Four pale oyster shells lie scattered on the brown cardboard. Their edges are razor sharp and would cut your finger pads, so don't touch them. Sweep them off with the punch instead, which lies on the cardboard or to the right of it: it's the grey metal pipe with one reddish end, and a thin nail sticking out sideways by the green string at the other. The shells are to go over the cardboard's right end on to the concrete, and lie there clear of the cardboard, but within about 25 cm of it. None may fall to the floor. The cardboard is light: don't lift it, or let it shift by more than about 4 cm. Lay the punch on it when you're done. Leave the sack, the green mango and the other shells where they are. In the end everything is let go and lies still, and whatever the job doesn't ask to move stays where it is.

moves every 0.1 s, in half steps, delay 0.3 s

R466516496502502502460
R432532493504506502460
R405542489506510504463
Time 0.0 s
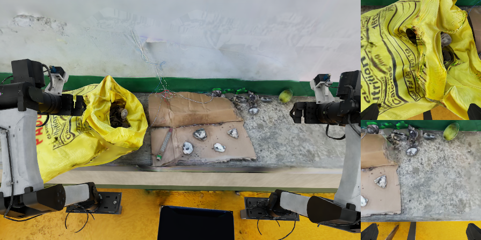C563 R608655336503588548600498498094 L407658343503590544600498496094

R405536489510516504484
R418530496512524503491
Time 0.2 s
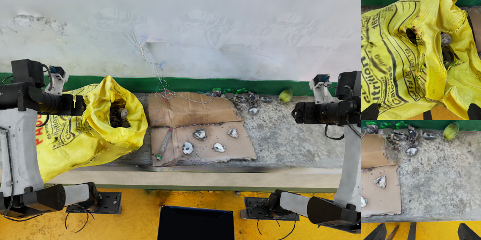C563 R605657336503588548600498498066 L407658343503590544600498496094

R422532500512526503500
R424536502512528503500
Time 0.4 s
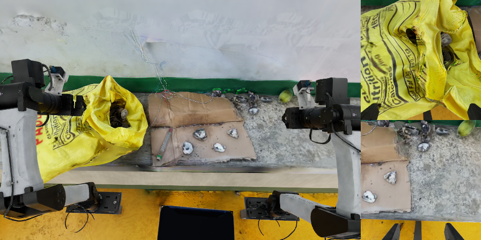C563 R595661334500588547600499502045 L407658343503590544600498496094

R422536500514530503500
R420536500514530505500
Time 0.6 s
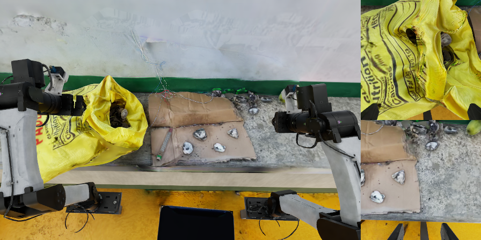C563 R586665333500588548600500501041 L407658343503590544600498496094

R418534500516530505500
R412542502514532505500
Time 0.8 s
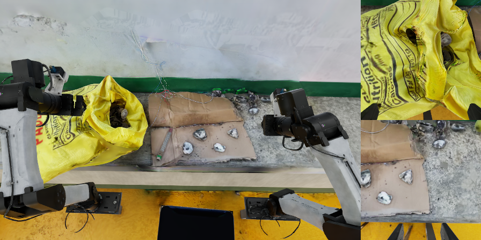C563 R578669332501587549600500499041 L407658343503590544600498496094

R404548503514532505500
R394552501514532505500
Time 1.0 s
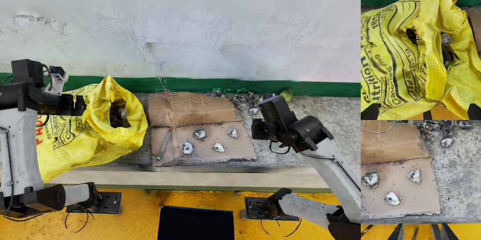C563 R570672330501586551600501496041 L407658343503590544600498496094

R390554501516532507500
R382554500518532507500
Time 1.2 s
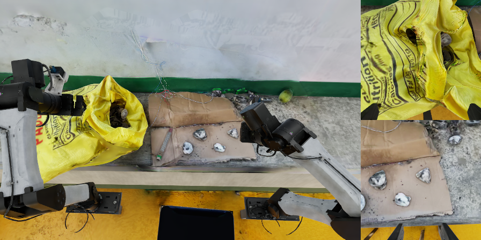C563 R561676329502585552600501493041 L407658343503590544600498496094

R376554500518532509500
R370548500520530509500
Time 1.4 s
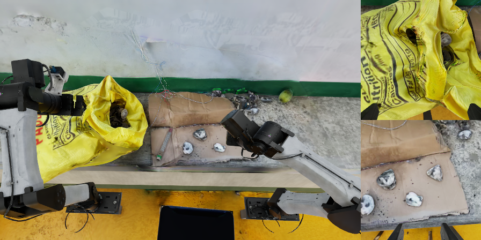C563 R551681328504585553599502490041 L407658343503590544600498496094

R366542503523530513500
R368540503523528513500
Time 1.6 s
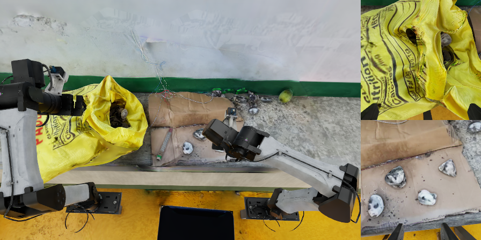C563 R541688327507584554599501485041 L407658343503590544600498496094

R370542500521526511500
R378542498518524507500
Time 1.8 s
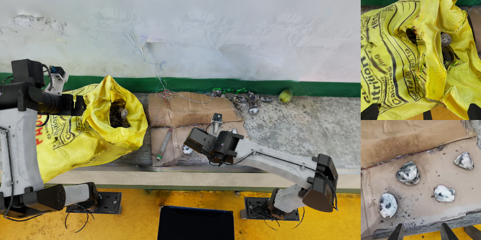C563 R529694326508583555598503481041 L407658343503590544600498496094

R386542498516522505500
R404542497516520501500
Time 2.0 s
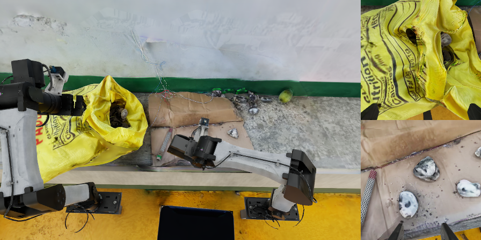C563 R516699325508581558597507476041 L407658343503590544600498496094

R418544498514518497500
R444542503512514493500
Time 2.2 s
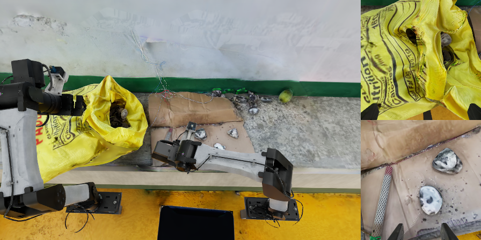C563 R504704325508580560595511472041 L407658343503590544600498496094

R464542506510510492500
R486534507507508488500
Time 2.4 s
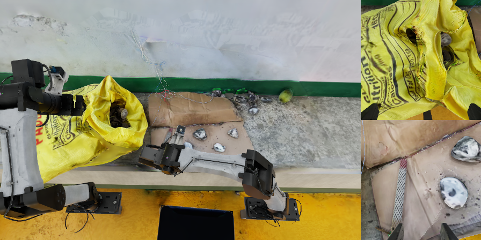C563 R494708324508579561594515469041 L407658343503590544600498496094

R492524508507504488500
R498516506505502488500
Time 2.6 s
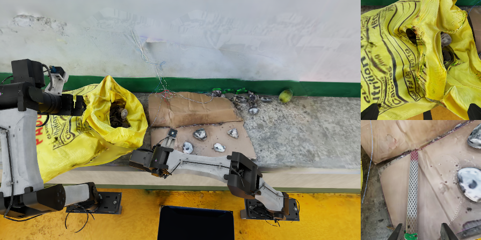C563 R487713324508578562593517466041 L407658343503590544600498496094

R504512504505502488500
R508506502505500488500
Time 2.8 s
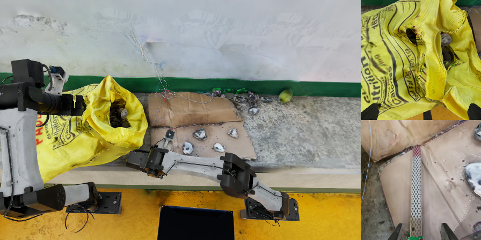C563 R484716325509578562592517465041 L407658343503590544600498496094

R512504501505500488500
R516504501505500488500
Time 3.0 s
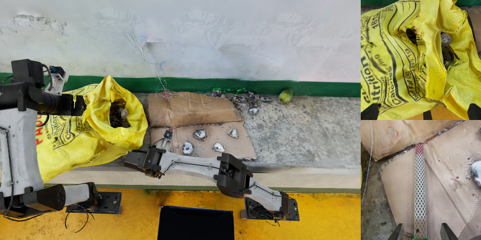C563 R483717325509578562592517465041 L407658343503590544600498496094

R516502501505500488500
R516504501505500488500
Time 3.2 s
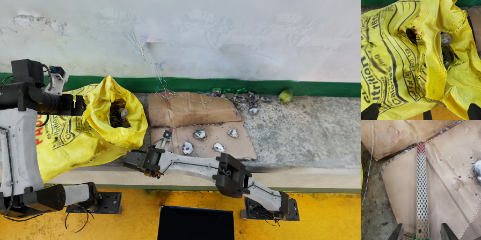C563 R482717325509578562592518464041 L407658343503590544600498496094

R516504501505500488500
R514504499505500488500
R510504500504500492500
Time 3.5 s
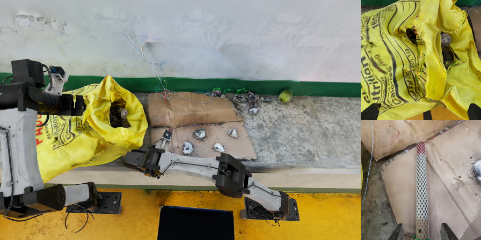C563 R482717325510577563592517464040 L407658343503590544600498496094

R506500500
R502496500
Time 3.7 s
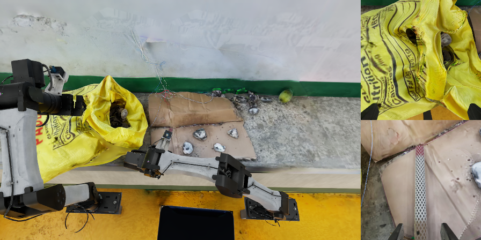C563 R483717326511576564592516465040 L407658343503590544600498496094

R500496502
hold
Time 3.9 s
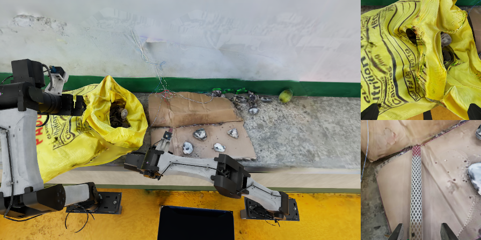C563 R484718325513576564593513465040 L407658343503590544600498496094

hold
hold
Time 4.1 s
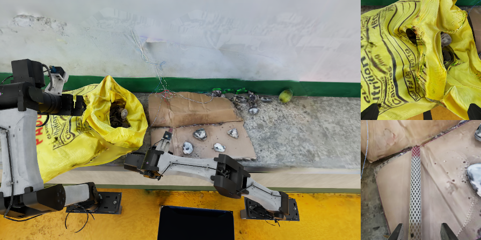C563 R484718325514575565593513465040 L407658343503590544600498496094

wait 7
R494502498498500498500
R490506496498500496500
R490510496498498494500
R496524492495498488500
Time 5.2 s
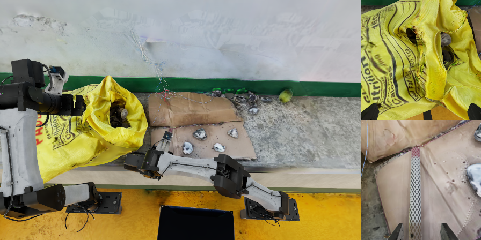C563 R484718325514575565593513465040 L407658343503590544600498496094

R500534490495498482500
R498530490495496484500
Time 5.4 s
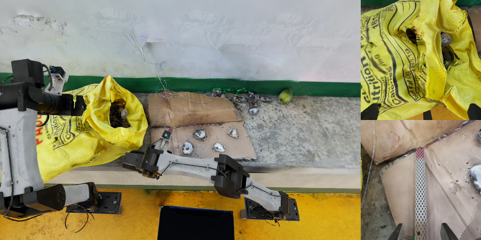C563 R482716326512575565592515465040 L407658343503590544600498496094

R499530488495496484500
R501528488493496482500
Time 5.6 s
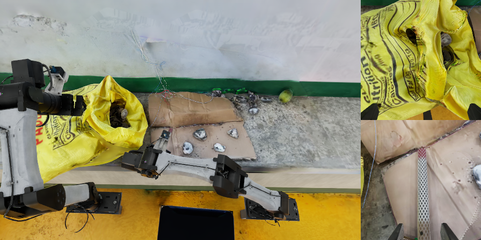C563 R482717326513575565593514465040 L407658343503590544600498496094

R500526490495496484500
R503532488493496484500
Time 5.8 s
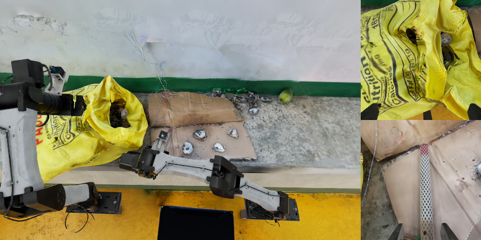C563 R480718326514575564593512465040 L407658343503590544600498496094

R511534487493496480500
R509532490493498482500
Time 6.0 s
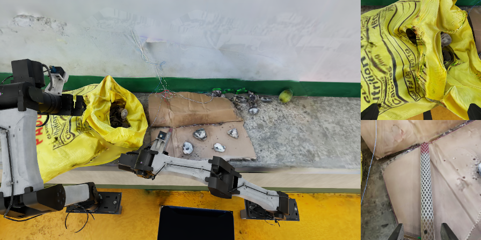C563 R479719326515575564593511465040 L407658343503590544600498496094

R507534490493496484500
R511536487493496482500
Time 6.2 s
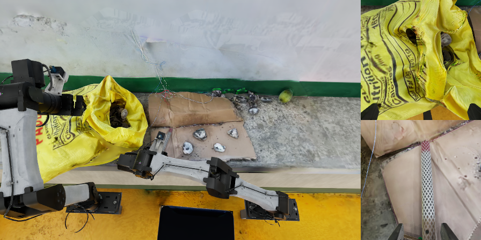C563 R479720326516575564593509465040 L407658343503590544600498496094

R511532487493496484500
R507534488493496486500
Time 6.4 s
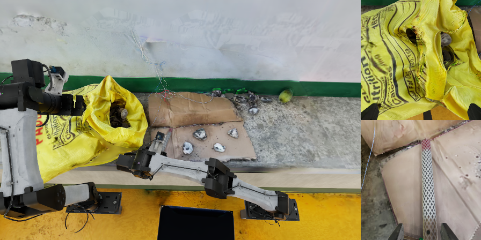C563 R479721326518575564594507465040 L407658343503590544600498496094

R509534488493496488500
R507534488496496490500
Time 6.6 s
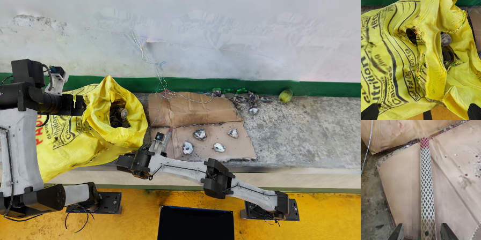C563 R479722325519575563594506465040 L407658343503590544600498496094

R507536488496498490500
R505536488496498492500
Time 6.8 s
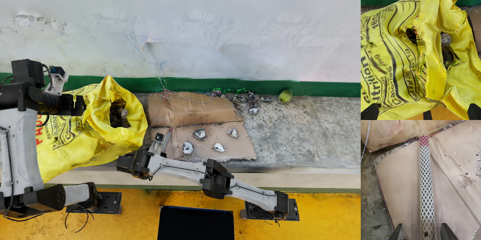C563 R479723325520575563594504466040 L407658343503590544600498496094

R503536488496498492500
R504540490496498492500
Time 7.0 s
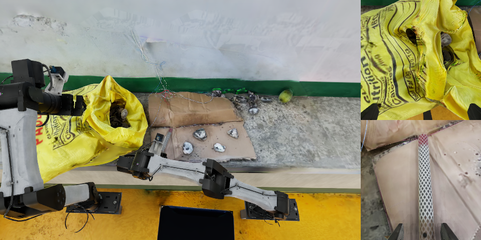C563 R480724325520575563594503466040 L407658343503590544600498496094

R505544490496498492500
R504534492496498494500
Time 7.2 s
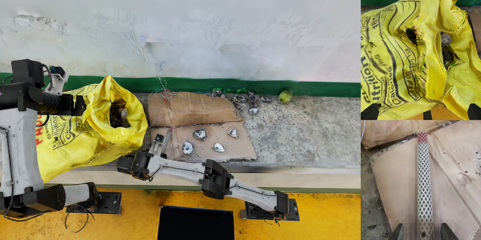C563 R480725325521575563594503466040 L407658343503590544600498496094

R504524492496498494500
R504518492496498494500
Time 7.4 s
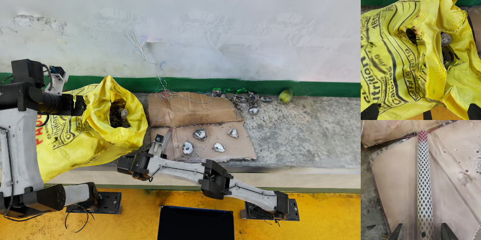C563 R480726325521575563594502466040 L407658343503590544600498496094

R504518492496498494500
R504518492496498494500
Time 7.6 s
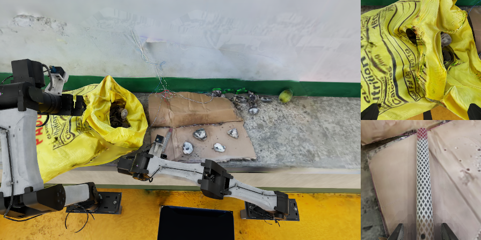C563 R480727325521575563594502466040 L407658343503590544600498496094

R504518492496498494500
R504518492496498494500
R504516492496498494500
R504514492496498496500
R504510494
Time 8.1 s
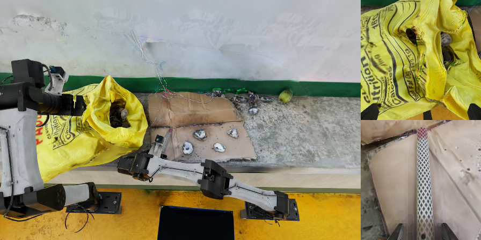C563 R480727325521575563594502466040 L407658343503590544600498496094

R504510494
R504510494
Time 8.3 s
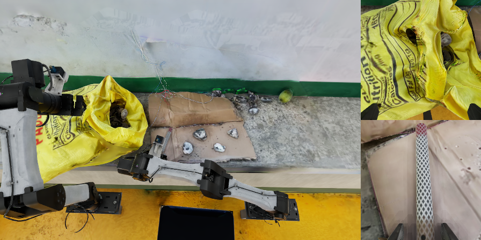C563 R480728324522575563594501466040 L407658343503590544600498496094

R504510494
R500500500500500500500
R500500500
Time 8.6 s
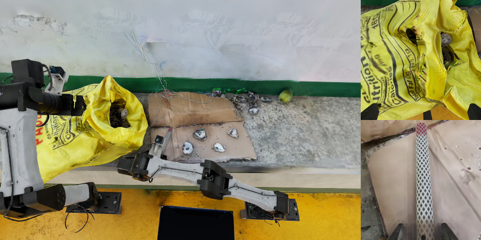C563 R480728324522575563594501466040 L407658343503590544600498496094

hold
hold
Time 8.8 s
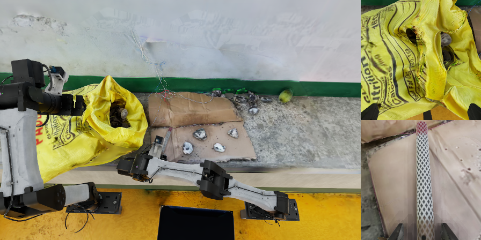C563 R480728324522574564594501467040 L407658343503590544600498496094

R504498504494500498491
R510494507492500496491
R508494508492500496488
R510496505494500494492
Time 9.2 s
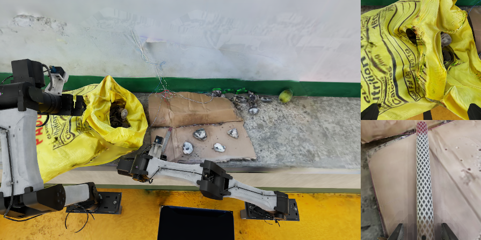C563 R480728324522574564594501467039 L407658343503590544600498496094

R510496504494500494495
R508500506
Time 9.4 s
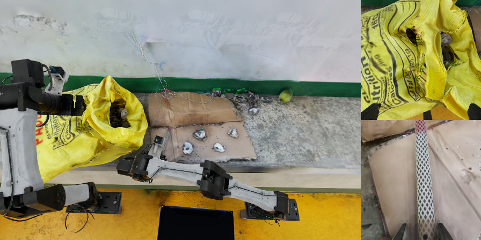C563 R479728324521574563595500468031 L407658343503590544600498496094

R508500508
R508500508
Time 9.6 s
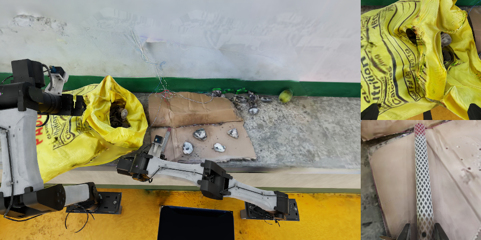C563 R479727324521575562595499468026 L407658343503590544600498496094

R508500508500502498474
R508500508500502498474
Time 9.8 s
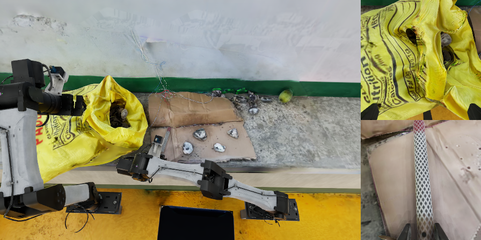C563 R479727324522576562595498469026 L407658343503590544600498496094

R502500508500502502483
R502500508502502502483
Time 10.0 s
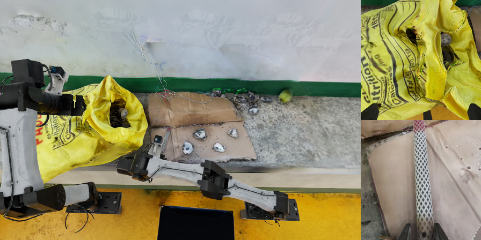C563 R480727324522576561595498469022 L407658343503590544600498496094

R502500508502502502483
R502502508
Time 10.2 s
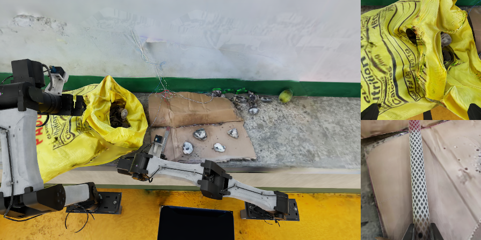C563 R480727324523576561595497469018 L407658343503590544600498496094

R502500508
R506486508502502506490
R510472505504502508490
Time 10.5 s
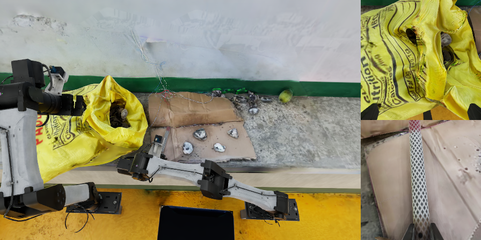C563 R480727324523576561595497469018 L407658343503590544600498496094

R522460507505504512490
R536446506505504514490
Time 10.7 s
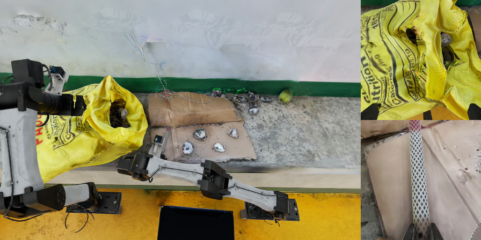C563 R480727324522576561595497469018 L407658343503590544600498496094

R548436506507506516490
R551426510509506520490
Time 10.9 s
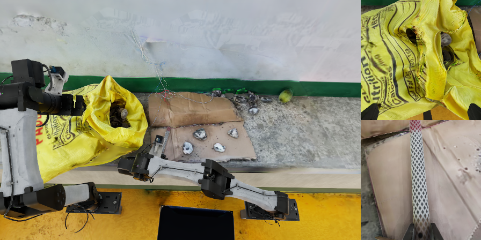C563 R481727323521576561595499469018 L407658343503590544600498496094

R551426510511504523490
R552428505513504525490
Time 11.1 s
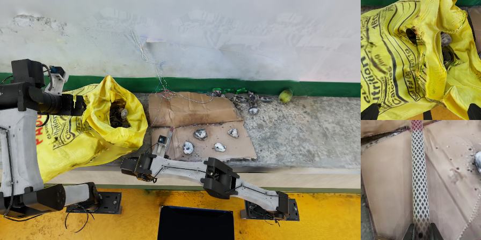C563 R485726322522577560595497468017 L407658343503590544600498496094

R562434501513504525490
R568442499515504525490
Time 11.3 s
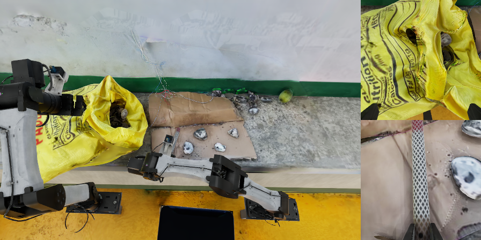C563 R493724322524577559594496467017 L407658343503590544600498496094

R582450498513504523490
R588454498513506523490
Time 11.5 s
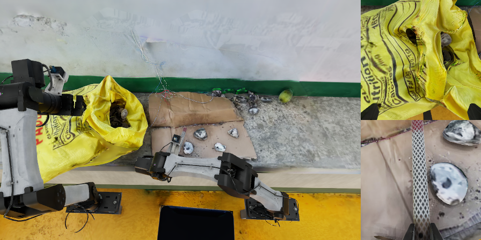C563 R500722321524577559594496466017 L407658343503590544600498496094

R582464498515504523490
R574476496515504521490
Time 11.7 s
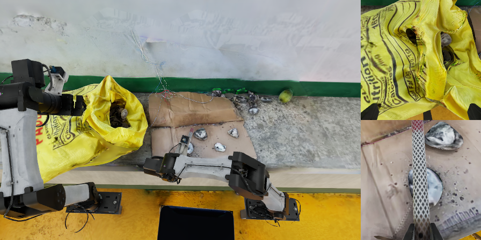C563 R508721319524577559594497466017 L407658343503590544600498496094

R546496500513502521490
R522512503513502519490
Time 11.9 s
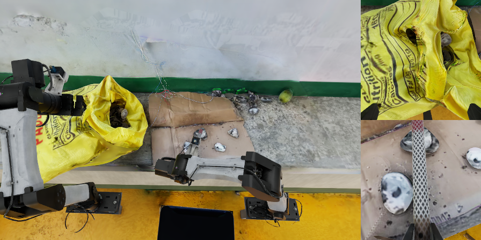C563 R518720318525577559593497464017 L407658343503590544600498496094

R496510508513502519490
R483502511513502519490
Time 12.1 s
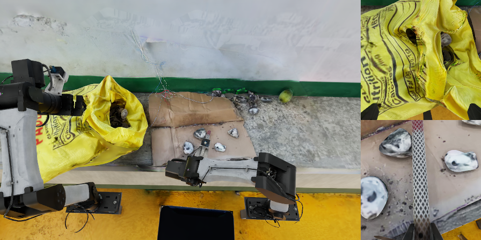C563 R526720316524577559593498464017 L407658343503590544600498496094

R477492511513502519490
R479492511513500517490
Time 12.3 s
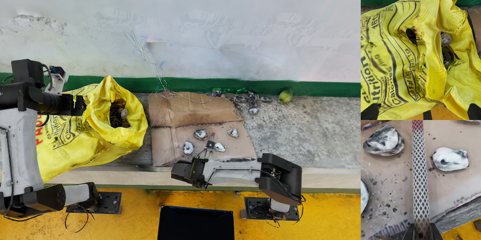C563 R530723315524577559593498463017 L407658343503590544600498496094

R484492509513500513490
R486490509511502511490
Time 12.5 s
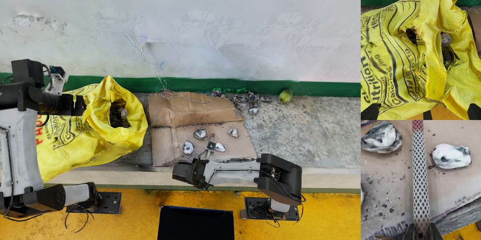C563 R530725315523577559593500463017 L407658343503590544600498496094

R484486509511502511490
R486486509510502509490
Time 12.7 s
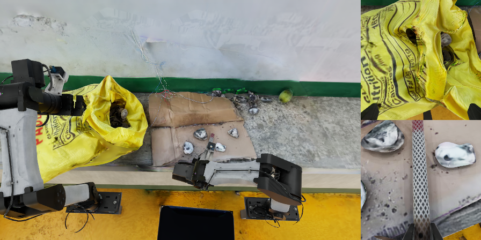C563 R530726315522578559593502463017 L407658343503590544600498496094

R486486509510502509490
R486486509510502509490
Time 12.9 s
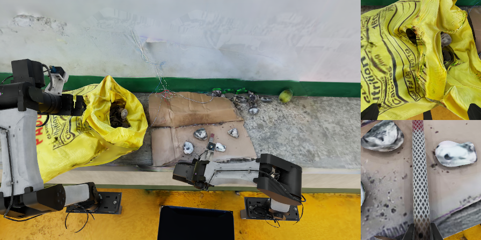C563 R530726315521578559593502463017 L407658343503590544600498496094

R486486509510502509490
R488486509510500509490
R492486508510500505490
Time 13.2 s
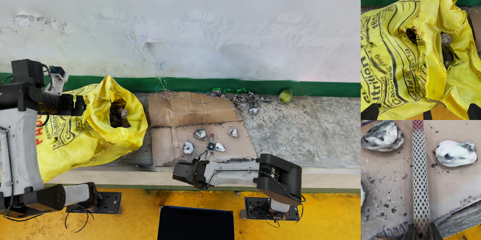C563 R529726315521578559593503463017 L407658343503590544600498496094

R496486508508500504490
R498486504506500502490
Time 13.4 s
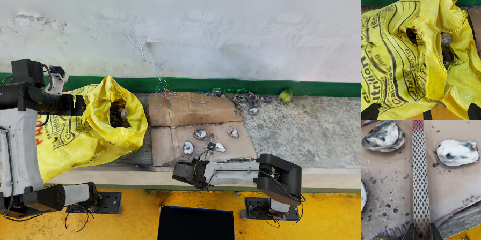C563 R529726316520578560593505463017 L407658343503590544600498496094

R498490502
R498492500
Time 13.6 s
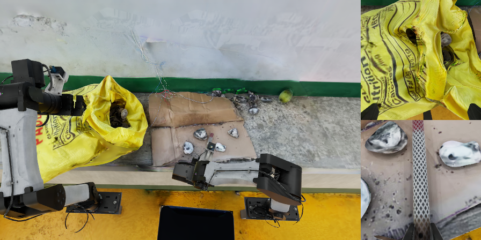C563 R528726316520577561592506462017 L407658343503590544600498496094

R498492498
R498496498
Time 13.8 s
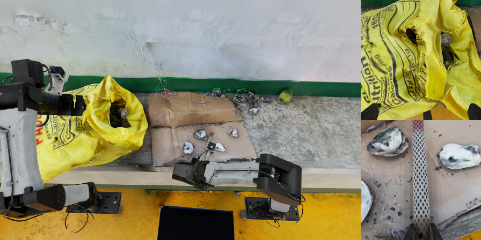C563 R528725317520576562592507462017 L407658343503590544600498496094

hold
hold
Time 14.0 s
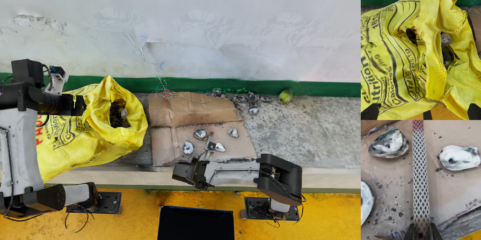C563 R528725317519575563592508462017 L407658343503590544600498496094

hold
R508508500486496505490
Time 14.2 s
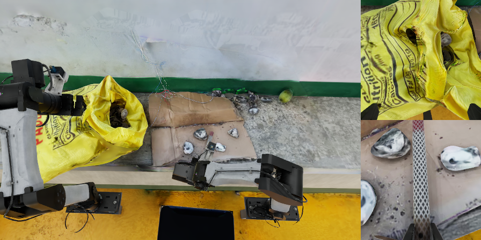C563 R528724317519575563592508463017 L407658343503590544600498496094

R512514499474492509490
R524514501475482511490
R530514507478474509490
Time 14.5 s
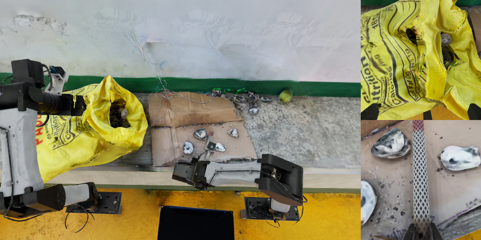C563 R528724317519575563592508463017 L407658343503590544600498496094

R542514508484462509490
R545512514486456509490
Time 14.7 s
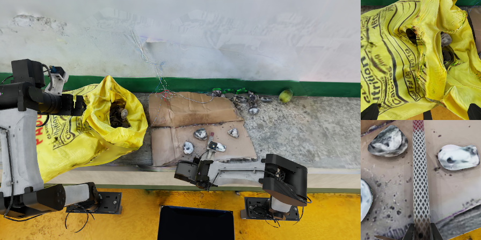C563 R530724317516578560593509464017 L407658343503590544600498496094

R549510522487458511490
R545508526487460511490
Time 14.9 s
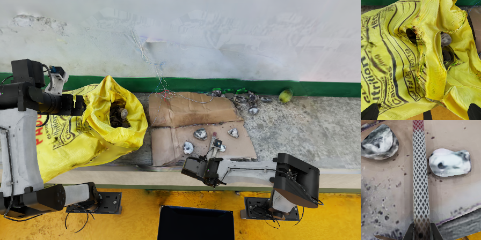C563 R535725317512581558594508468017 L407658343503590544600498496094

R543510526486466509490
R547514522486472507490
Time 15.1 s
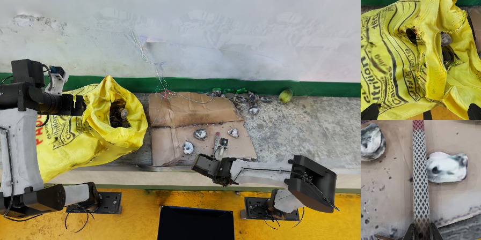C563 R542725318507582556596509475017 L407658343503590544600498496094

R533516512488478503490
R520518503488480501490
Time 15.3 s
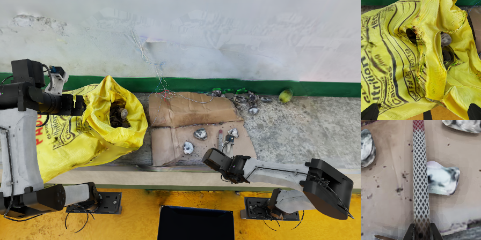C563 R547725321502583555598511481017 L407658343503590544600498496094

R506520496490482500490
R504520494490488502490
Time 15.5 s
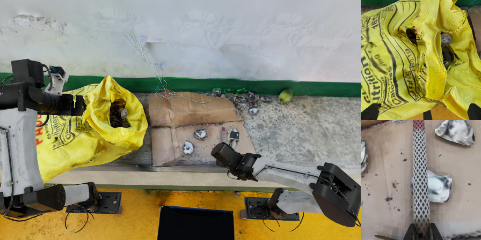C563 R552724323498584554598512484017 L407658343503590544600498496094

R504520492490490502490
R504518492490494502490
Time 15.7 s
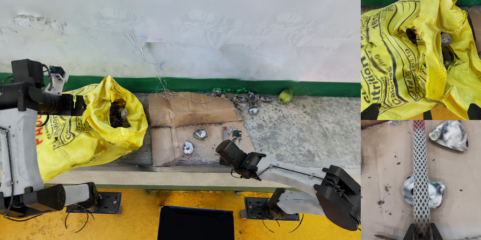C563 R554724324497584554599511487017 L407658343503590544600498496094

R504518492490494500490
R502518492490496500490
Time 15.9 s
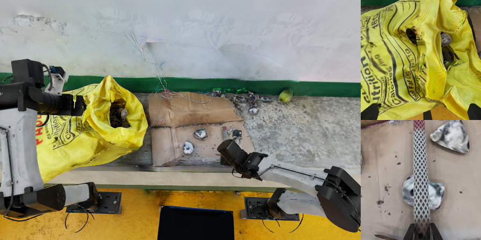C563 R555724324496584553599512489017 L407658343503590544600498496094

R502518492490496500490
R502518492490496500490
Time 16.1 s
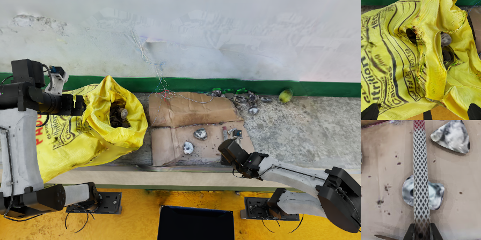C563 R555724324495585553599512490017 L407658343503590544600498496094

R502518492490496500490
R502518490492496500490
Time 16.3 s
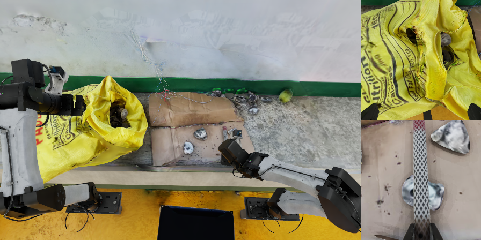C563 R555724324495585553599512490017 L407658343503590544600498496094

R502518490492498500490
R502518490492498498490
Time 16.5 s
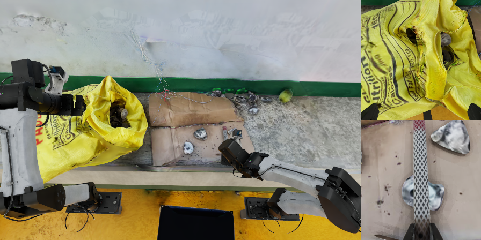C563 R555724325495585553599512490017 L407658343503590544600498496094

R504516490494498498490
R501498488504498498490
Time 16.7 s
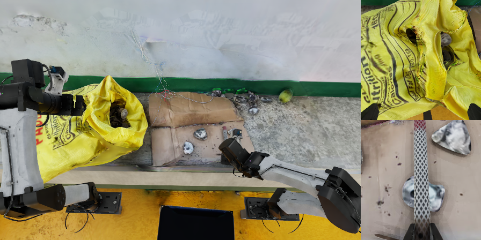C563 R555724325494585553599512491017 L407658343503590544600498496094

R499480486514498497490
R469478484514500495490
R441474489514506495490
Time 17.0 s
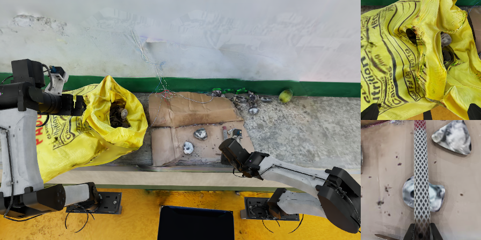C563 R555724325494585553599513491017 L407658343503590544600498496094

R422480500510512496490
R414484506508516500490
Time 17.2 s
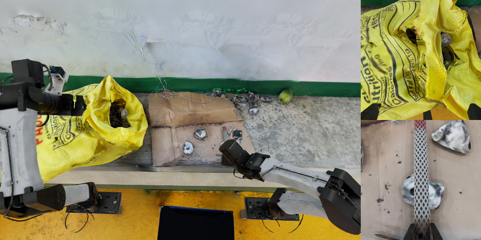C563 R555724323494584554599512493017 L407658343503590544600498496094

R434494507510516502490
R450504506510516502490
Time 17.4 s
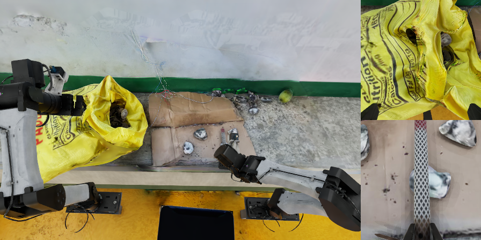C563 R551724321497584554600507494017 L407658343503590544600498496094

R470506507510514504490
R476506507508510506490
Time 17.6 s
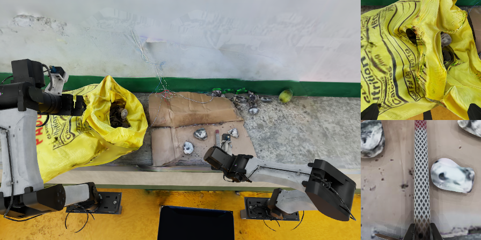C563 R544725320499585553600505493017 L407658343503590544600498496094

R482506505506506506490
R482508505506504506490
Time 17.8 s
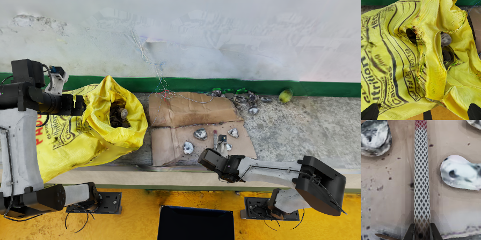C563 R542726320502584554599504490017 L407658343503590544600498496094

R484510505504504506490
R484512505504502506490
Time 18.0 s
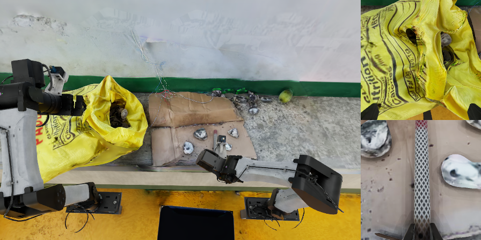C563 R541727320503583555599504488017 L407658343503590544600498496094

R482512505504502506490
R482512505504502506490
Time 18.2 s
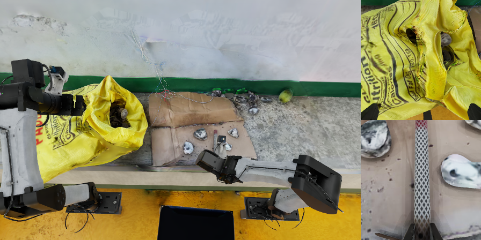C563 R541727320504583556599504488017 L407658343503590544600498496094

R482510505502502506490
R482510505502502506490
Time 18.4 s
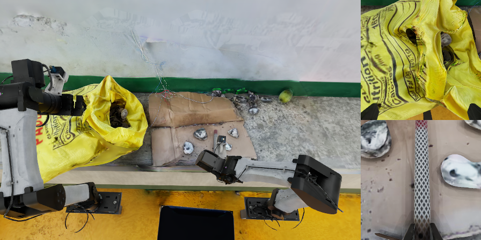C563 R541727320504583556599504488017 L407658343503590544600498496094

R482512503502502508490
R482512503502502508490
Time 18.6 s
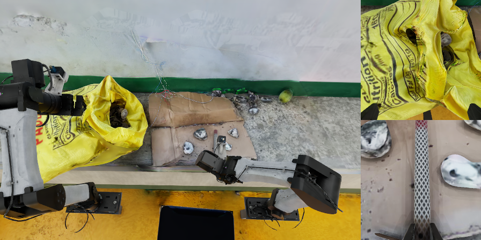C563 R541727320504583556599503488017 L407658343503590544600498496094

R482510503502502508490
R482510503502502508490
R488512503495500510490
R494514502489500515490
R508512500487500515490
R522512499489498513490
R554512501486492509490
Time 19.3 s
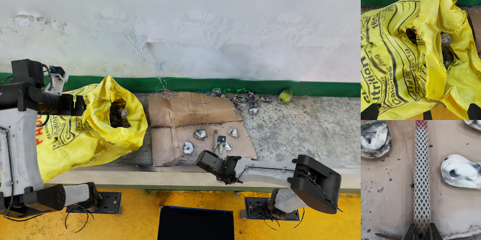C563 R541727320504583556599504488016 L407658343503590544600498496094

R586512506484490503490
R609512513484490501490
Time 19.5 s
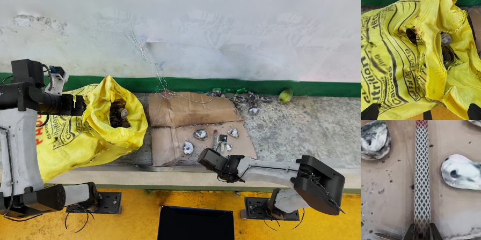C563 R542726321499584554599509487017 L407658343503590544600498496094

R609512515488488499490
R605512513488482495490
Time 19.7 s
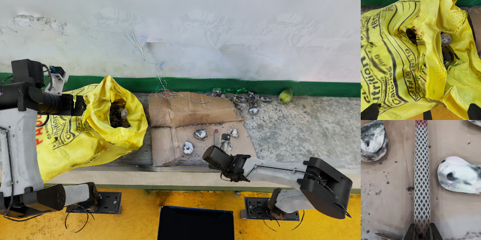C563 R545727322495585552598513488017 L407658343503590544600498496094

R603512511488480493490
R602512505486478493490
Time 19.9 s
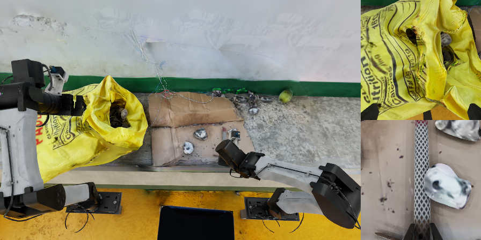C563 R555727324493587550598516486017 L407658343503590544600498496094

R600512499484478493490
R596508495482478497490
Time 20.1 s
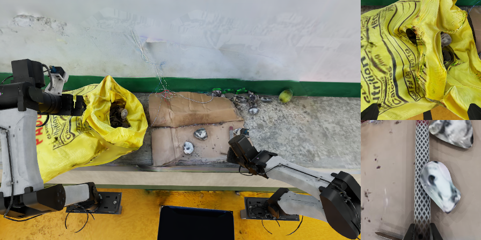C563 R563727326492587548598517486017 L407658343503590544600498496094

R596506493480480501490
R598510489489496511490
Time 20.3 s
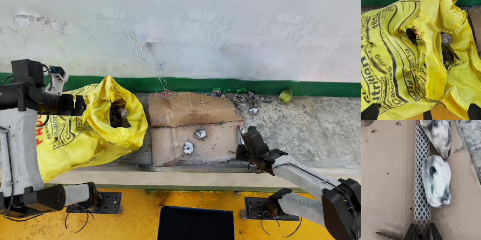C563 R573727328492589545598516486017 L407658343503590544600498496094

R596514489495510522490
R593516485503524514490
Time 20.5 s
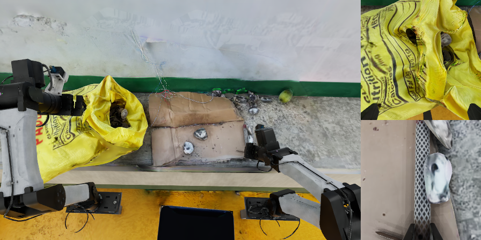C563 R581727329491590543598516487017 L407658343503590544600498496094

R589514484506530506490
R567508487506526500490
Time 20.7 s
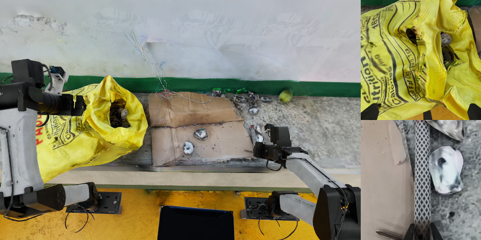C563 R591728329489591541597519483017 L407658343503590544600498496094

R562502489502524496490
R542500494500518494490
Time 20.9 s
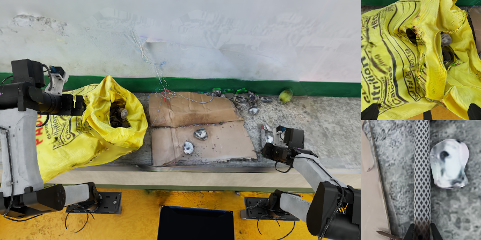C563 R600729328488590542594524475017 L407658343503590544600498496094

R532498496498514494490
R520486501500506494490
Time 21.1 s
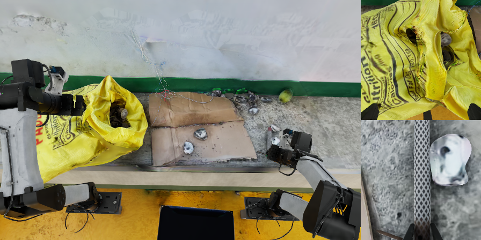C563 R605730326490589544592525469017 L407658343503590544600498496094

R516474505500502494490
R509450514500498492490
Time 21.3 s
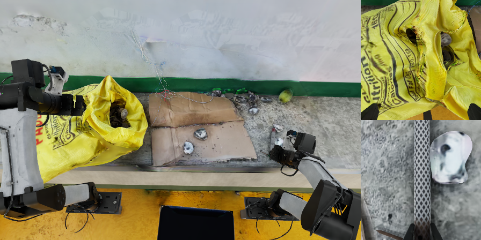C563 R607730326492589544590526465016 L407658343503590544600498496094

R499426524502492490490
R478414533504484490490
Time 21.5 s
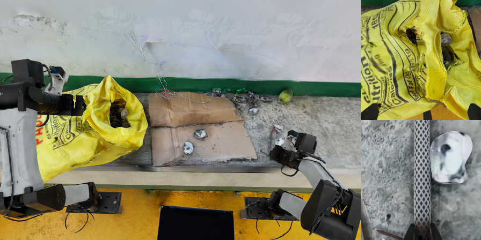C563 R608730325492589544590525464016 L407658343503590544600498496094

R456412540506474492490
R427428530502470490490
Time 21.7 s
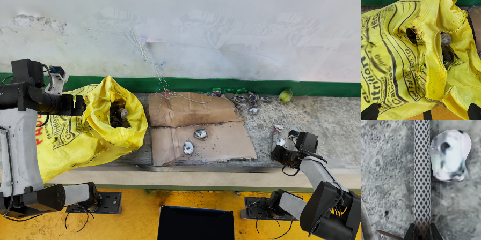C563 R608728325494591541590523463016 L407658343503590544600498496094

R409442521502468490490
R410456510502474490490
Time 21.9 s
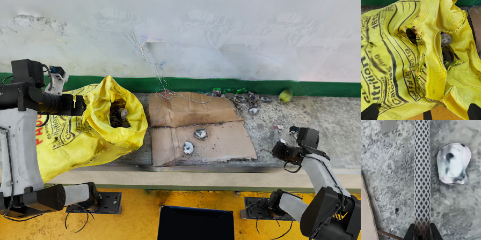C563 R607722327494591541592521468016 L407658343503590544600498496094

R424462512505484490490
R447464515508492492490
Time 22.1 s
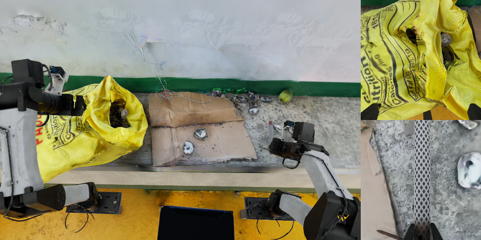C563 R600718329491591539596519478016 L407658343503590544600498496094

R459464520510496494490
R471464525512500495490
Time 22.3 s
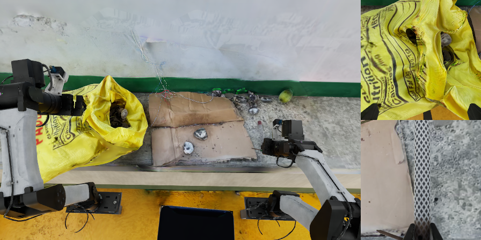C563 R592716328489593536598517488016 L407658343503590544600498496094

R477466527514500497490
R485468527514502499490
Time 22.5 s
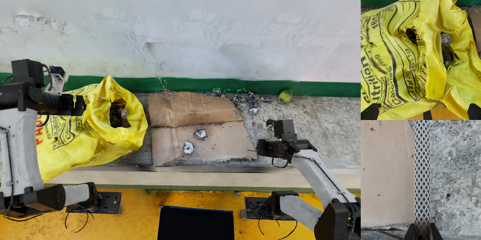C563 R587716326489593534599514492016 L407658343503590544600498496094

R491470526514502499490
R493470528514502499490
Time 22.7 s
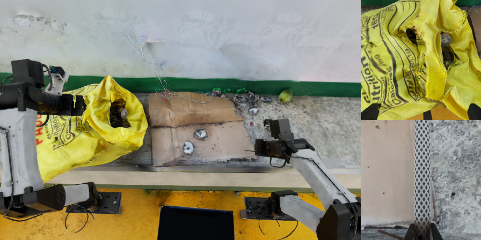C563 R585715326490594534599513493016 L407658343503590544600498496094

R491470528514502501490
R491470528514502501490
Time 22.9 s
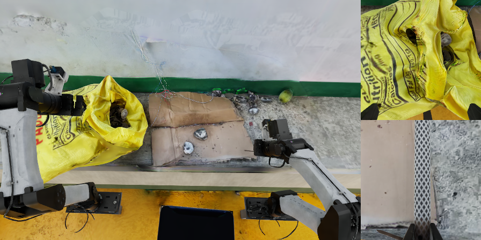C563 R584715326491594534599512493016 L407658343503590544600498496094

R491470528514502501490
R493474526512500501490
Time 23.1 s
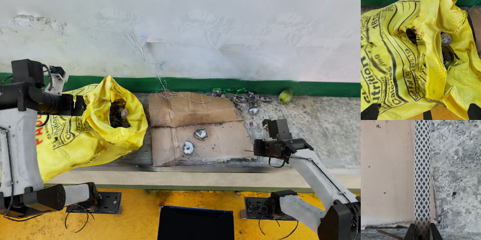C563 R585715326491594534599512493016 L407658343503590544600498496094

R495480520510500502490
R497490512506500502490
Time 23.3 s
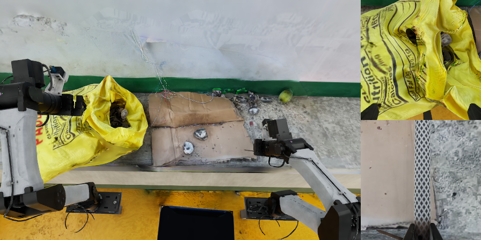C563 R584714327492593535599512493016 L407658343503590544600498496094

R498494506
R498498504
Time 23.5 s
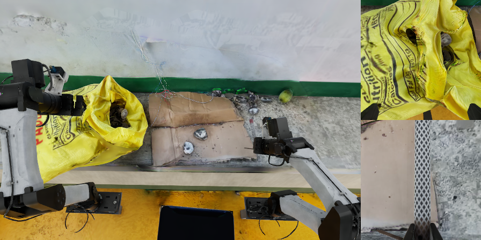C563 R584713328491593537599512493016 L407658343503590544600498496094

hold
hold
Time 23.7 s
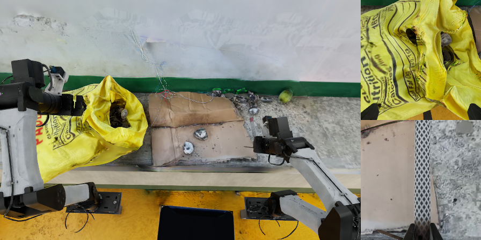C563 R584712329491592538599512493016 L407658343503590544600498496094

hold
hold
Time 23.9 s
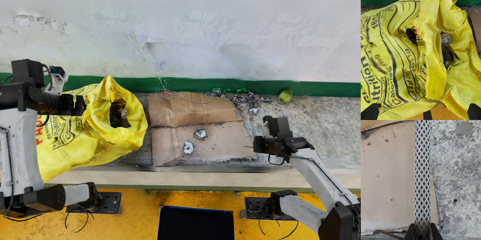C563 R584712330491592539599513493016 L407658343503590544600498496094

hold
R460502494
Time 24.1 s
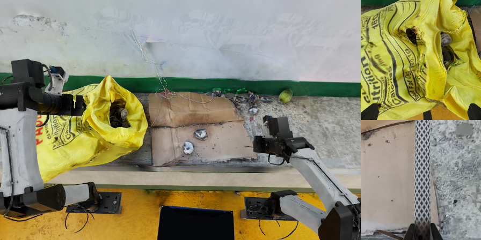C563 R584712330491592539599513493016 L407658343503590544600498496094

R421504490
R387506486
R385508488500512500490
R381510490502518500490
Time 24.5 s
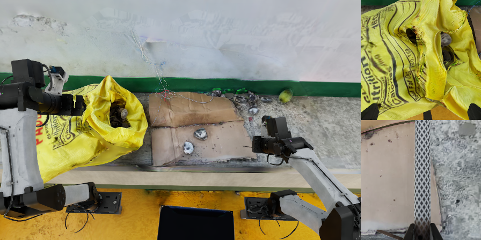C563 R580712329490592539599513495017 L407658343503590544600498496094

R373508492504522500490
R365508493504524500490
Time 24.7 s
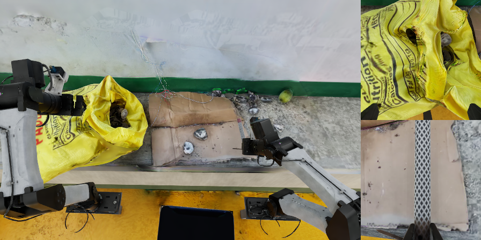C563 R568712327488592538599513501017 L407658343503590544600498496094

R360508495504524500490
R360510495506524500490
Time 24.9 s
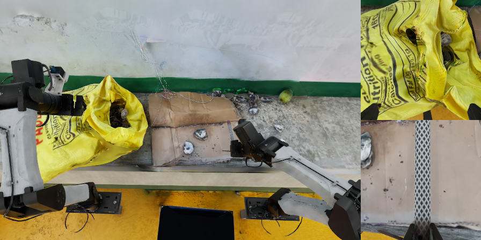C563 R557712325487592537599513502017 L407658343503590544600498496094

R361512493506522498490
R363514491504520498490
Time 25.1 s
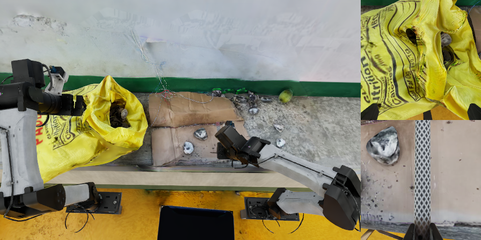C563 R543713324487592537599513501017 L407658343503590544600498496094

R365516489504518496490
R393528487502516492490
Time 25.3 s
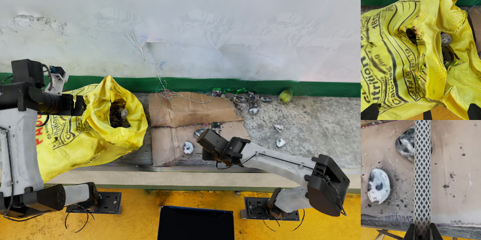C563 R529713322487591538599514500017 L407658343503590544600498496094

R421540484502514490490
R461556486501514486490
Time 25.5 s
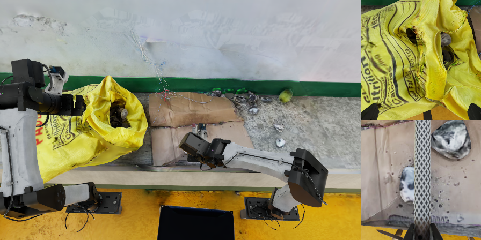C563 R514713321485591539599517498017 L407658343503590544600498496094

R483564487501512486490
R506558494501510486490
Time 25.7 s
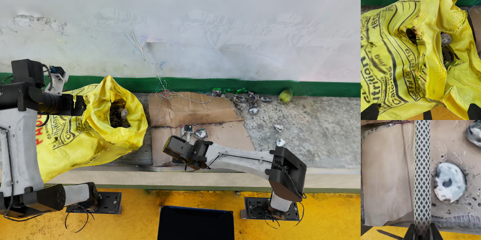C563 R501714320483590540598520497017 L407658343503590544600498496094

R516548499501508488490
R518534505504506490490
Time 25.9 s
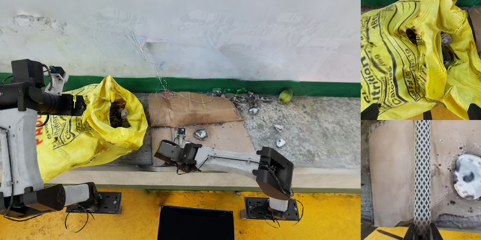C563 R496717318485590540598519495017 L407658343503590544600498496094

R518530507504504490490
R522532505503504488490
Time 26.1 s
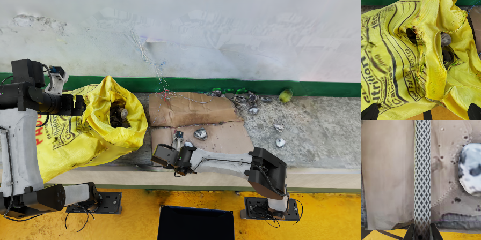C563 R495721317487591539598517493017 L407658343503590544600498496094

R526536503503502488490
R528532503503502486490
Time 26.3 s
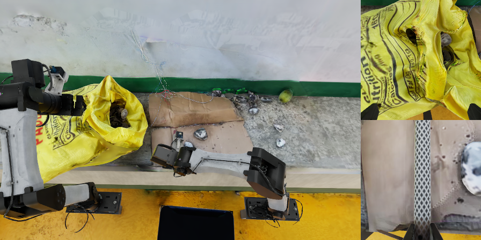C563 R494721317486591540598519492017 L407658343503590544600498496094

R530532503503502486490
R530530503501502486490
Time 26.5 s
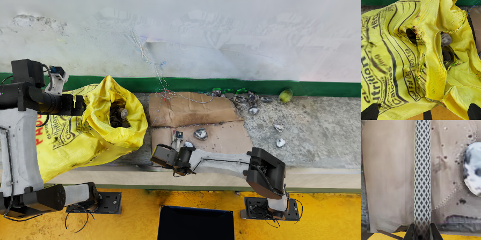C563 R494722317486590540598519492017 L407658343503590544600498496094

R530532501501502484490
R532532500501502484490
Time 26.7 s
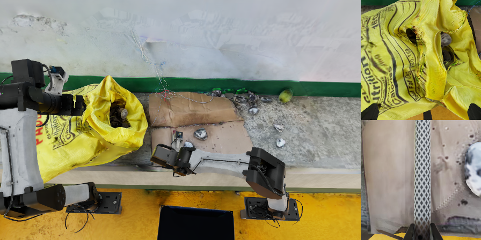C563 R494722317485590540598520492017 L407658343503590544600498496094

R528528501501502486490
R524520499501502488490
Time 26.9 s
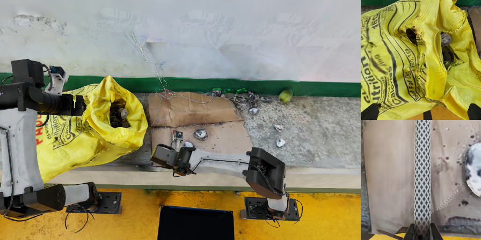C563 R493722317485590541598520492017 L407658343503590544600498496094

R512508499500500494490
R506502500
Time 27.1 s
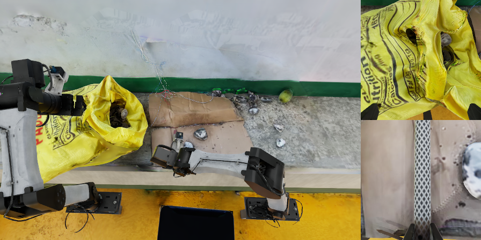C563 R495724318488590541598517492017 L407658343503590544600498496094

hold
hold
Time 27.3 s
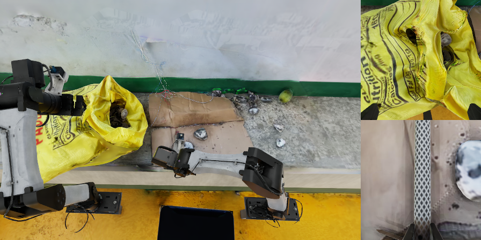C563 R496726318490590541599515491017 L407658343503590544600498496094

hold
hold
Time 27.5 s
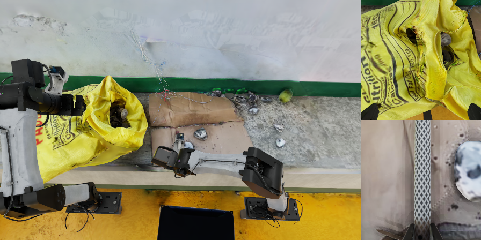C563 R497726318491591541599514491017 L407658343503590544600498496094

hold
R506508500494500500490
R512518497488498501490
R524518497486498501490
R534512498488498503490
R563514509486496503490
R593516521484496497490
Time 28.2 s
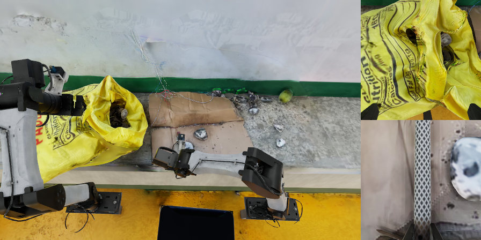C563 R498727317491591541599513492017 L407658343503590544600498496094

R618516528482500493490
R622514528482504491490
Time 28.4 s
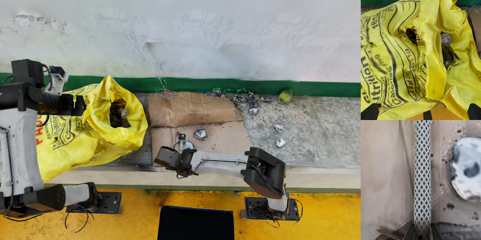C563 R498727317488591540598516493017 L407658343503590544600498496094

R621512518481506489490
R619508508481508489490
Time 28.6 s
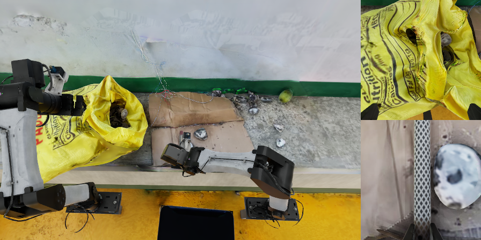C563 R505727319486592538598518493017 L407658343503590544600498496094

R618508502481506489490
R620506498481502489490
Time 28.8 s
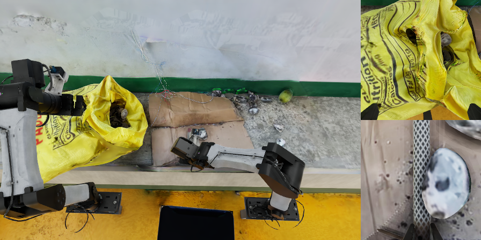C563 R513727323488593535598517490017 L407658343503590544600498496094

R620506496482500491490
R620504496482498491490
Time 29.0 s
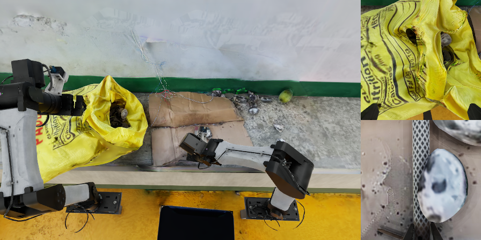C563 R521728324490594533598515487017 L407658343503590544600498496094

R618506494484498493490
R614508492486496495490
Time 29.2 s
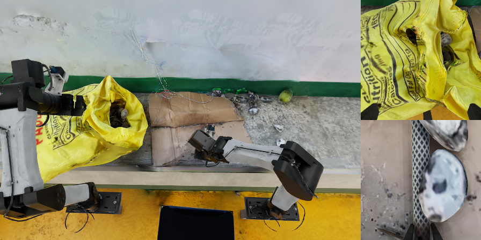C563 R530728326491595531598514485017 L407658343503590544600498496094

R612508490488492497490
R608506493486490501490
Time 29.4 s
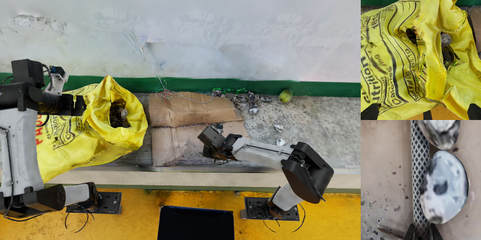C563 R539728327493596528598513483017 L407658343503590544600498496094

R610506493484484499490
R608506491484480501490
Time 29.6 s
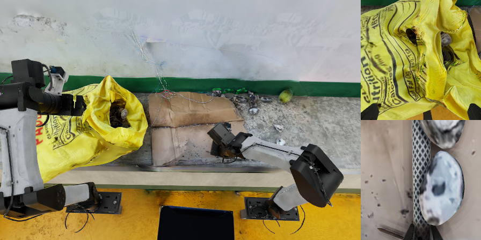C563 R547728328493596527597512481017 L407658343503590544600498496094

R603504487482478501490
R601504485480478501490
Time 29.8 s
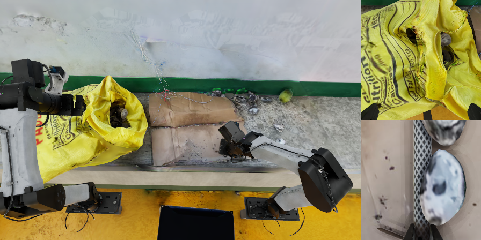C563 R556728329492596526597513481017 L407658343503590544600498496094

R597502483478480501490
R595500483478482503490
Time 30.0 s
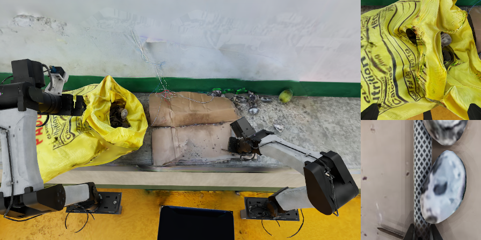C563 R565728330492597523598513482017 L407658343503590544600498496094

R597502483481492511490
R595502485485498521490
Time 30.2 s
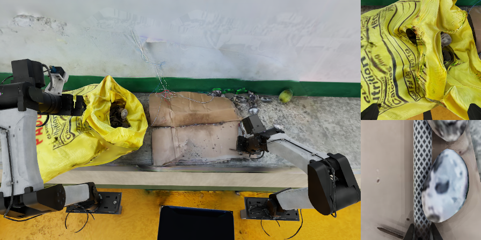C563 R573728331491598520598512484017 L407658343503590544600498496094

R569504487493502522490
R545506488497504520490
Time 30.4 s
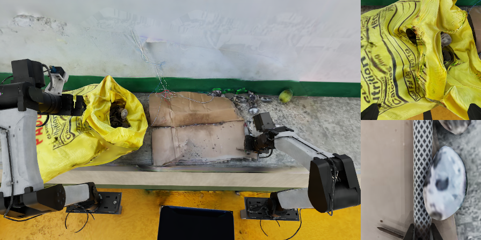C563 R582728331490598516598512484017 L407658343503590544600498496094

R515504489499502516490
R504504490501502516490
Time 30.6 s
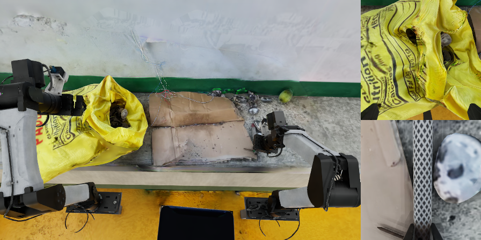C563 R591728331487598514597516481017 L407658343503590544600498496094

R498494492504498510490
R494484494510496505490
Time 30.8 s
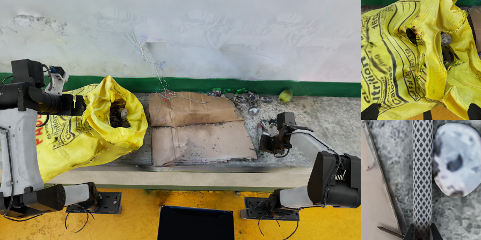C563 R596729331485598515596518478016 L407658343503590544600498496094

R484458503508492502490
R481434513506488500490
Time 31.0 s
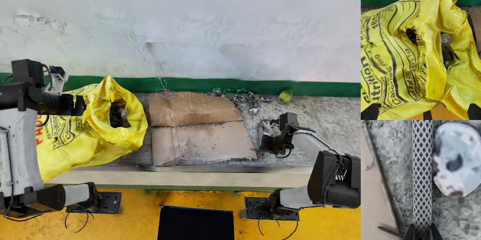C563 R596729331483597515596520479016 L407658343503590544600498496094

R465420528506480500490
R450414537506474500490
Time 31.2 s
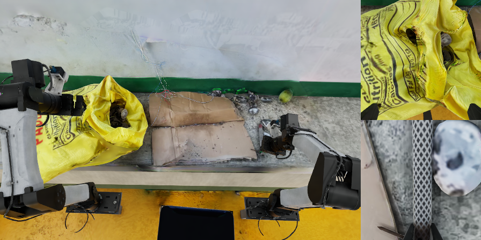C563 R596729330483597516596520479016 L407658343503590544600498496094

R443426517506478498490
R446440493502486494490
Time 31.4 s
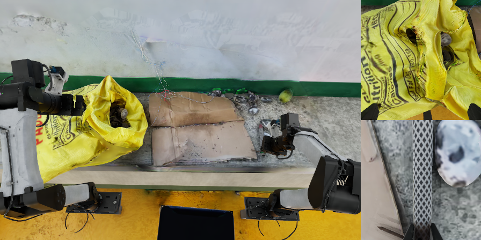C563 R596725330484598515596519481016 L407658343503590544600498496094

R459454482502494494490
R469456486502500494490
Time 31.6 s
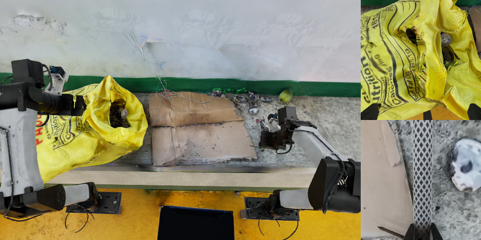C563 R592720333484598515598517488016 L407658343503590544600498496094

R478462499506504496490
R482464505508504498490
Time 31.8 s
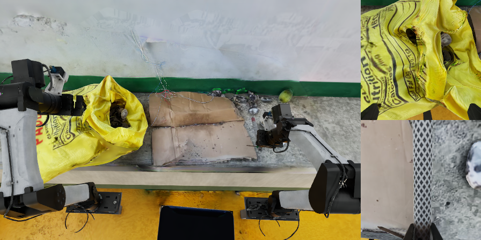C563 R588717332486598513599515494016 L407658343503590544600498496094

R486470509508504502490
R491472512508504504490
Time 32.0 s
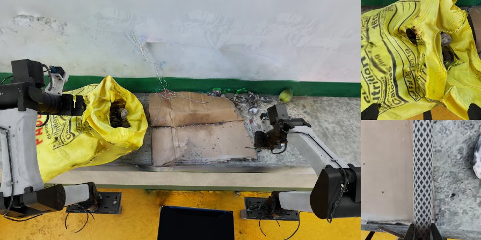C563 R585715329489599512599512495016 L407658343503590544600498496094

R491474514508502506490
R489474517510502505490
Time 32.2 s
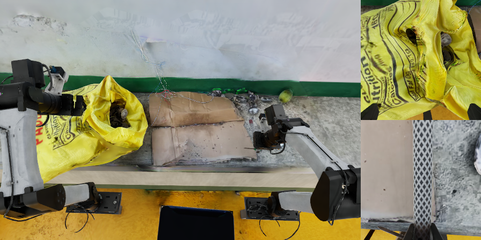C563 R585714329491599511599510494016 L407658343503590544600498496094

R489474517510500507490
R489474517510500507490
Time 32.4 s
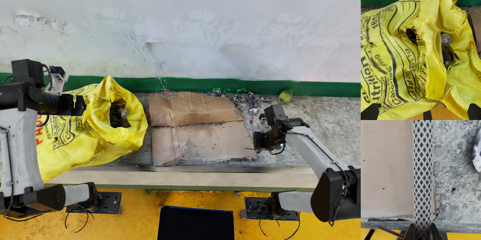C563 R585714328492599511599509493016 L407658343503590544600498496094

R489478515508500508490
R491486510506500506490
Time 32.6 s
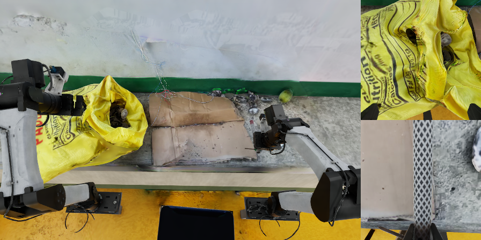C563 R585714328492599511599509493016 L407658343503590544600498496094

R492496504
R494500500
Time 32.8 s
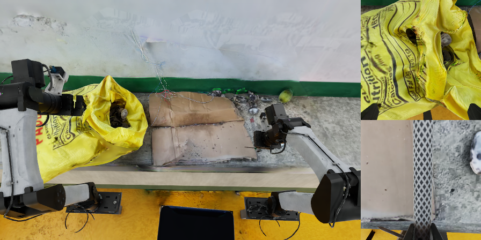C563 R585712330491599514599510493016 L407658343503590544600498496094

hold
hold
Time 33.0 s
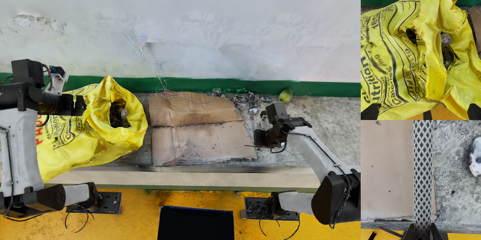C563 R584711330490598515599511493016 L407658343503590544600498496094

hold
hold
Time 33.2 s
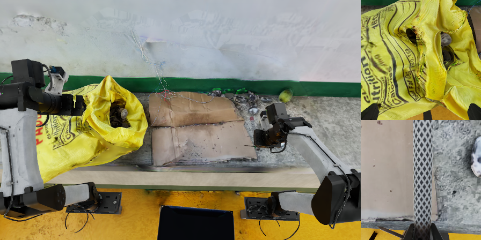C563 R584711330490598515599512493016 L407658343503590544600498496094

hold
R468512496500504498490
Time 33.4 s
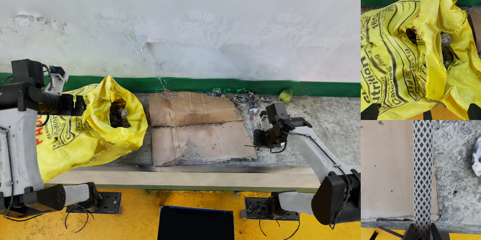C563 R584711330489598515599512493016 L407658343503590544600498496094

R436522495502508496490
R412534494504512494490
R412542496504520494490
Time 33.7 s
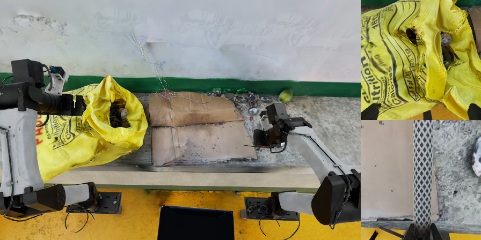C563 R583711330489598515599512493016 L407658343503590544600498496094

R434552501502524492490
R450558504500526490490
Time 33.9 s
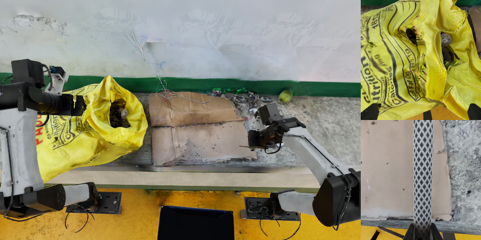C563 R576712329488598516599513496017 L407658343503590544600498496094

R480564505500522490490
R496566504498516490490
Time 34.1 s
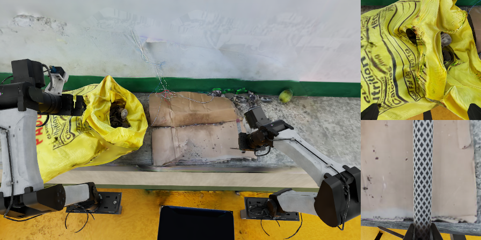C563 R567714328488598516599513495017 L407658343503590544600498496094

R510554504500512492490
R512542505502508492490
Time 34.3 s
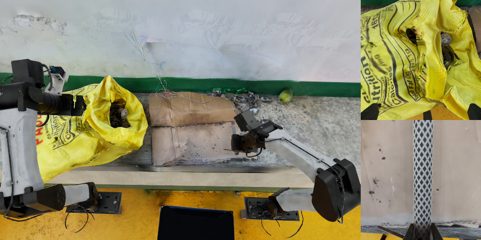C563 R562718327490598516599511491017 L407658343503590544600498496094

R510530505504504494490
R510528504502504494490
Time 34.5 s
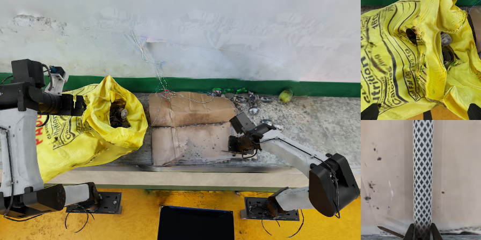C563 R561722327492599515599510488017 L407658343503590544600498496094

R512526501500502492490
R512526499500502492490
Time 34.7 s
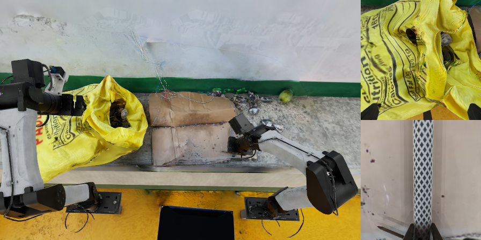C563 R561724327492599515598510486017 L407658343503590544600498496094

R514522499500502492490
R514520497500502492490
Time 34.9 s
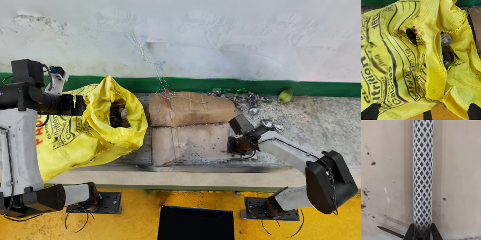C563 R561724328492598516598511486017 L407658343503590544600498496094

R514518497498502492518
R514518497498502492518
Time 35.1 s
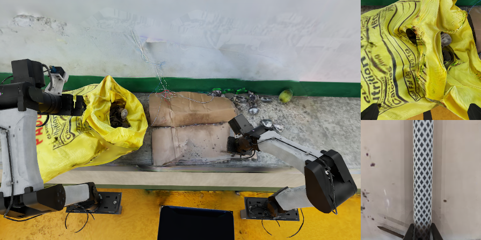C563 R561725328492598516598511486017 L407658343503590544600498496094

R512516495498500492515
R510512496
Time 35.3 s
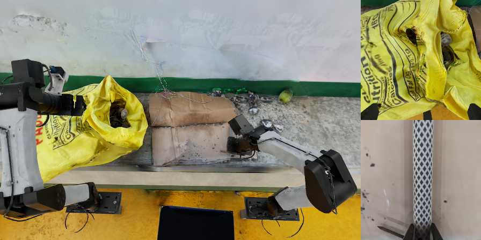C563 R561725328492598516598511485017 L407658343503590544600498496094

R506506498
hold
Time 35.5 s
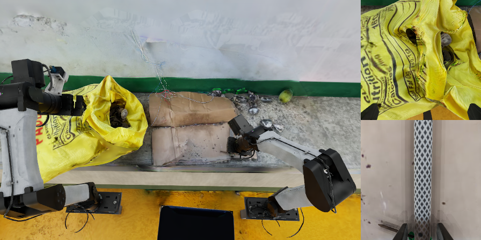C563 R561726328493598516598510485032 L407658343503590544600498496094

hold
hold
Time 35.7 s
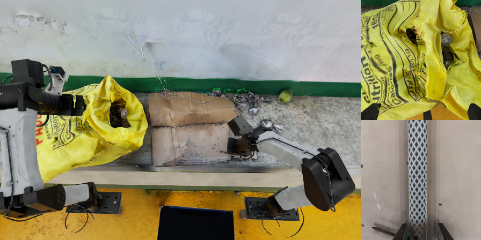C563 R562727328495599516599508485033 L407658343503590544600498496094

hold
hold
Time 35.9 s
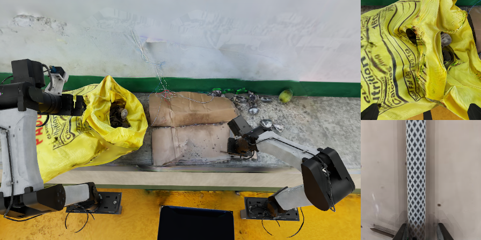C563 R562727328495599516599507485033 L407658343503590544600498496094

R500480502
R500460504
R496430508502500502527
R495404510502500502527
R496384508502500502515
R498376500
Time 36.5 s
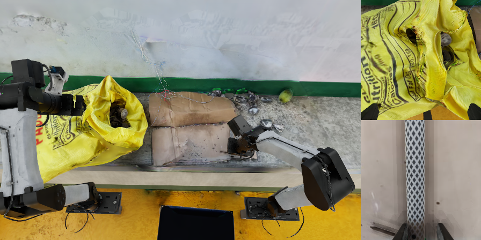C563 R562726328496599515599506485039 L407658343503590544600498496094

R504392490
R507410484
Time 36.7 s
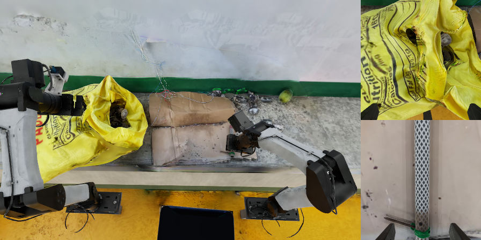C563 R561719330495598517599508485059 L407658343503590544600498496094

R509432480494500498500
R507444482
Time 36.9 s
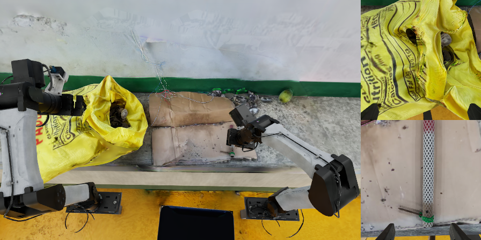C563 R560710332494598518598509485059 L407658343503590544600498496094

R505454486
R504458490
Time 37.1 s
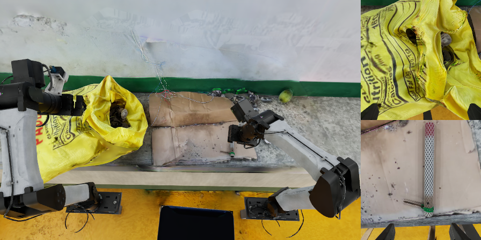C563 R560704332494598517599508485059 L407658343503590544600498496094

R502468492
R500472494
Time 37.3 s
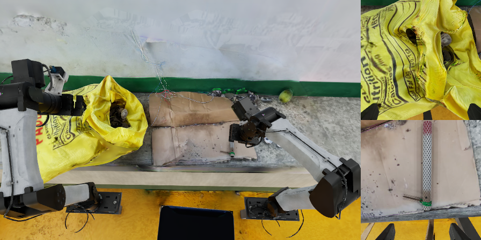C563 R561701331495599516599507485059 L407658343503590544600498496094

R498476496
R498476498
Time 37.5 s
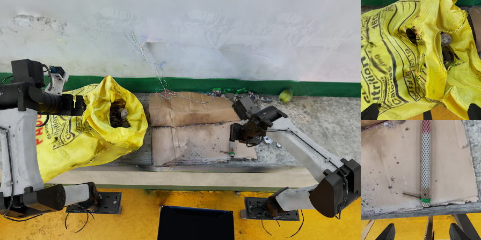C563 R561699330496599515599506485059 L407658343503590544600498496094

R496476500506500504500
R496476500506500504500
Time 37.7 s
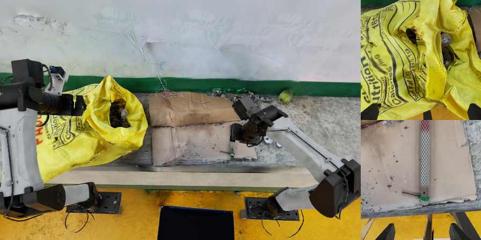C563 R561699330496599514599506485059 L407658343503590544600498496094

R496480500504500504500
R498488500
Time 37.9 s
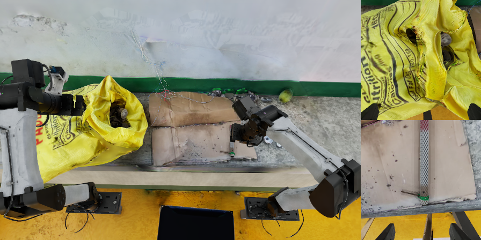C563 R561699330496599514599506485059 L407658343503590544600498496094

hold
hold
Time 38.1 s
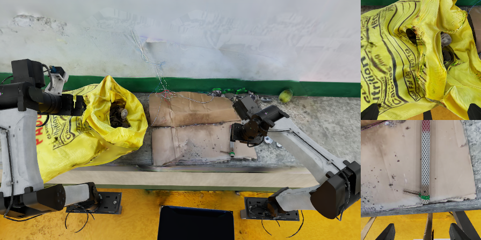C563 R561697330495599515599507485059 L407658343503590544600498496094

hold
hold
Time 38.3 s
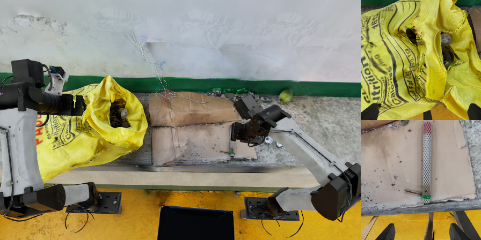C563 R561696330495599516599508485059 L407658343503590544600498496094

hold
hold
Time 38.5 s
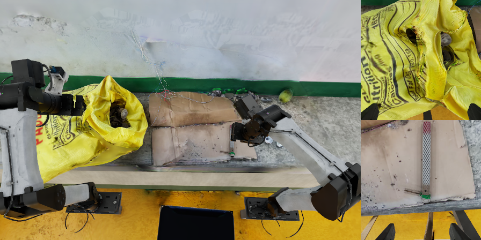C563 R561696330495599516599507485059 L407658343503590544600498496094

hold
hold
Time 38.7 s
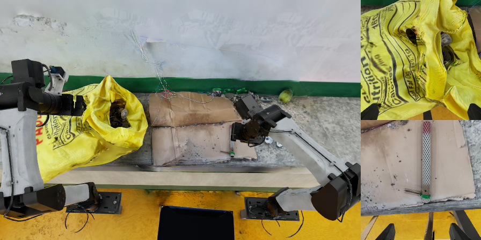C563 R561696330495599516599507485059 L407658343503590544600498496094

hold
hold
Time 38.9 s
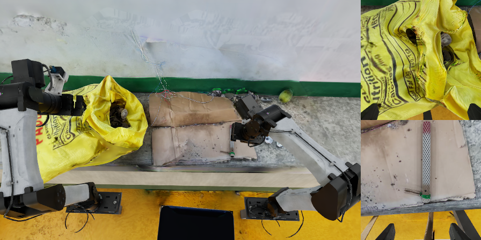C563 R561696330495599516599507485059 L407658343503590544600498496094

hold
hold
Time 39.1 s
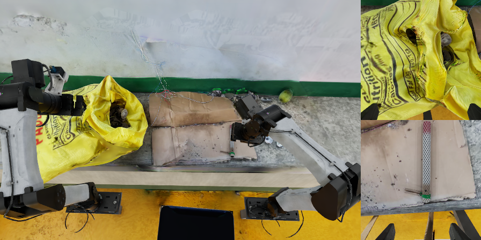C563 R561696329495599516599508485059 L407658343503590544600498496094

hold
hold
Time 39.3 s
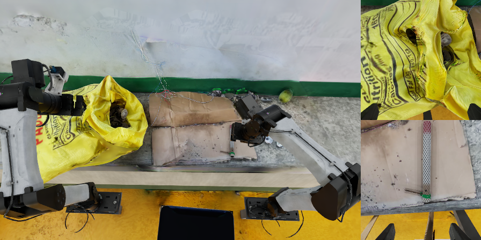C563 R561696329495599516599508485059 L407658343503590544600498496094

hold
hold
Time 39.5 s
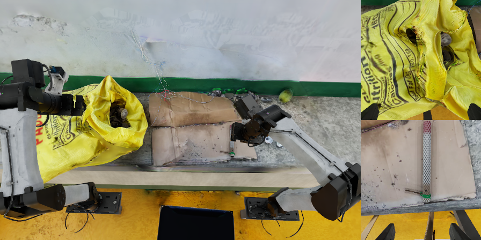C563 R561696329495599516599508485059 L407658343503590544600498496094

done
